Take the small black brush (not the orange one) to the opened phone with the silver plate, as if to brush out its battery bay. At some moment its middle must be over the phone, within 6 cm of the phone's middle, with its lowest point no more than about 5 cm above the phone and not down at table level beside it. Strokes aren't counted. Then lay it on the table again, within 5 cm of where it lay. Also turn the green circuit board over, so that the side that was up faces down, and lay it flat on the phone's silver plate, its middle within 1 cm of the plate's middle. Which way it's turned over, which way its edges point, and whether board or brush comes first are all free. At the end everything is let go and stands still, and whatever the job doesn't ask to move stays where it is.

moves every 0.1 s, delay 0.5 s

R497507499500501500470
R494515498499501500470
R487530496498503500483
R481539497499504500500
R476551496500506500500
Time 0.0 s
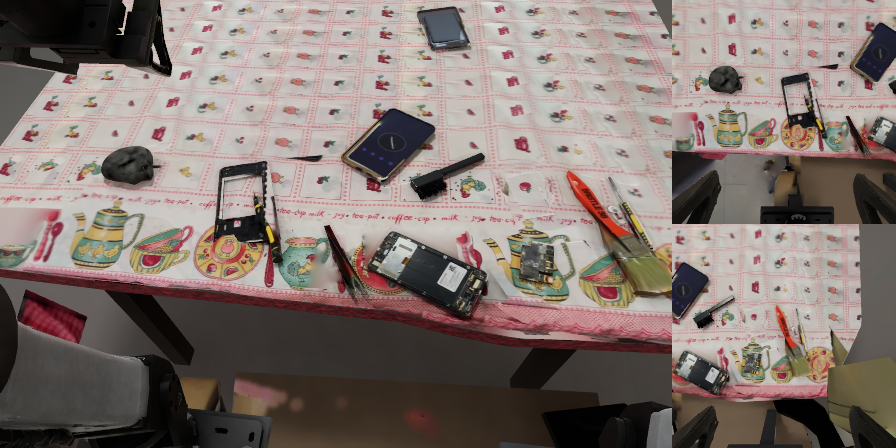C553 R580565338506588548600497493093 L443565347506590544600498490093

R476558498501509499500
R476561500502511499500
R476561503503512499500
R477561506504513499500
R477561507504513499500
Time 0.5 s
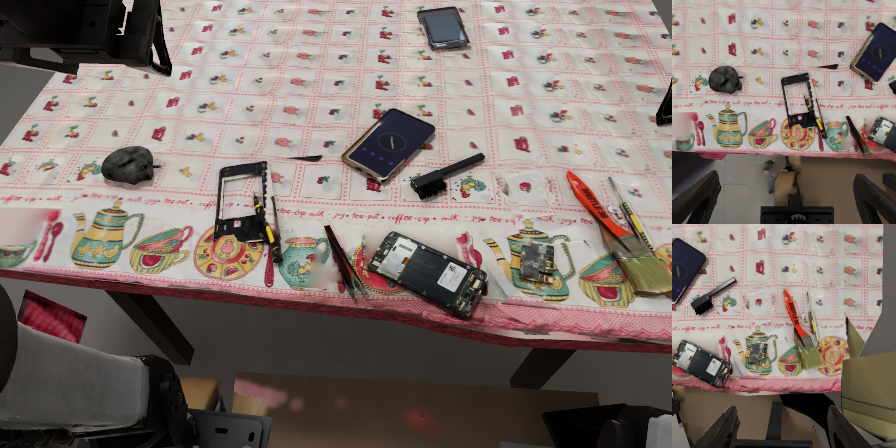C553 R574578334504591541600499493063 L443565347506590544600498490093

R482555511505513499500
R486550514506512499500
R495537520507510499500
R500527522508507500500
R503511521508505500500
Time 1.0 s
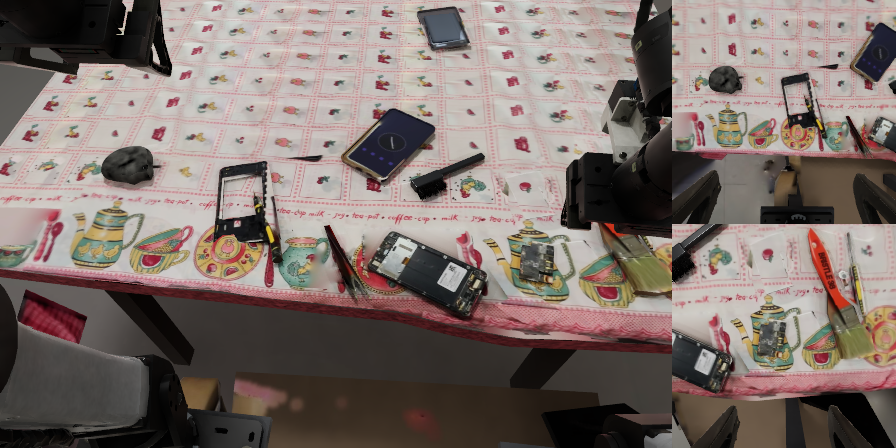C553 R561607328506594532599498488063 L443565347506590544600498490093

R502503516507503499500
R502499511505503499500
R503500506503502498500
R504501503501502498500
R504501502
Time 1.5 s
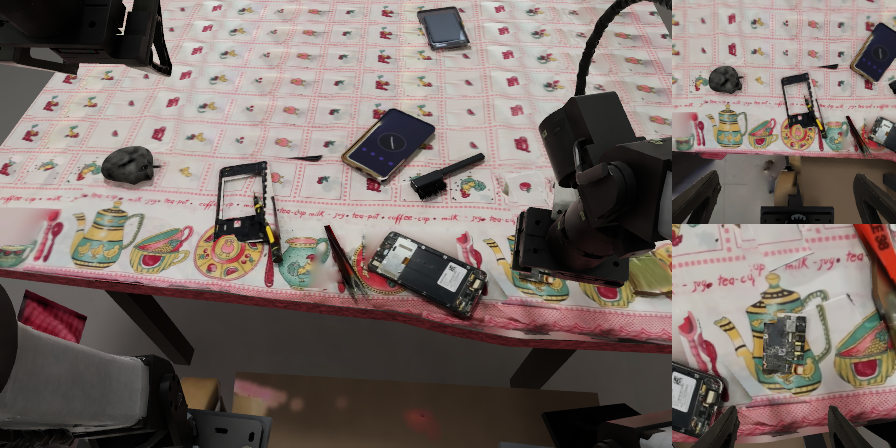C553 R556626329509595531598498480063 L443565347506590544600498490093

R503501501
R502500500
hold
hold
hold
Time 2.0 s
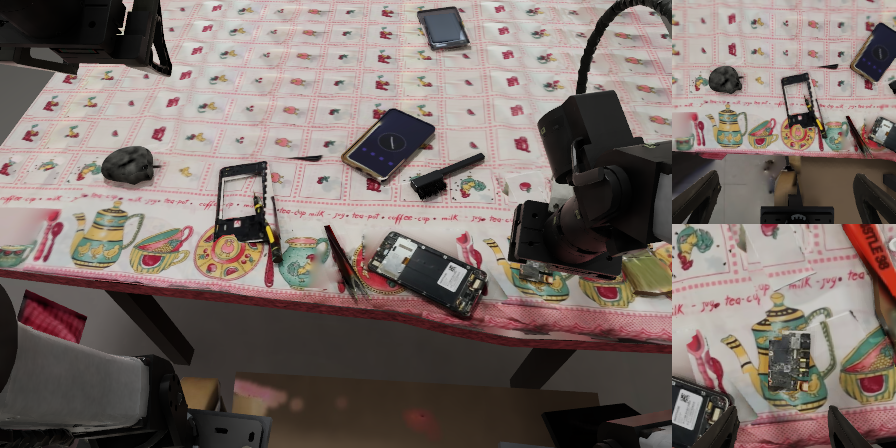C553 R556626332509593535598499478063 L443565347506590544600498490093

hold
R502508505500501500500
R504515510
R505521512500502500500
R505520512
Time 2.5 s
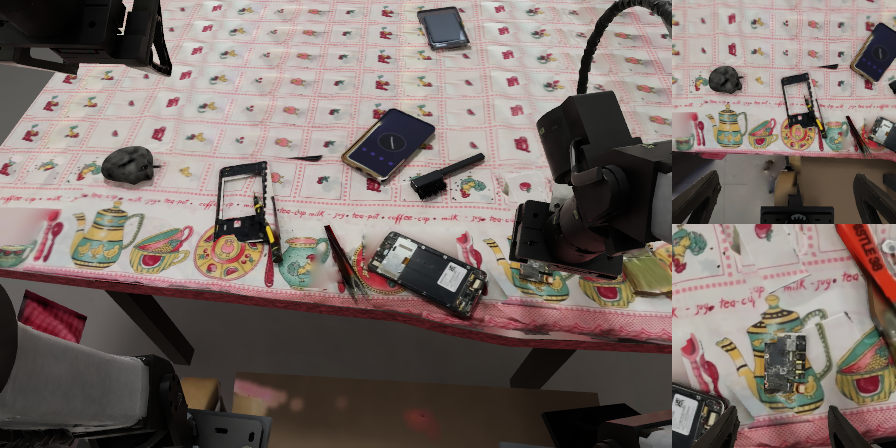C553 R557627332510593535597498477063 L443565347506590544600498490093

R503514513
R502510513503500501500
R501508511503500501500
R500505508
R499506504
R499507503
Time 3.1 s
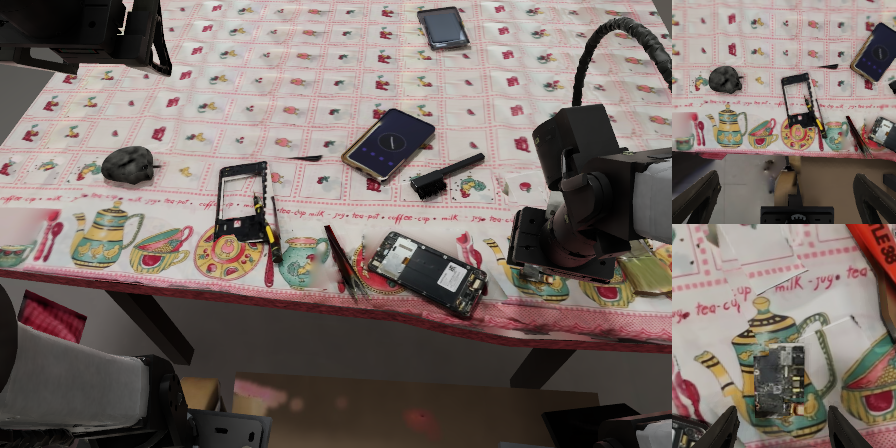C553 R559633334512594533597497474063 L443565347506590544600498490093

R499509502
R499510501
R498507502
R498504502
R499503500
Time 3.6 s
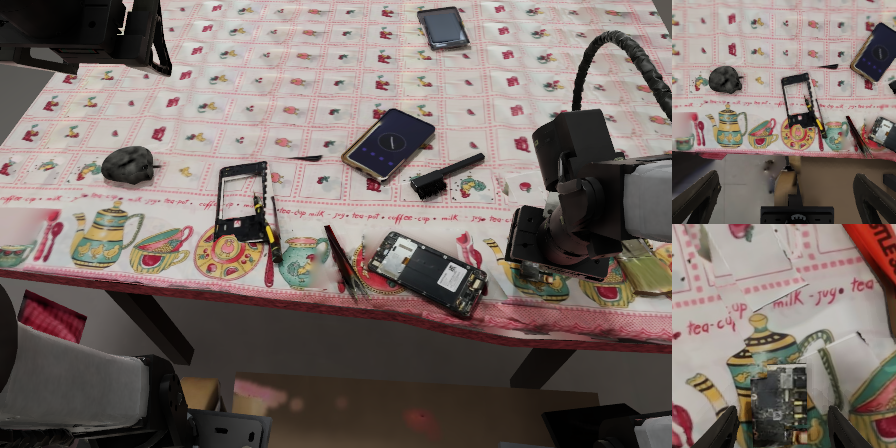C553 R560636337512593535596498473063 L443565347506590544600498490093

R499504499
R498504498
R499504498
R499504497
R498504497
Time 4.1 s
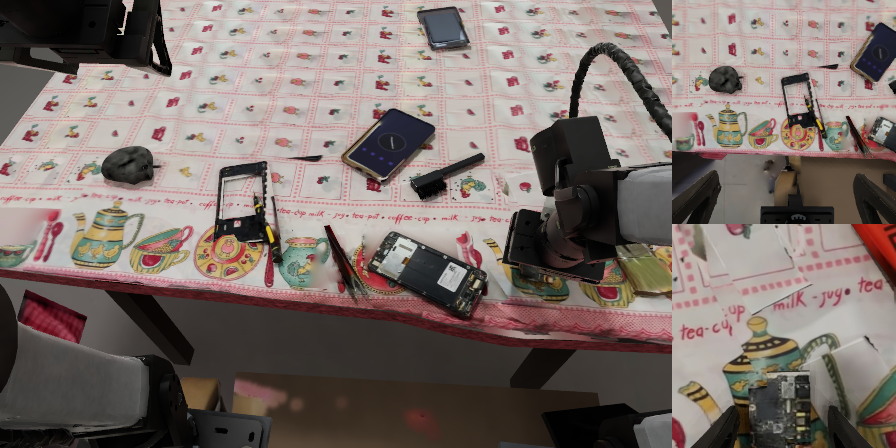C553 R560638338512592536596498473063 L443565347506590544600498490093

R498504497
R499503497
R499503497
R499503497
R499503497
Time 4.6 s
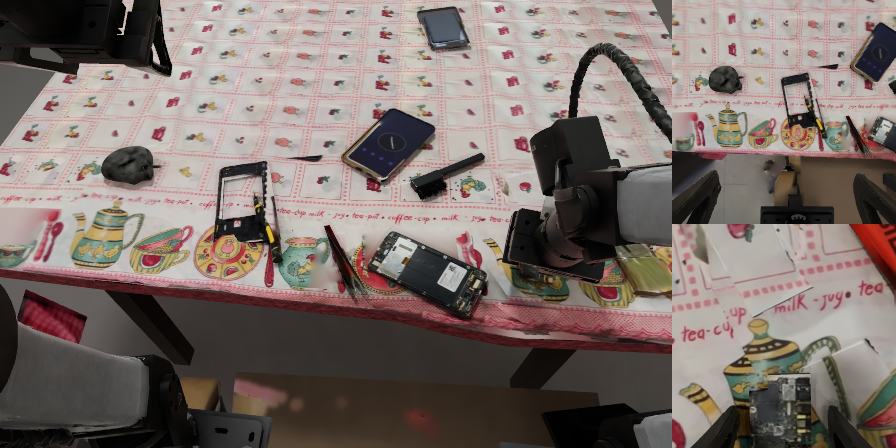C553 R560638339512592537596498473063 L443565347506590544600498490093

R499503497
R499503497498500500495
R500503497498500500495
R500503497498500500490
R499503496498500500490
R499503495498500500490
R499503495498500500490
R500503494497500500490
R500503494497500500490
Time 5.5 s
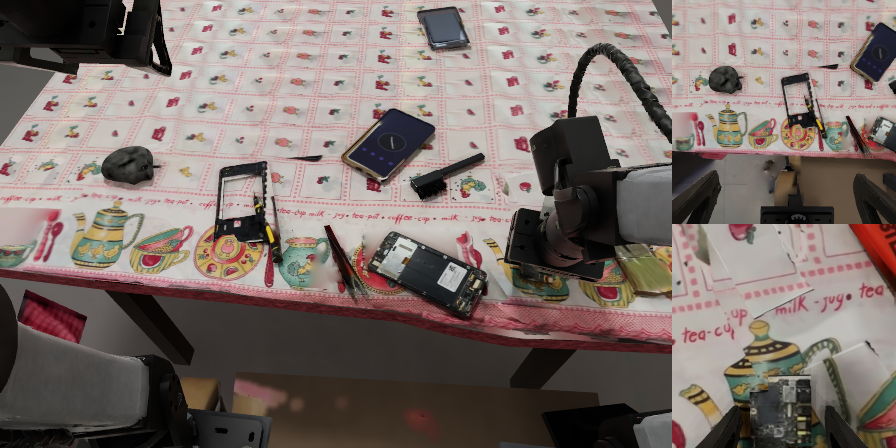C553 R560638339512592537596498474058 L443565347506590544600498490093

R500503494497500501490
R500503494497500501490
R500503493497500501495
R499503493497500500495
R499494494497500501495 L504502510502501498500
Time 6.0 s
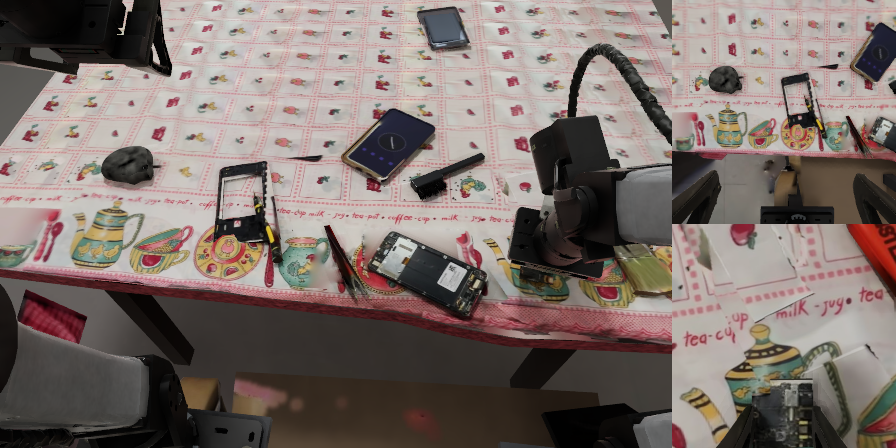C553 R560638340512592538596498473040 L443565347506590544600498490093

R499485494497500501505 L508504519504502496500
R494469502500501505500 L515509535508504492500
R489454511504503509500 L522513548510506488500
R480450533513507518500 L532517562514509484500
R472451551521511525500 L539516572518511481500
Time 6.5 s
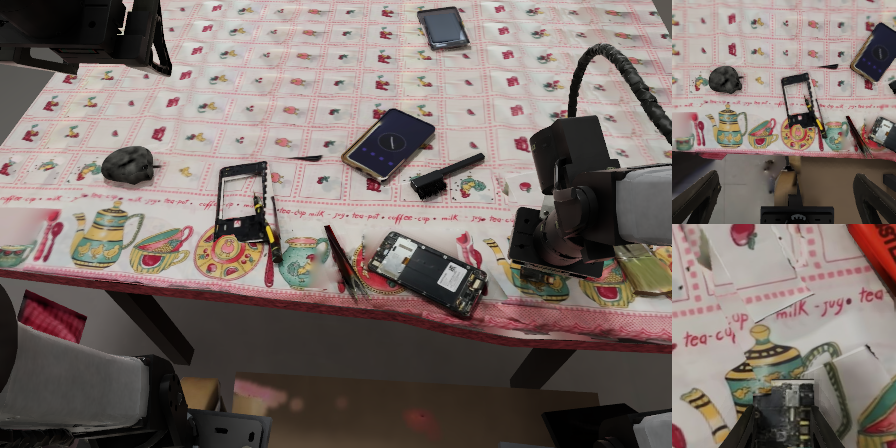C553 R560638340512592538596498473039 L443565347506590544600498490093

R465460557523512531500 L548516575522514478500
R461464562524512535500 L553513576525516475500
R459462566525511538500 L559511569527520473500
R459456570527509540500 L563508562529522472500
R458451568528507541500 L565507545529526472500
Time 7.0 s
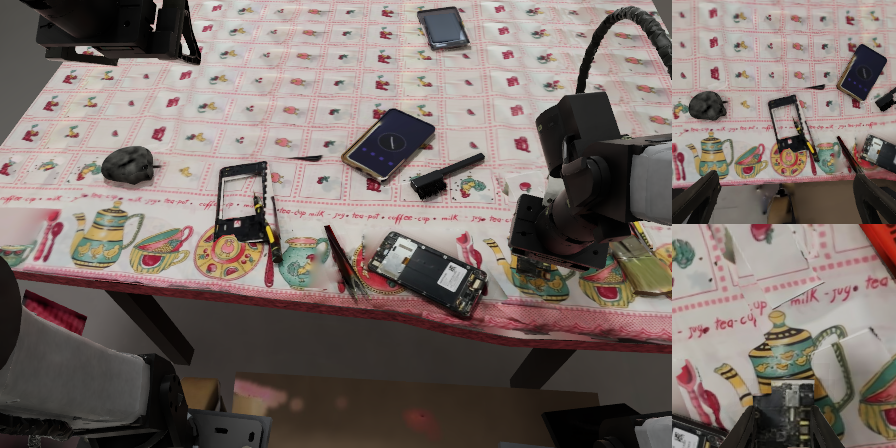C553 R555632339503594534596507471039 L449571360517585550598490484093

R458449564527504542500 L565504532530528472500
R459448554526501542500 L562501513530530473500
R461448546524498543500 L560500499530531474500
R463446536523493542500 L555500480529534476500
R464442530522490542500 L551499467529535478500
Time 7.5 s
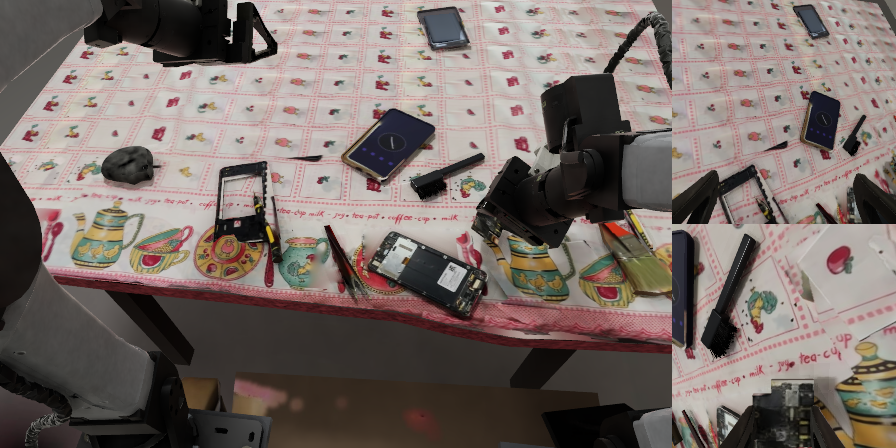C553 R544629350476586544581543461039 L464584381545567559589472464093

R467437518521484540500 L543500451528536481500
R468434508521480539500 L537501439528537483500
R474436498520478533500 L532500435525535486500
R478440490519477528500 L528500435523532489500
R484447487517480521500 L529497449520524492500
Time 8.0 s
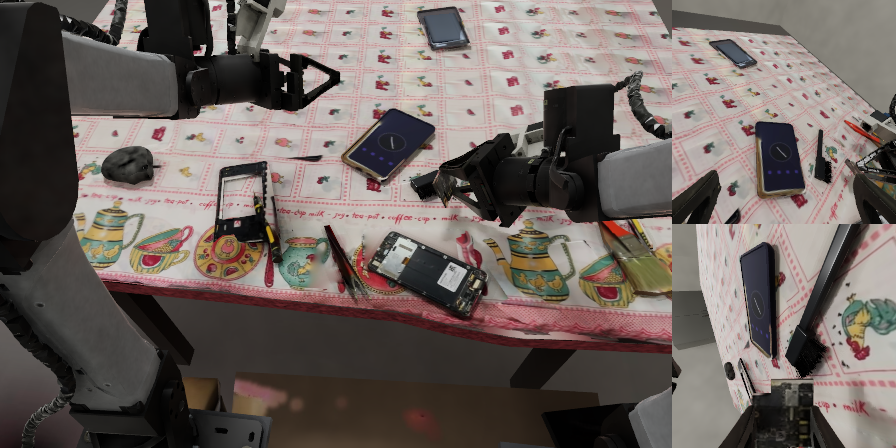C553 R528624363438556555544583465039 L487598384582530549557463427093

R489453487517483515500 L530496462516518494500
R494461492515488509500 L531495479511511496500
R497468498514493505500 L529496490506506497500
R498473502513497502500 L526498497503502498500
R499477505513499501500 L524499503
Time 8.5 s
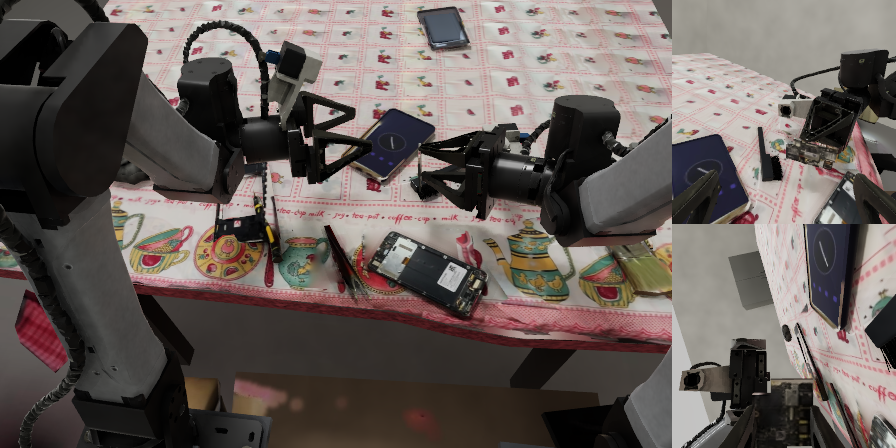C553 R519616363414524545512595473039 L500604366598507520521474406093

R500479506512500501500 L516498506
R500480506512500501500 L508498507
R500482506511500500500 L502499507
R500485506509500500500 L501500506
R500488505507501500500 L501500506
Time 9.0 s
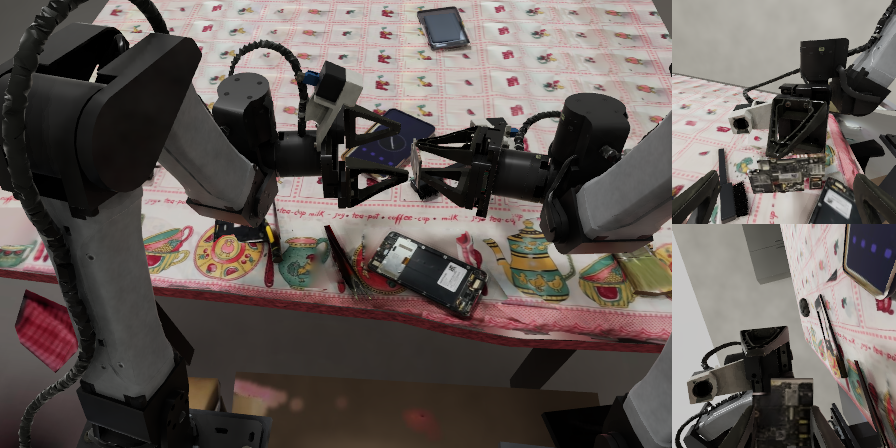C553 R516609358406510532502597477039 L512604355600501502503486401093

R500492504505501500500 L501500504
R500495502 L500500503
R501498502
R501499501
hold
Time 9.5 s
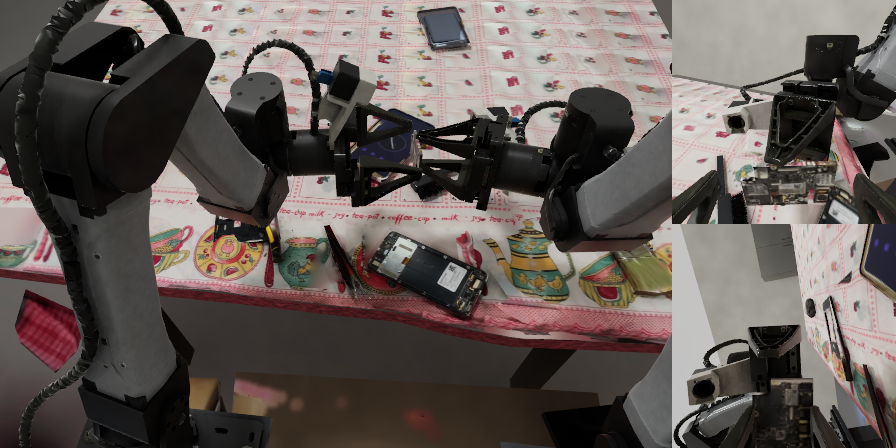C553 R516605359406506532501599484039 L516604356600501503503487401093

hold
L501500497500500501495
L502499494500500501495
L502499494500500500490
L501499495500500500490
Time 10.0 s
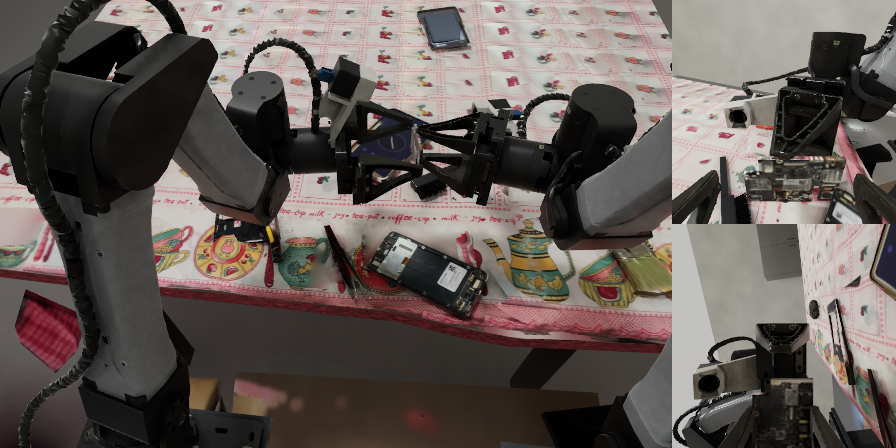C553 R516604359406505533501599488039 L516604357600500504504487401093

L500498495500500500490
L500499495500500500490
L500499495500500500490
L500499495500501500490
L500498495500501500490
L499497497500500500490
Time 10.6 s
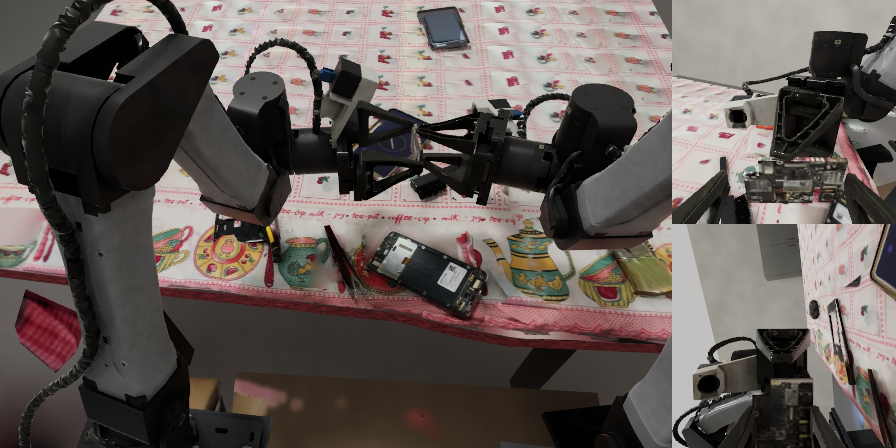C553 R516604359406505533501599488039 L517604357600500504504487401079

L499497498500500500490
L499497499501500500490
L499497500501500500490
L499498500500500500495
L500498500500500500495
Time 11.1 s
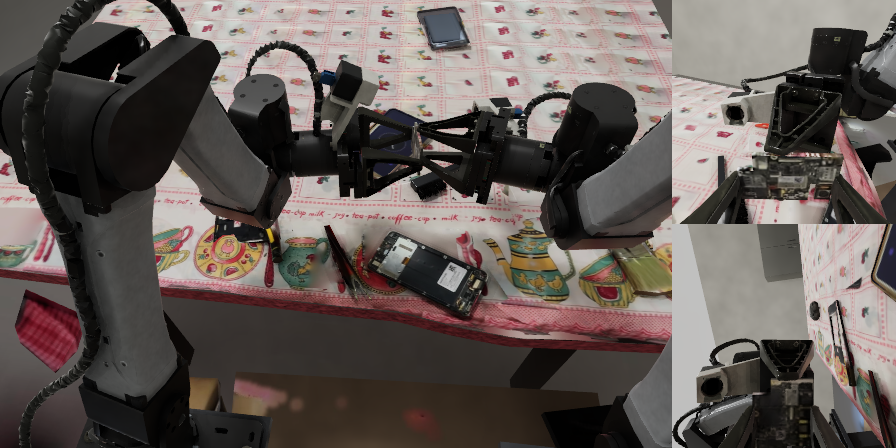C553 R516603360406505533501599488039 L517604356600501504504486401061

R500502500 L500498500500500500495
R500502500 L500498500501500500505
R500502500
hold
R500502500
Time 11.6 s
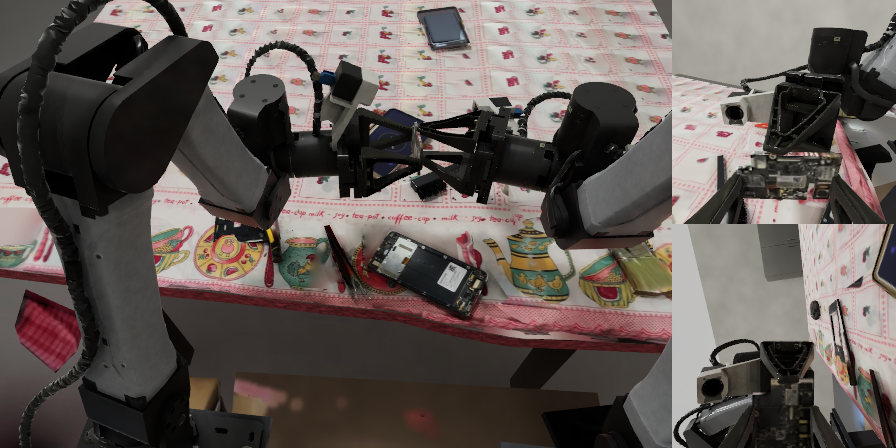C553 R516603360406505533501599488039 L517604356600501505505486401060

hold
hold
hold
R500502500500500499514
R500502500500500499514
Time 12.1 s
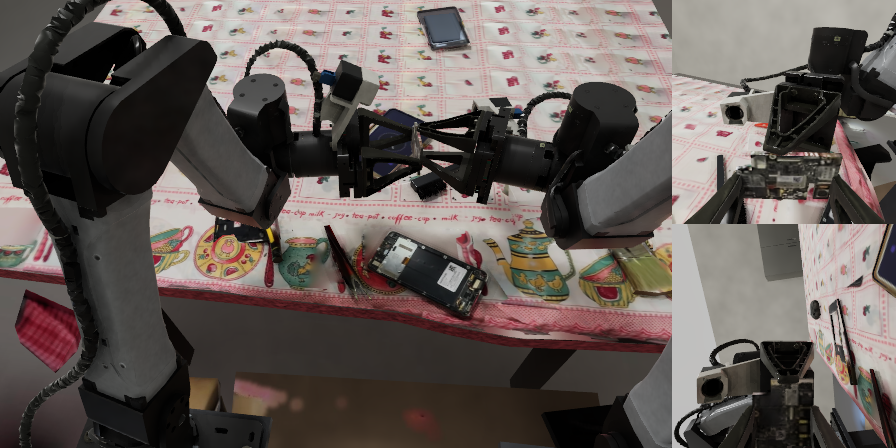C553 R516603359406505533501599488039 L517604356600501505505486401060

R500501500500500500510
L500502500
L500502500
L500502500
R508499497 L491502500
R517499494 L483502500
R531494502501504498500 L488504509497497503500
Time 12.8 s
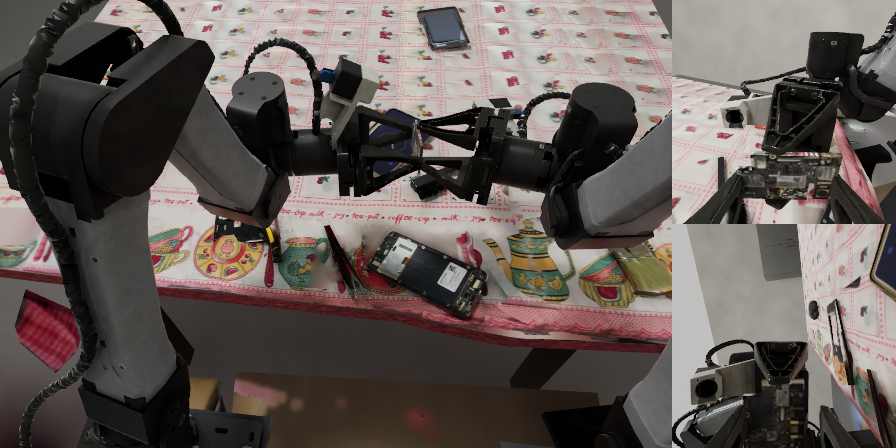C553 R516604359406506533502599488052 L517603356600501505505486401060

R539488509504507495500 L496506519494494506500
R540477528509513488500 L514509525492492512500
R539471545512517482500 L526512531491489517500
R540470551512520476500 L531518526490488523500
R544476548508523472500 L530525519489489528500
R547483534503523468500 L522531511489490533500
R551486524501522464500 L516533504490491537500
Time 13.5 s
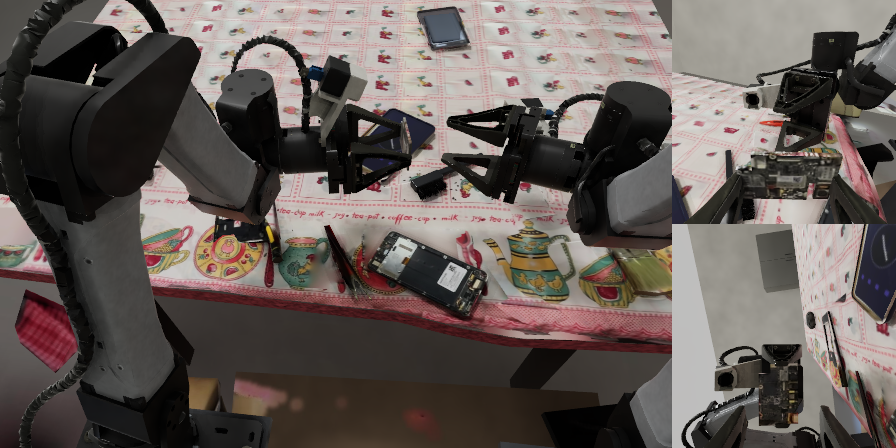C553 R525604361408507539502599487052 L513603357600502507507486401060

R551486508498518461500 L508534492492495541500
R550485496495515459500 L501533482493498543500
R548485479492511458500 L491531473494502545500
R545486467489508458500 L483530467495505546500
R539489458487505461500 L474528461496509546500
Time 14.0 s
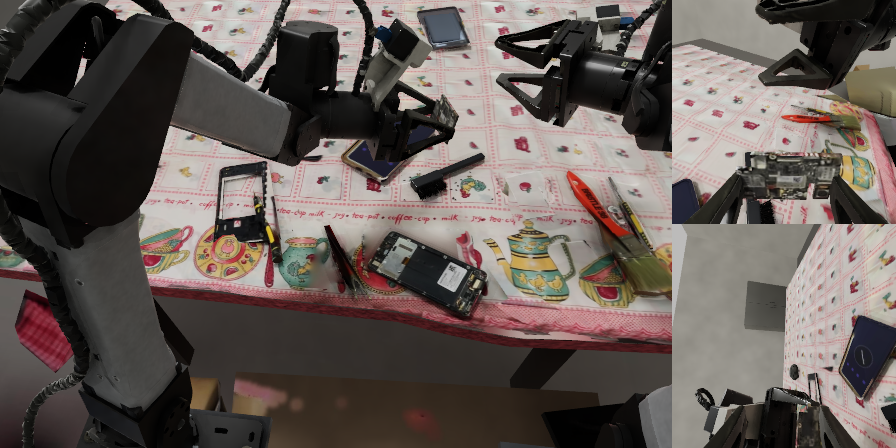C553 R543588381427522565530595502052 L527603368595527517522484404060

R533491454486502465500 L468527458497512546500
R524496458487500472500 L461526455497515546500
R517499463488499478500 L456525455497517545500
R510501475492498486500 L452524455496519544500
R505500485495499492500 L448524456496520544500
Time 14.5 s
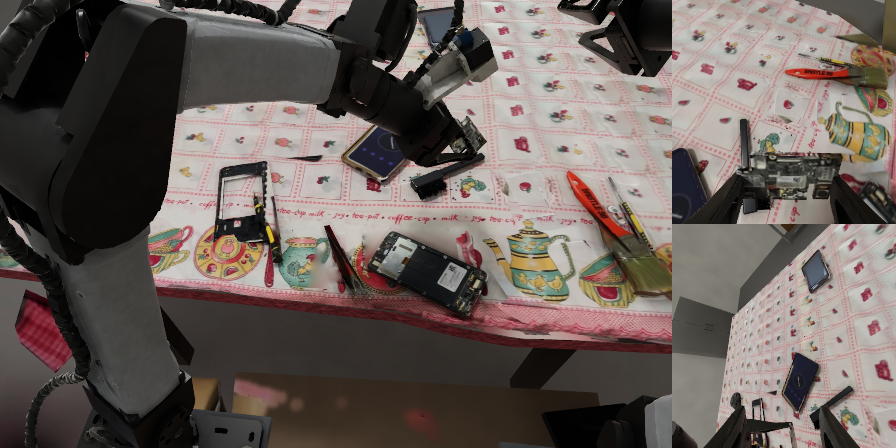C553 R562577381458550576571570493052 L532608363573567516527493404060

R503497492498499495500 L449524461495520541500
R502493496500500497500 L452523465495519537500
R501491498 L461526474495514529500
R501490499 L470527481495510522500
R500491500 L477523487495506516500
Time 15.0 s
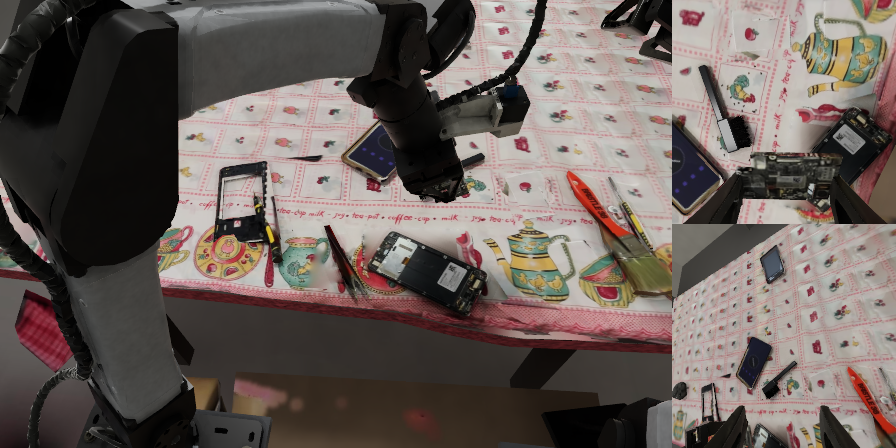C553 R570576369476569569588546485052 L524611349537593508509504401060

R500494499 L481521488494504513500
R500496500 L485516489494502510500
R500499500 L487514489493502509500
L487514488493502509500
L487513488493501509500
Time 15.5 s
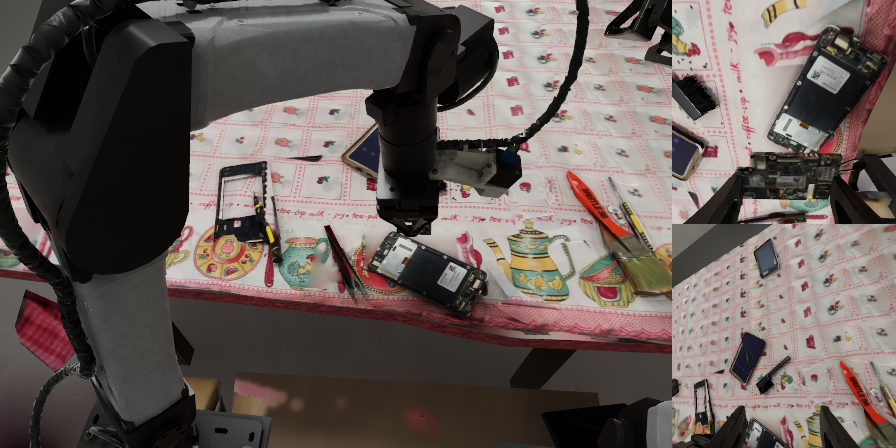C553 R571576368478571567589543485052 L516615341511599504491505401060

L489511490494501508500
L492506492496501505500
L495502495498501503500
L498500498
hold
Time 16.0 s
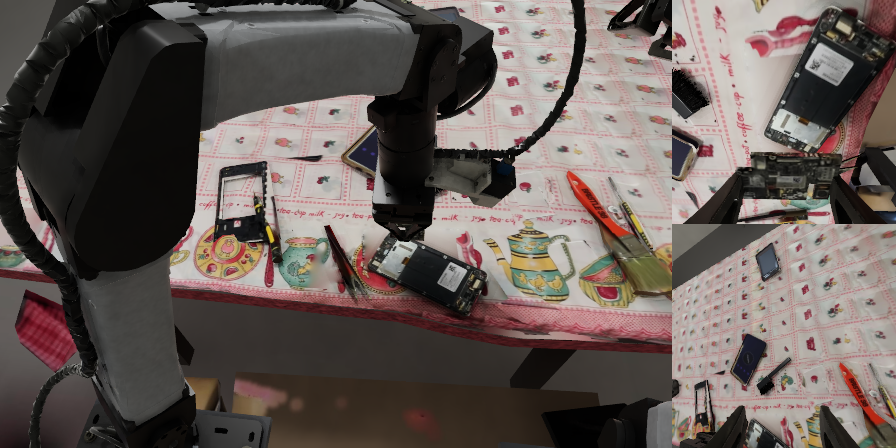C553 R571574368478570568589542485052 L514617340505600503488504401060

hold
hold
hold
L501507501
L502513501
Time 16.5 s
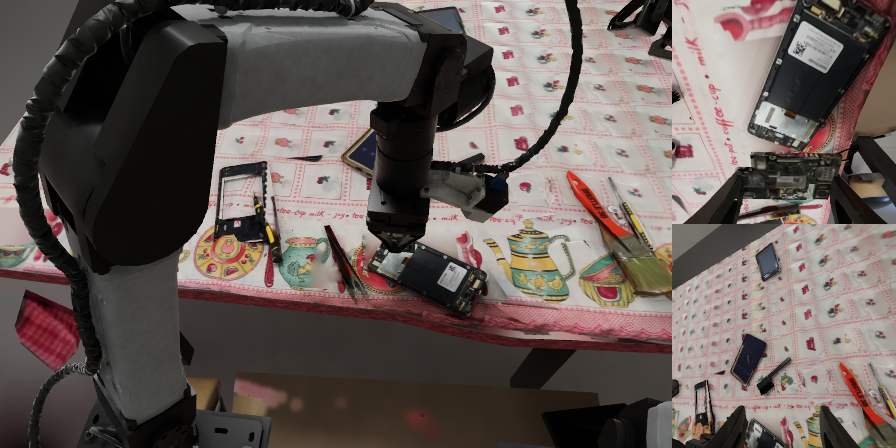C553 R571574368478570568589542485052 L511620338500600499487499401060

L503522501
L505525502
L507523504
L507516505502499497500
L507512506502499497500
L506511505502499497500
L505511504
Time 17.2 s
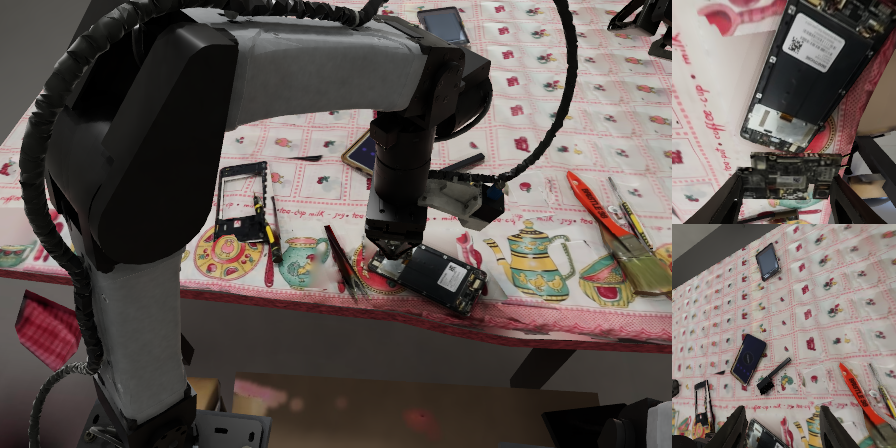C553 R571574368478570568589542485052 L510624337498600497487497401060

L504511503
L504510503
L504510503
L504510503
L503508502
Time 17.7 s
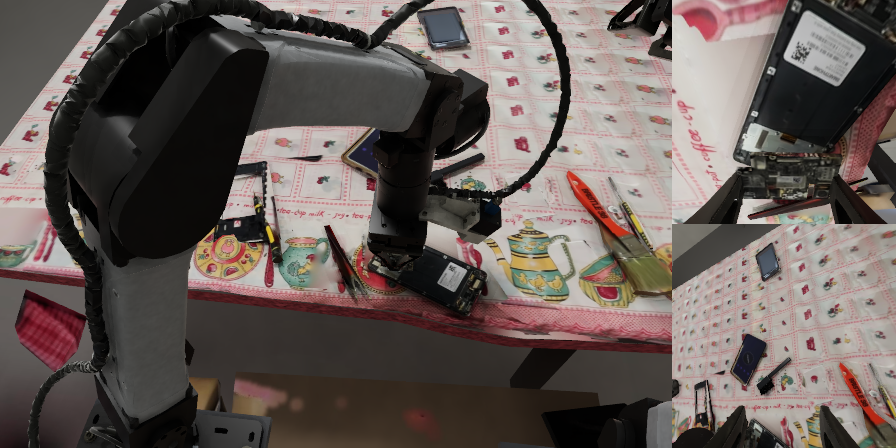C553 R571574368478570568589542485052 L511630337499600498486498401060

L504505502
L503502502
L503501502
L503501502
L503502502
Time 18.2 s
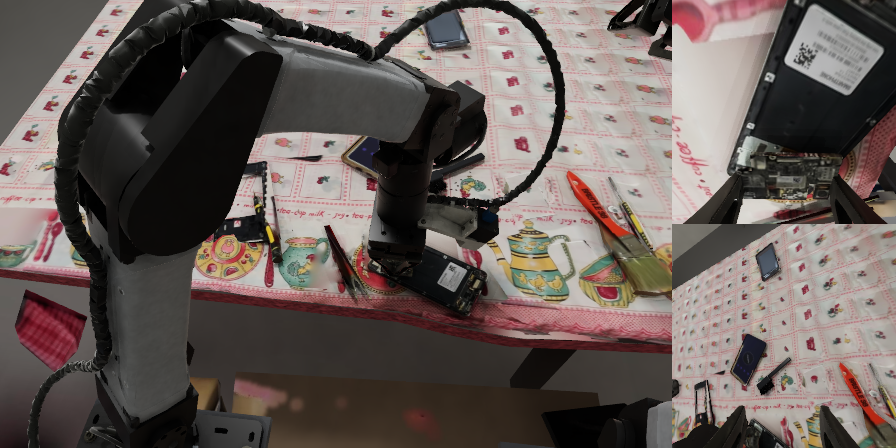C553 R571574368478570568589542485052 L511633337499600498486498401060

L502501501
L502501501
hold
hold
hold
hold
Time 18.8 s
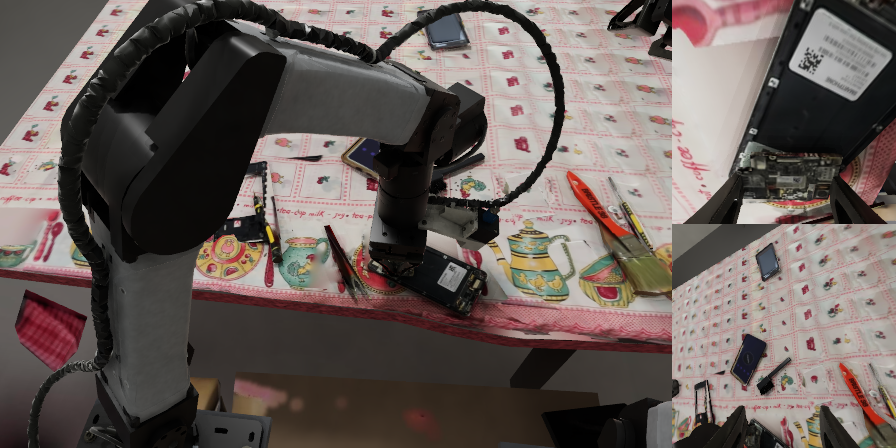C553 R571574368478570568589542485052 L512634338500600499486499401060

hold
L500500499500500500514
L500500499500500500514
L500500499500500500510
hold
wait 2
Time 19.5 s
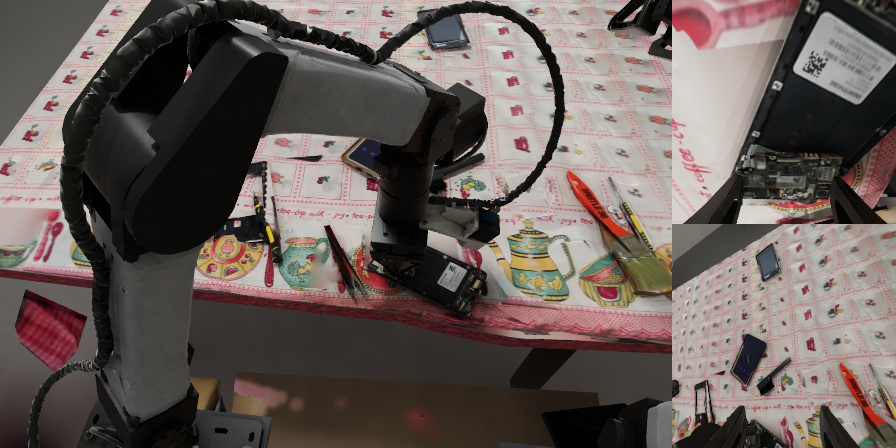C553 R571574368478570568589542485052 L512634338500600499487499401062

L500492500
L500483500
L502467504500498499500
L506451510501496498500
L516447530502487494500
L522452545502479492500
L524468557501472491500
L523487561498468492500
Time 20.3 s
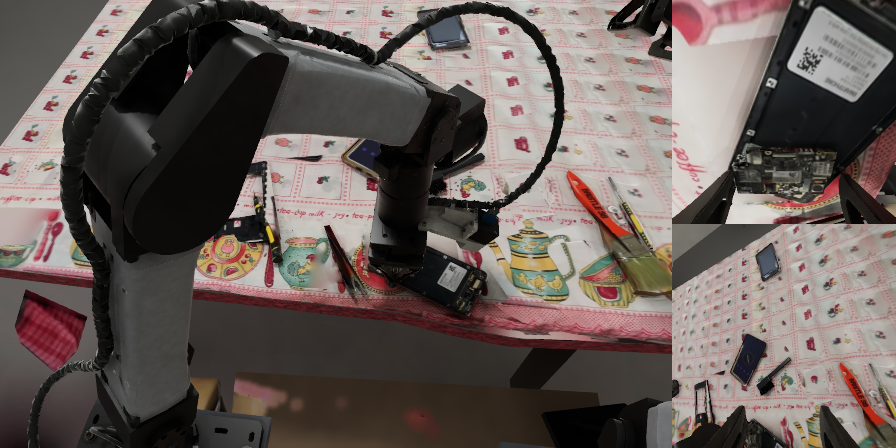C553 R571575368478570568589542485052 L512634337499600498487498401073

L521497555496469493500
L522496552497470493500
L519497544498474493500
L515500538499477493500
L505509521498484496500
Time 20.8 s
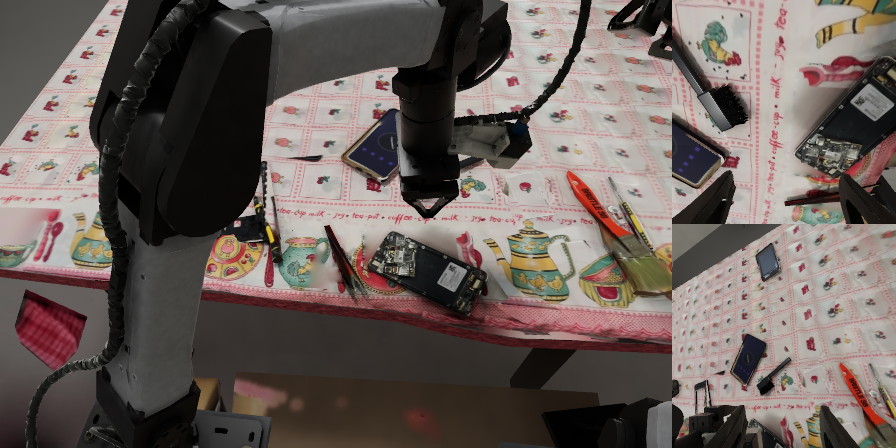C553 R571575368478570568589542485052 L522617354510599504506504400073

L500515510498490499500
L498511505499495499500
L499506505501497499500
L500503506
L500499507
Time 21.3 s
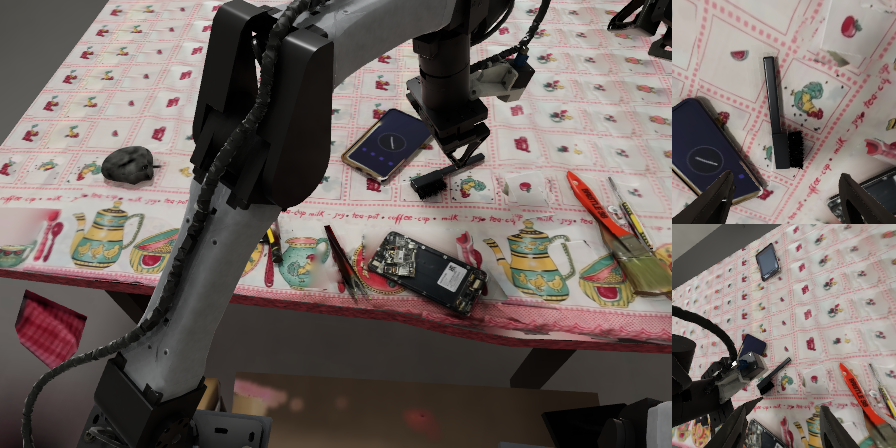C553 R571575368478570568589542485052 L530619373517598507538500408073

L501497507
L500497506
L499497505
L499497505
L498497504
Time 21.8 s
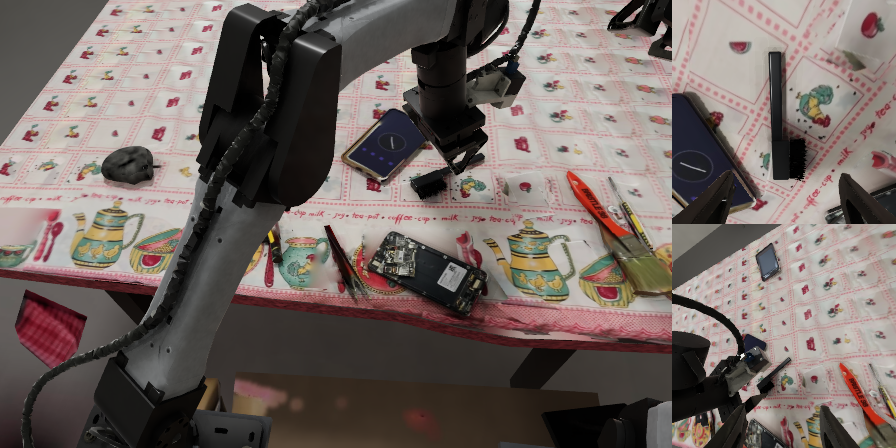C553 R571575368478570568589542485052 L530623373516599506543498410073

L498498503
L500498502
L500498501
L501498500
L501498500
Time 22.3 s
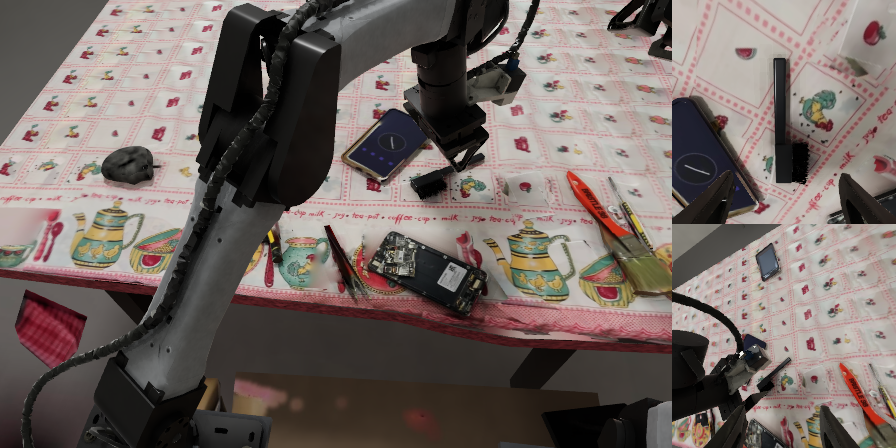C553 R571575368478570568589542485052 L530623374517598507544499410073

L501498500
L501498500
L501498500
L501498500
L501498500
L501498500
L504506502500500500495
L508513505500500500495
L510521507500499500490
L509529506499499500490
L506532503498499501490
L506529501498500502490
L505527500498500502490
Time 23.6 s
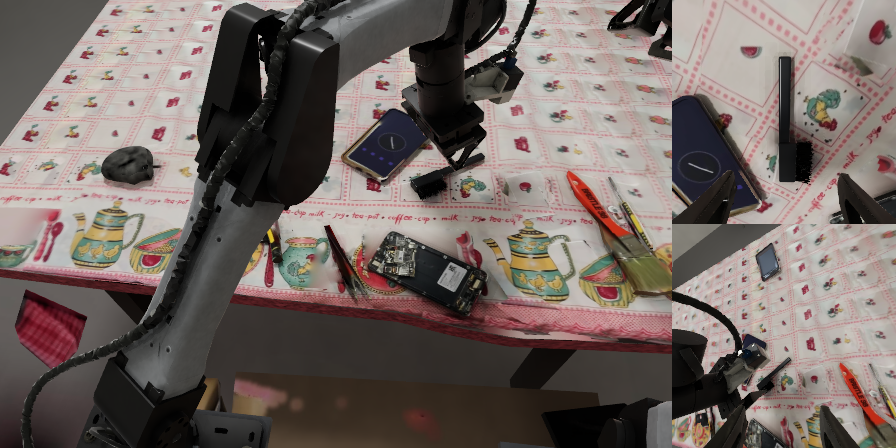C553 R571575368478570568589542485052 L530622375517598507544499410072

L503526498497500502490
L503523498498500501490
L502521498498500501490
L501523497498500501490
L500523495497500502494
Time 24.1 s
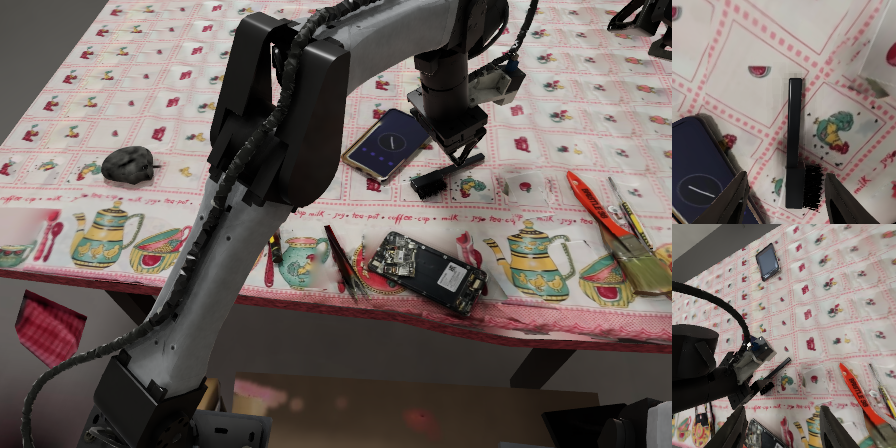C553 R571575368478570568589542485052 L533627378519598510546500411052

L499522494497500502500
L499518495497500502500
L499517494497501502500
L499516494497501502500
L499516494497501503500
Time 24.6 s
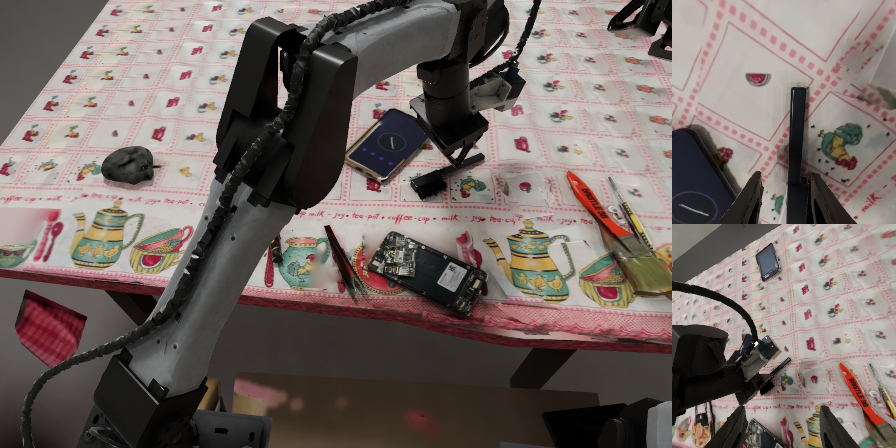C553 R571575368478570568589542485052 L534630379519598511546501411035

L498515494497501503500
L499512495497501502500
L498506497
L498501499
L499499499
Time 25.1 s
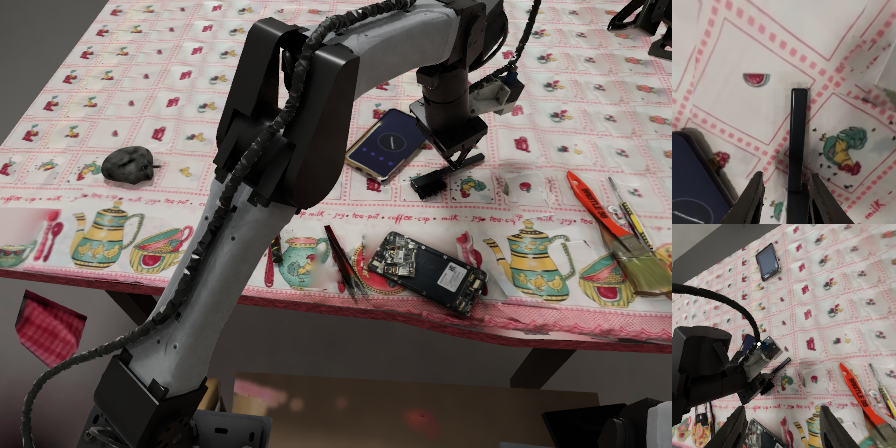C553 R571575368478570568589542485052 L534631379519598511546501411033

L499499499
L499499499
L499499500
hold
hold
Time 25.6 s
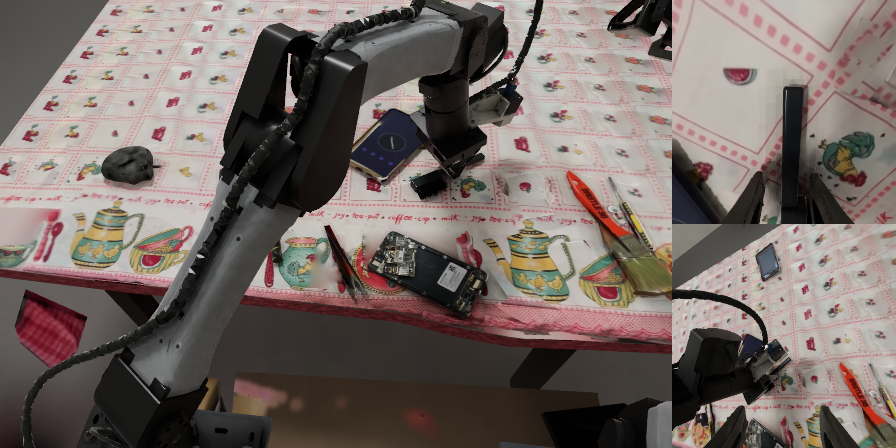C553 R571575368478570568589542485052 L534636378517598508546499411033

hold
L501498500
L501498501
L501498501
L501498501501500500495
L501498501501500500495
L501498501501499500490
L500498502501499500490
L500498502501499500490
L500498502501499500490
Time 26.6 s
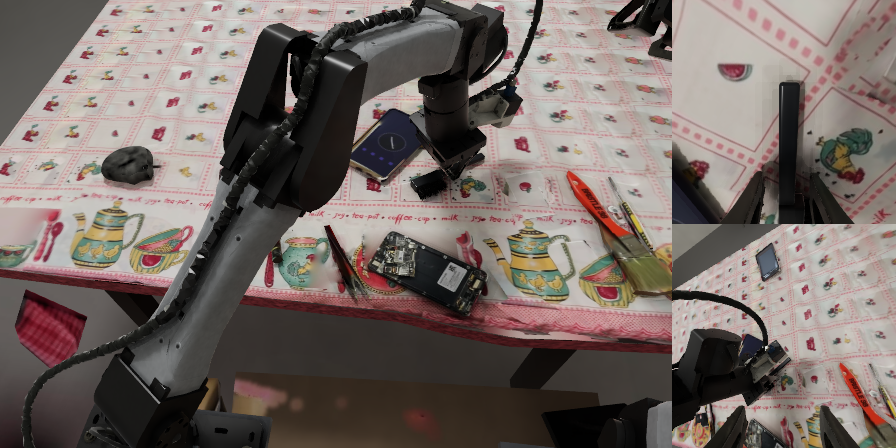C553 R571575368478570568589542485052 L534636377517598507545499411032

L500498501501500500491
L500499502501500500493
L500498502501500500495
L500499502501500500495
L500499501501500499495
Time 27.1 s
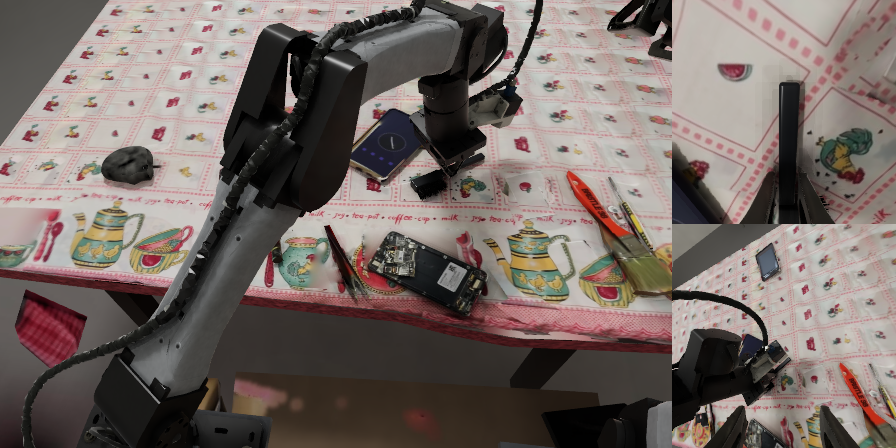C553 R571575368478570568589542485052 L534636377517598507545499411018

L501499501500500499505
L501489501
L501479500
L499463491501500500500
L496453480
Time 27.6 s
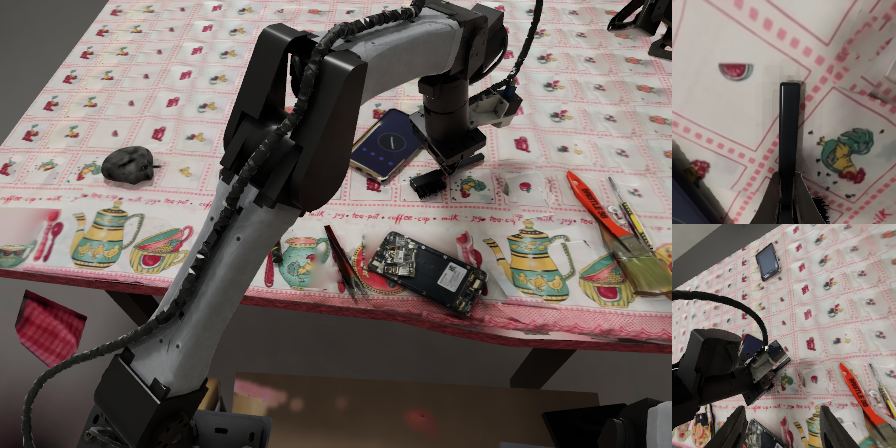C553 R571575368478570568589542485052 L533636377517598507545499411010

L489461462
L489464450501500501500
L487474437503500501500
L491482437506500499500
L492489435507500498500
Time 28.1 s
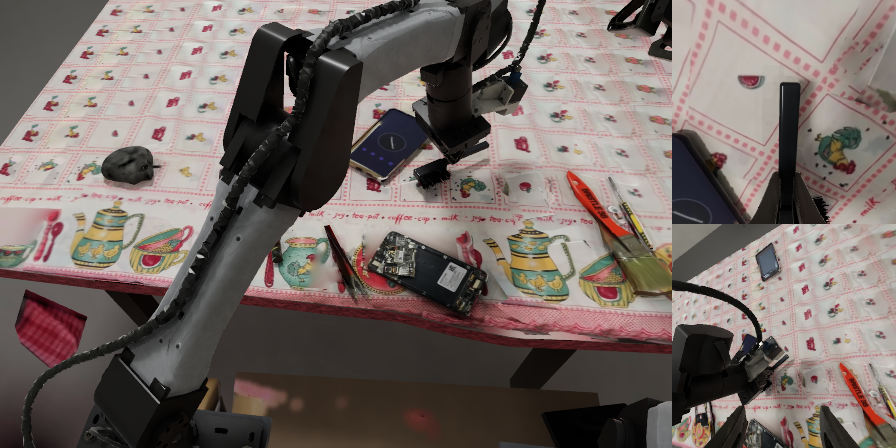C553 R571575368478570568589542485052 L534630378518598509545500411010

L493492435508499498500
L494497445508498497500
L496502454508497497500
L498511477506496496500
L500517493505495497500
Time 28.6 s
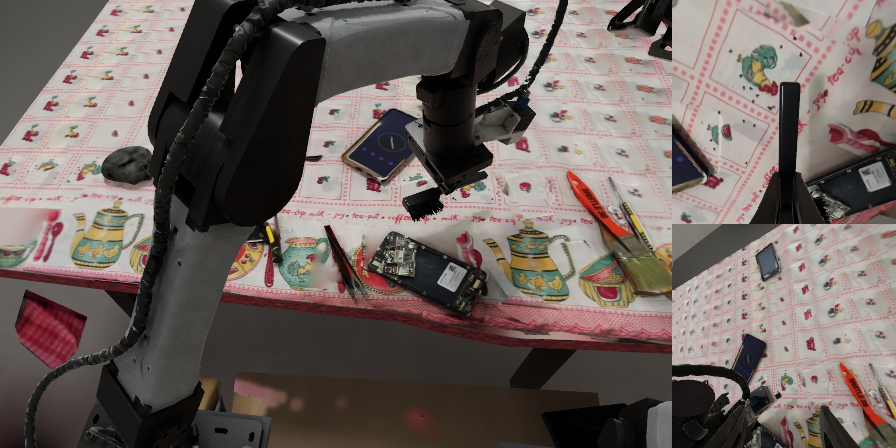C553 R571575368478570568589542485052 L529623354512599506542501409010

L501511505504495497500
L502504506503496497500
L501502504502498498500
L498502502
L497502501
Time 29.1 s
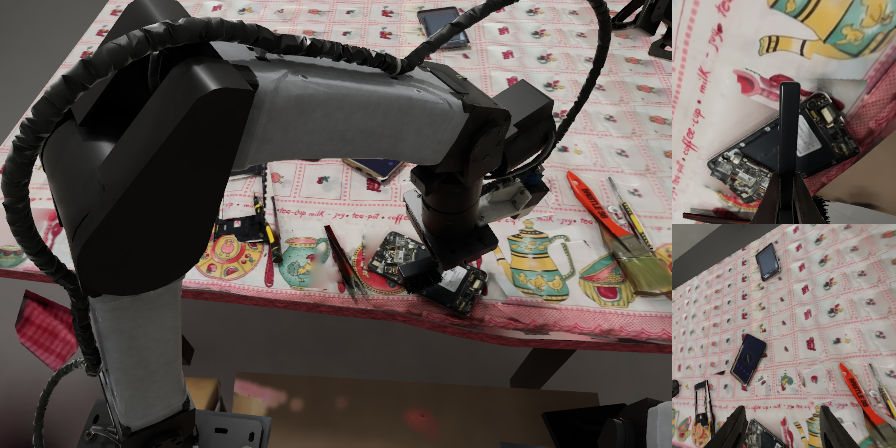C553 R571575368478570568589542485052 L526626331512599511539505408010

L496503500
L496502500
L497501500
L498499501
L500498501
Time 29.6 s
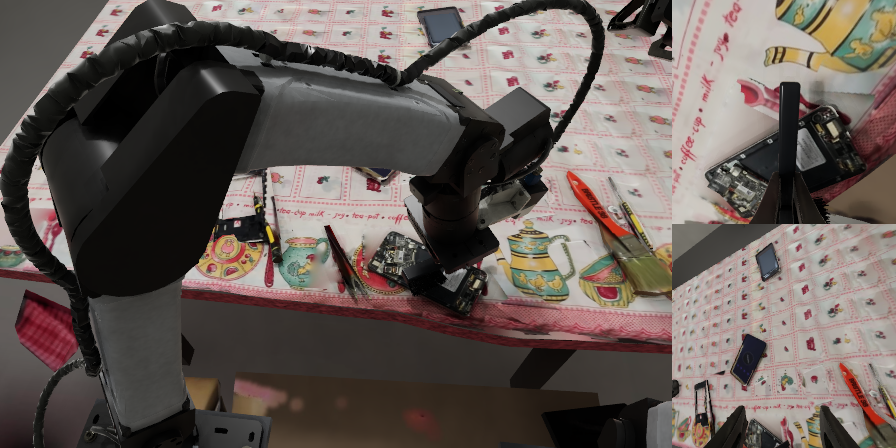C553 R571575368478570568589542485052 L528627332514598514542507409010

L500498501
L500498500
L500498500
hold
hold
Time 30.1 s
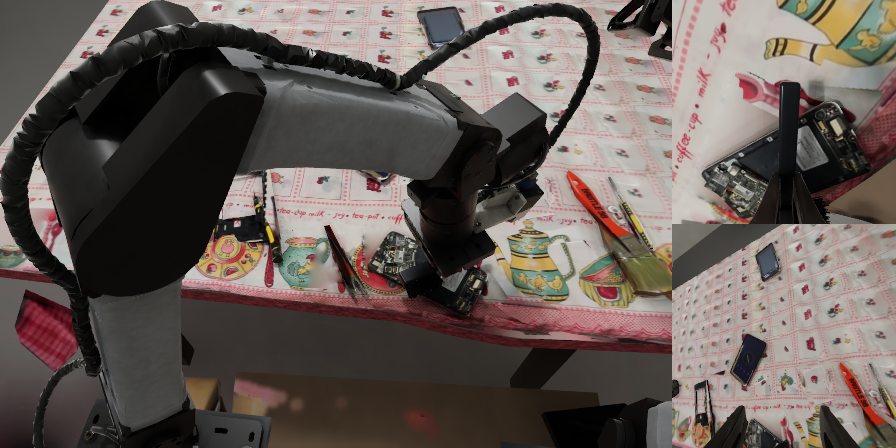C553 R571575368478570568589542485052 L527628332513598514542507410010

L500498500
L500498500
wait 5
L501491502
L501482504
L505477523499500499500
L510473542499500498500
L515482562497500498500
L514502569494501501500
L511518562490503504500
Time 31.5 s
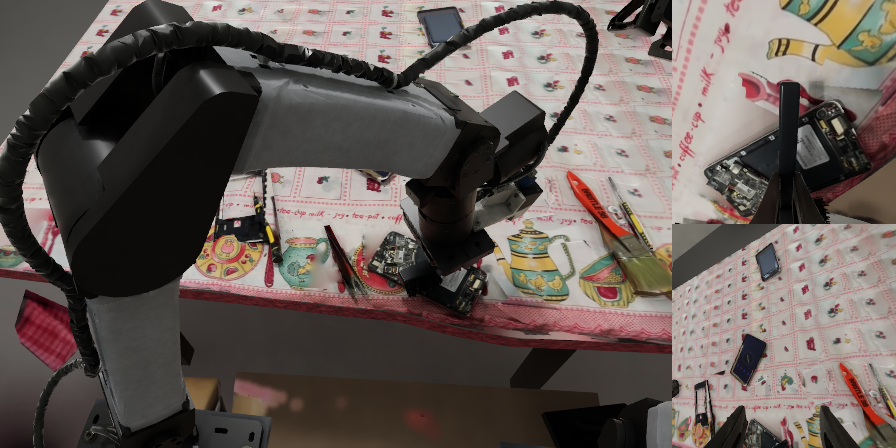C553 R571575368478570568589542485052 L526628332513598514543507410010

L509521553489505504500
L509518542490506503500
L509516534491506502500
L506526521492505502500
L503538511491504503500
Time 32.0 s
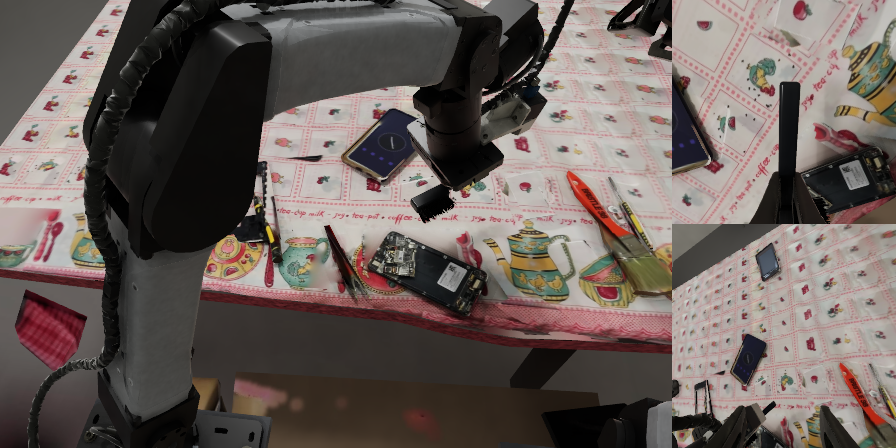C553 R571575368478570568589542485052 L531616356518596519549508413010

L500547499491504504500
L501549495493504503500
L503541494495504501500
L504536496496503500500
L507523499498503498500
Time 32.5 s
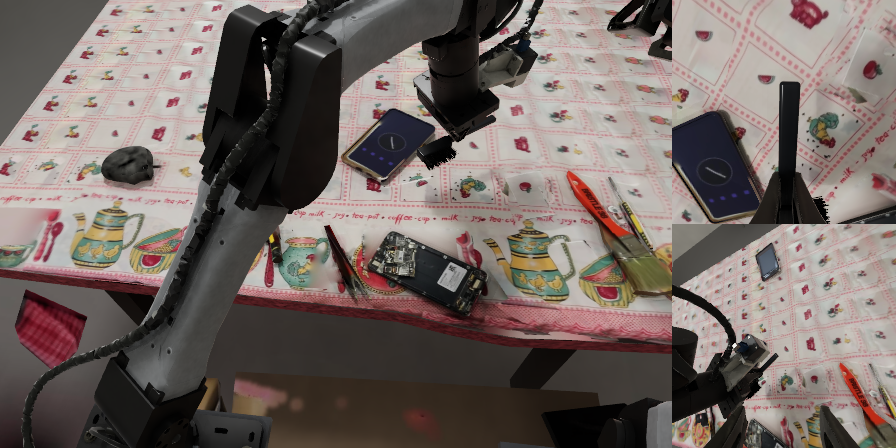C553 R571575368478570568589542485052 L534619378519597515548504413010

L507518500498502498500
L505517497497502499500
L503516497497502500500
L503516496497502500500
L502516496496502501500
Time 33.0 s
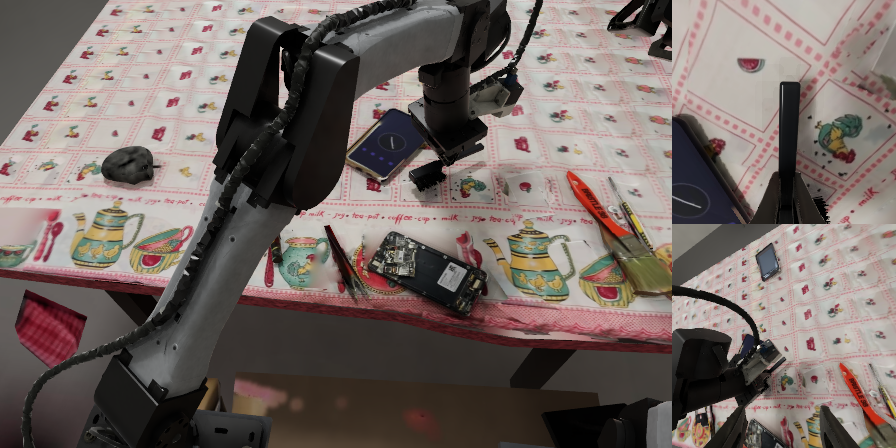C553 R571575368478570568589542485052 L533631377516598510547501412010

L501516495496502501500
L501513496497501501500
L501506498
hold
L501498500
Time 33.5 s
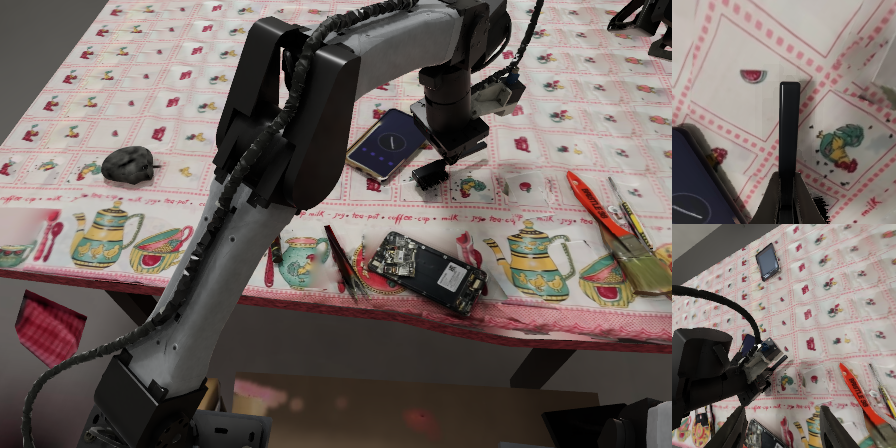C553 R571575368478570568589542485052 L534631378518598511547502412010

L501498500
L501498500
L501498500
L501498500
L501498500
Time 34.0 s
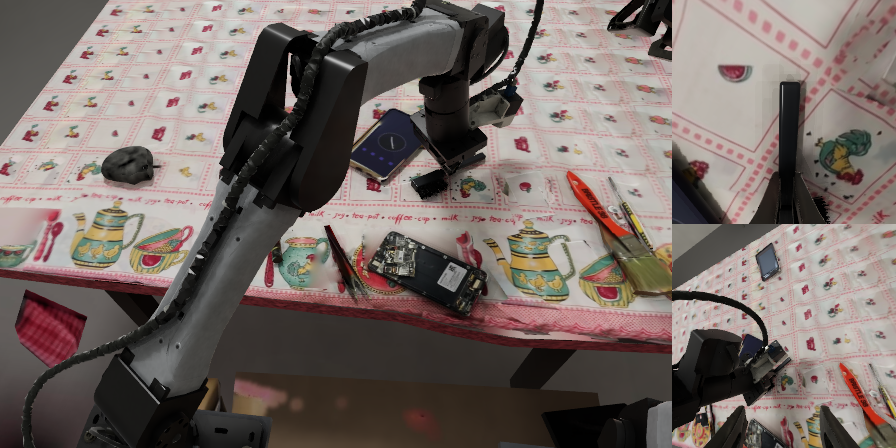C553 R571575368478570568589542485052 L534636377517598507546499411010

L500498501
L500498501
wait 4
L500500500500500500523
L500499500500500500523
L500500500500500500515
hold
hold
hold
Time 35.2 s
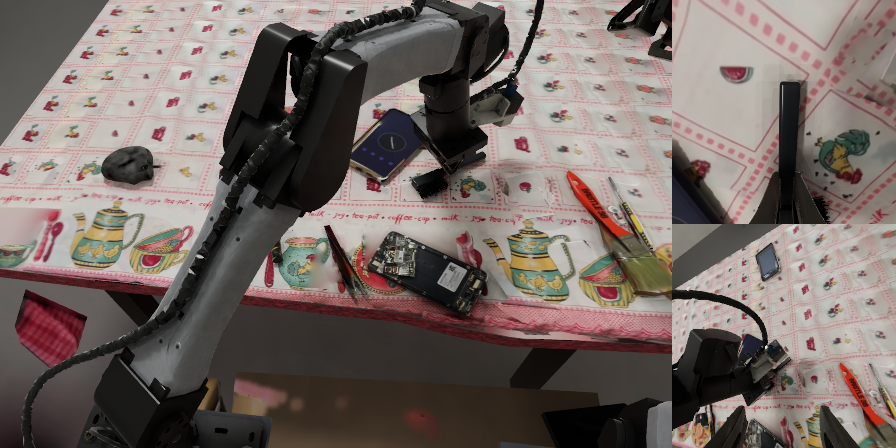C553 R571575368478570568589542485052 L534635377517598508546499411014

L500492500
L500484500
L496469502
L491460502500498500500
L474455505500494500500
L457453509499490500500
L443448512500486499500
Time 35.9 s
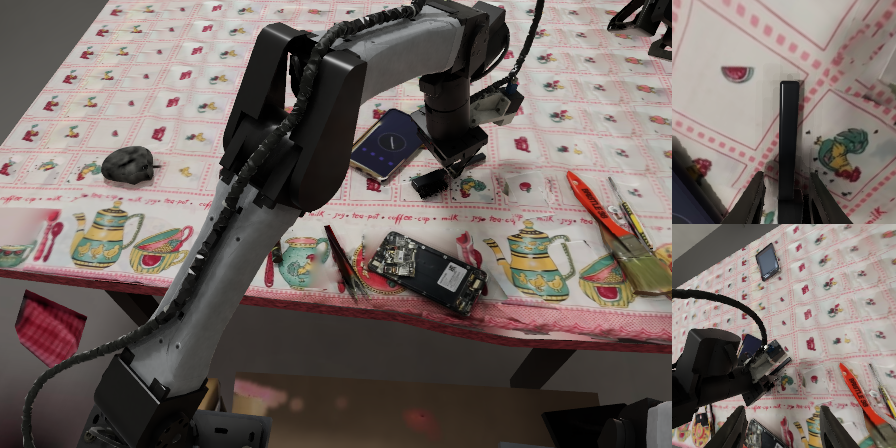C553 R571575368478570568589542485052 L534634377517598508546499411032

L438437513502483497500
L439434507504483496500
L442437502504484495500
L448449496503486496500
L454458495502487497500
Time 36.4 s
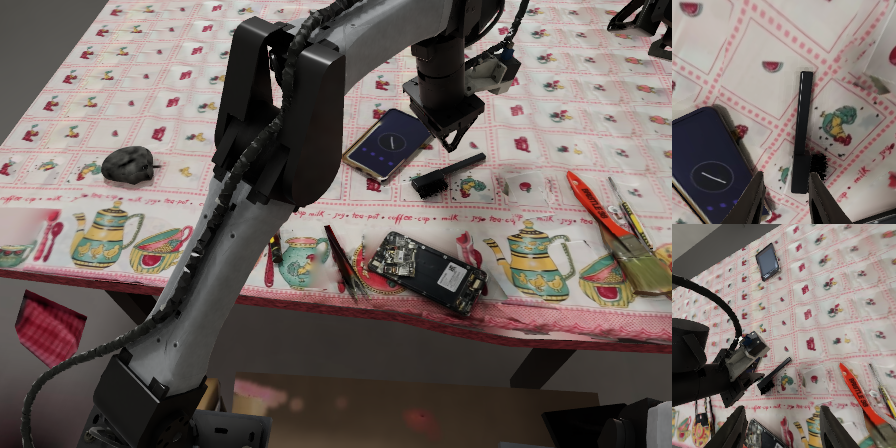C553 R571575368478570568589542485052 L528622380517598509550499413032

L465469493501490497500
L475476493500492498500
L485484492500495498500
L493488493500497498500
L496489494
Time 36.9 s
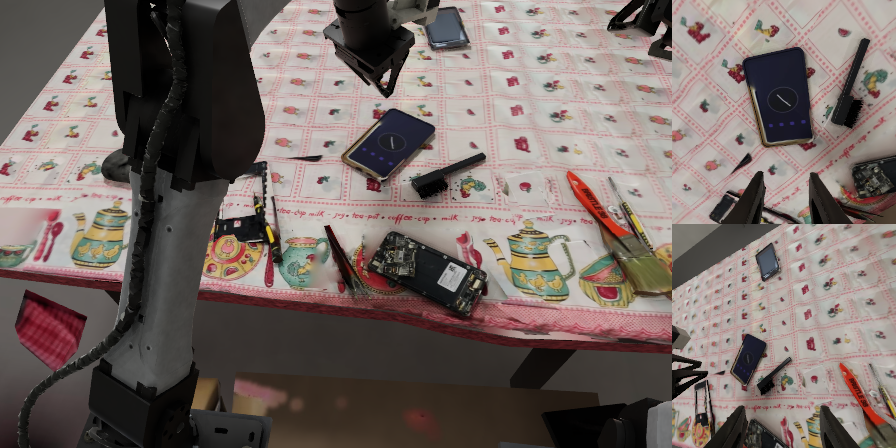C553 R571575368478570568589542485052 L507602384518597517566501425032

L497488495
L497488495
L497488495
L497489497
L498492499
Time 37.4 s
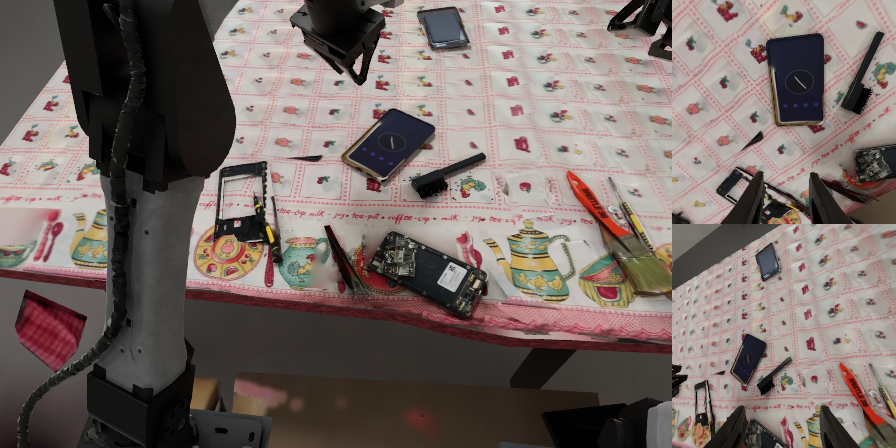C553 R571575368478570568589542485052 L498596384518597518572500431032

L499498500
L500503500
L500503500
L500503500
hold
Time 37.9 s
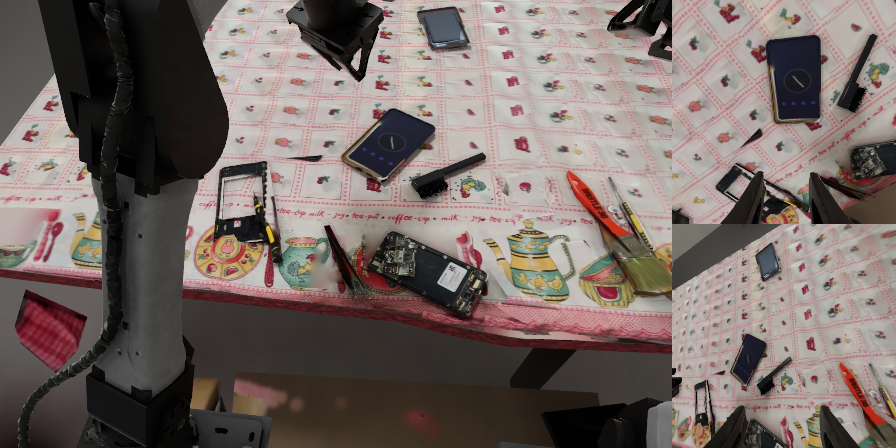C553 R571575368478570568589542485052 L497593382519596520573500431032

hold
hold
hold
hold
hold
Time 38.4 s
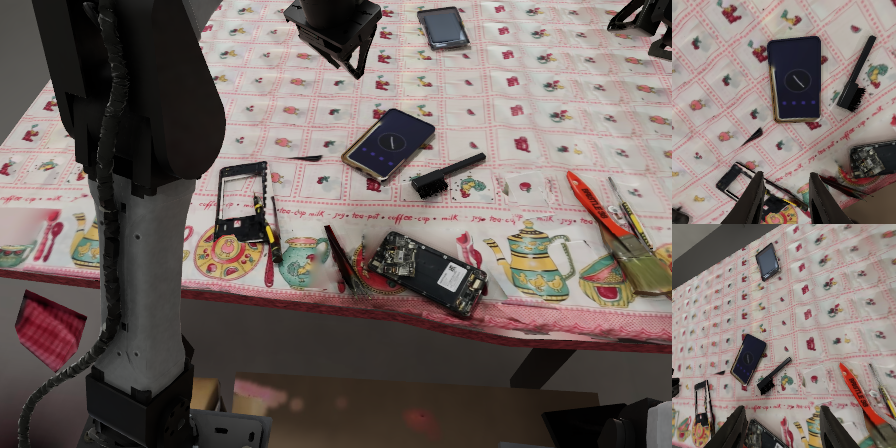C553 R571575368478570568589542485052 L497593382519596520573499432032

hold
hold
hold
hold
hold
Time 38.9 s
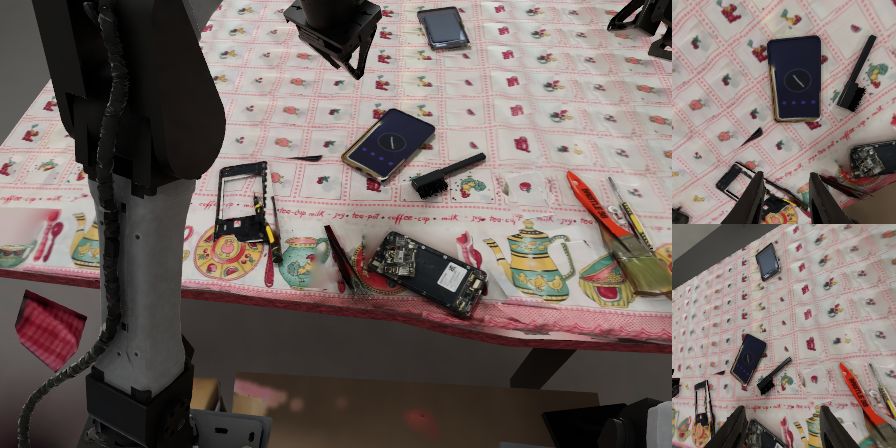C553 R571575368478570568589542485052 L497593382519596520573499432032

hold
hold
hold
hold
hold
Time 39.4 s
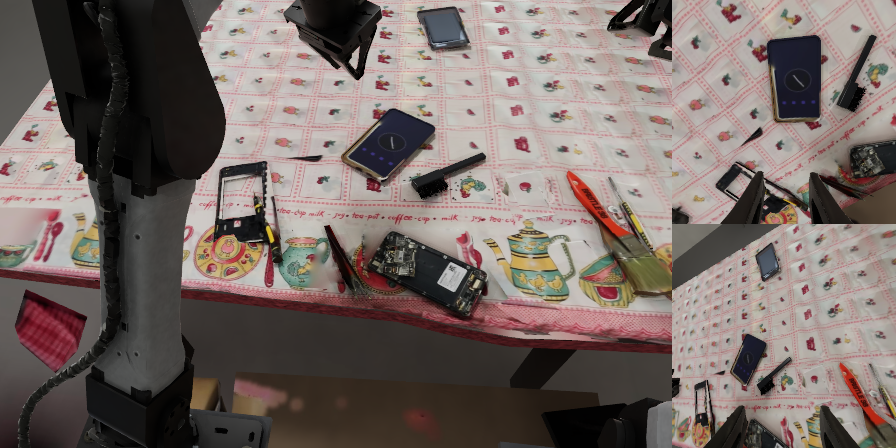C553 R571575368478570568589542485052 L497593382519596520573499432032

done
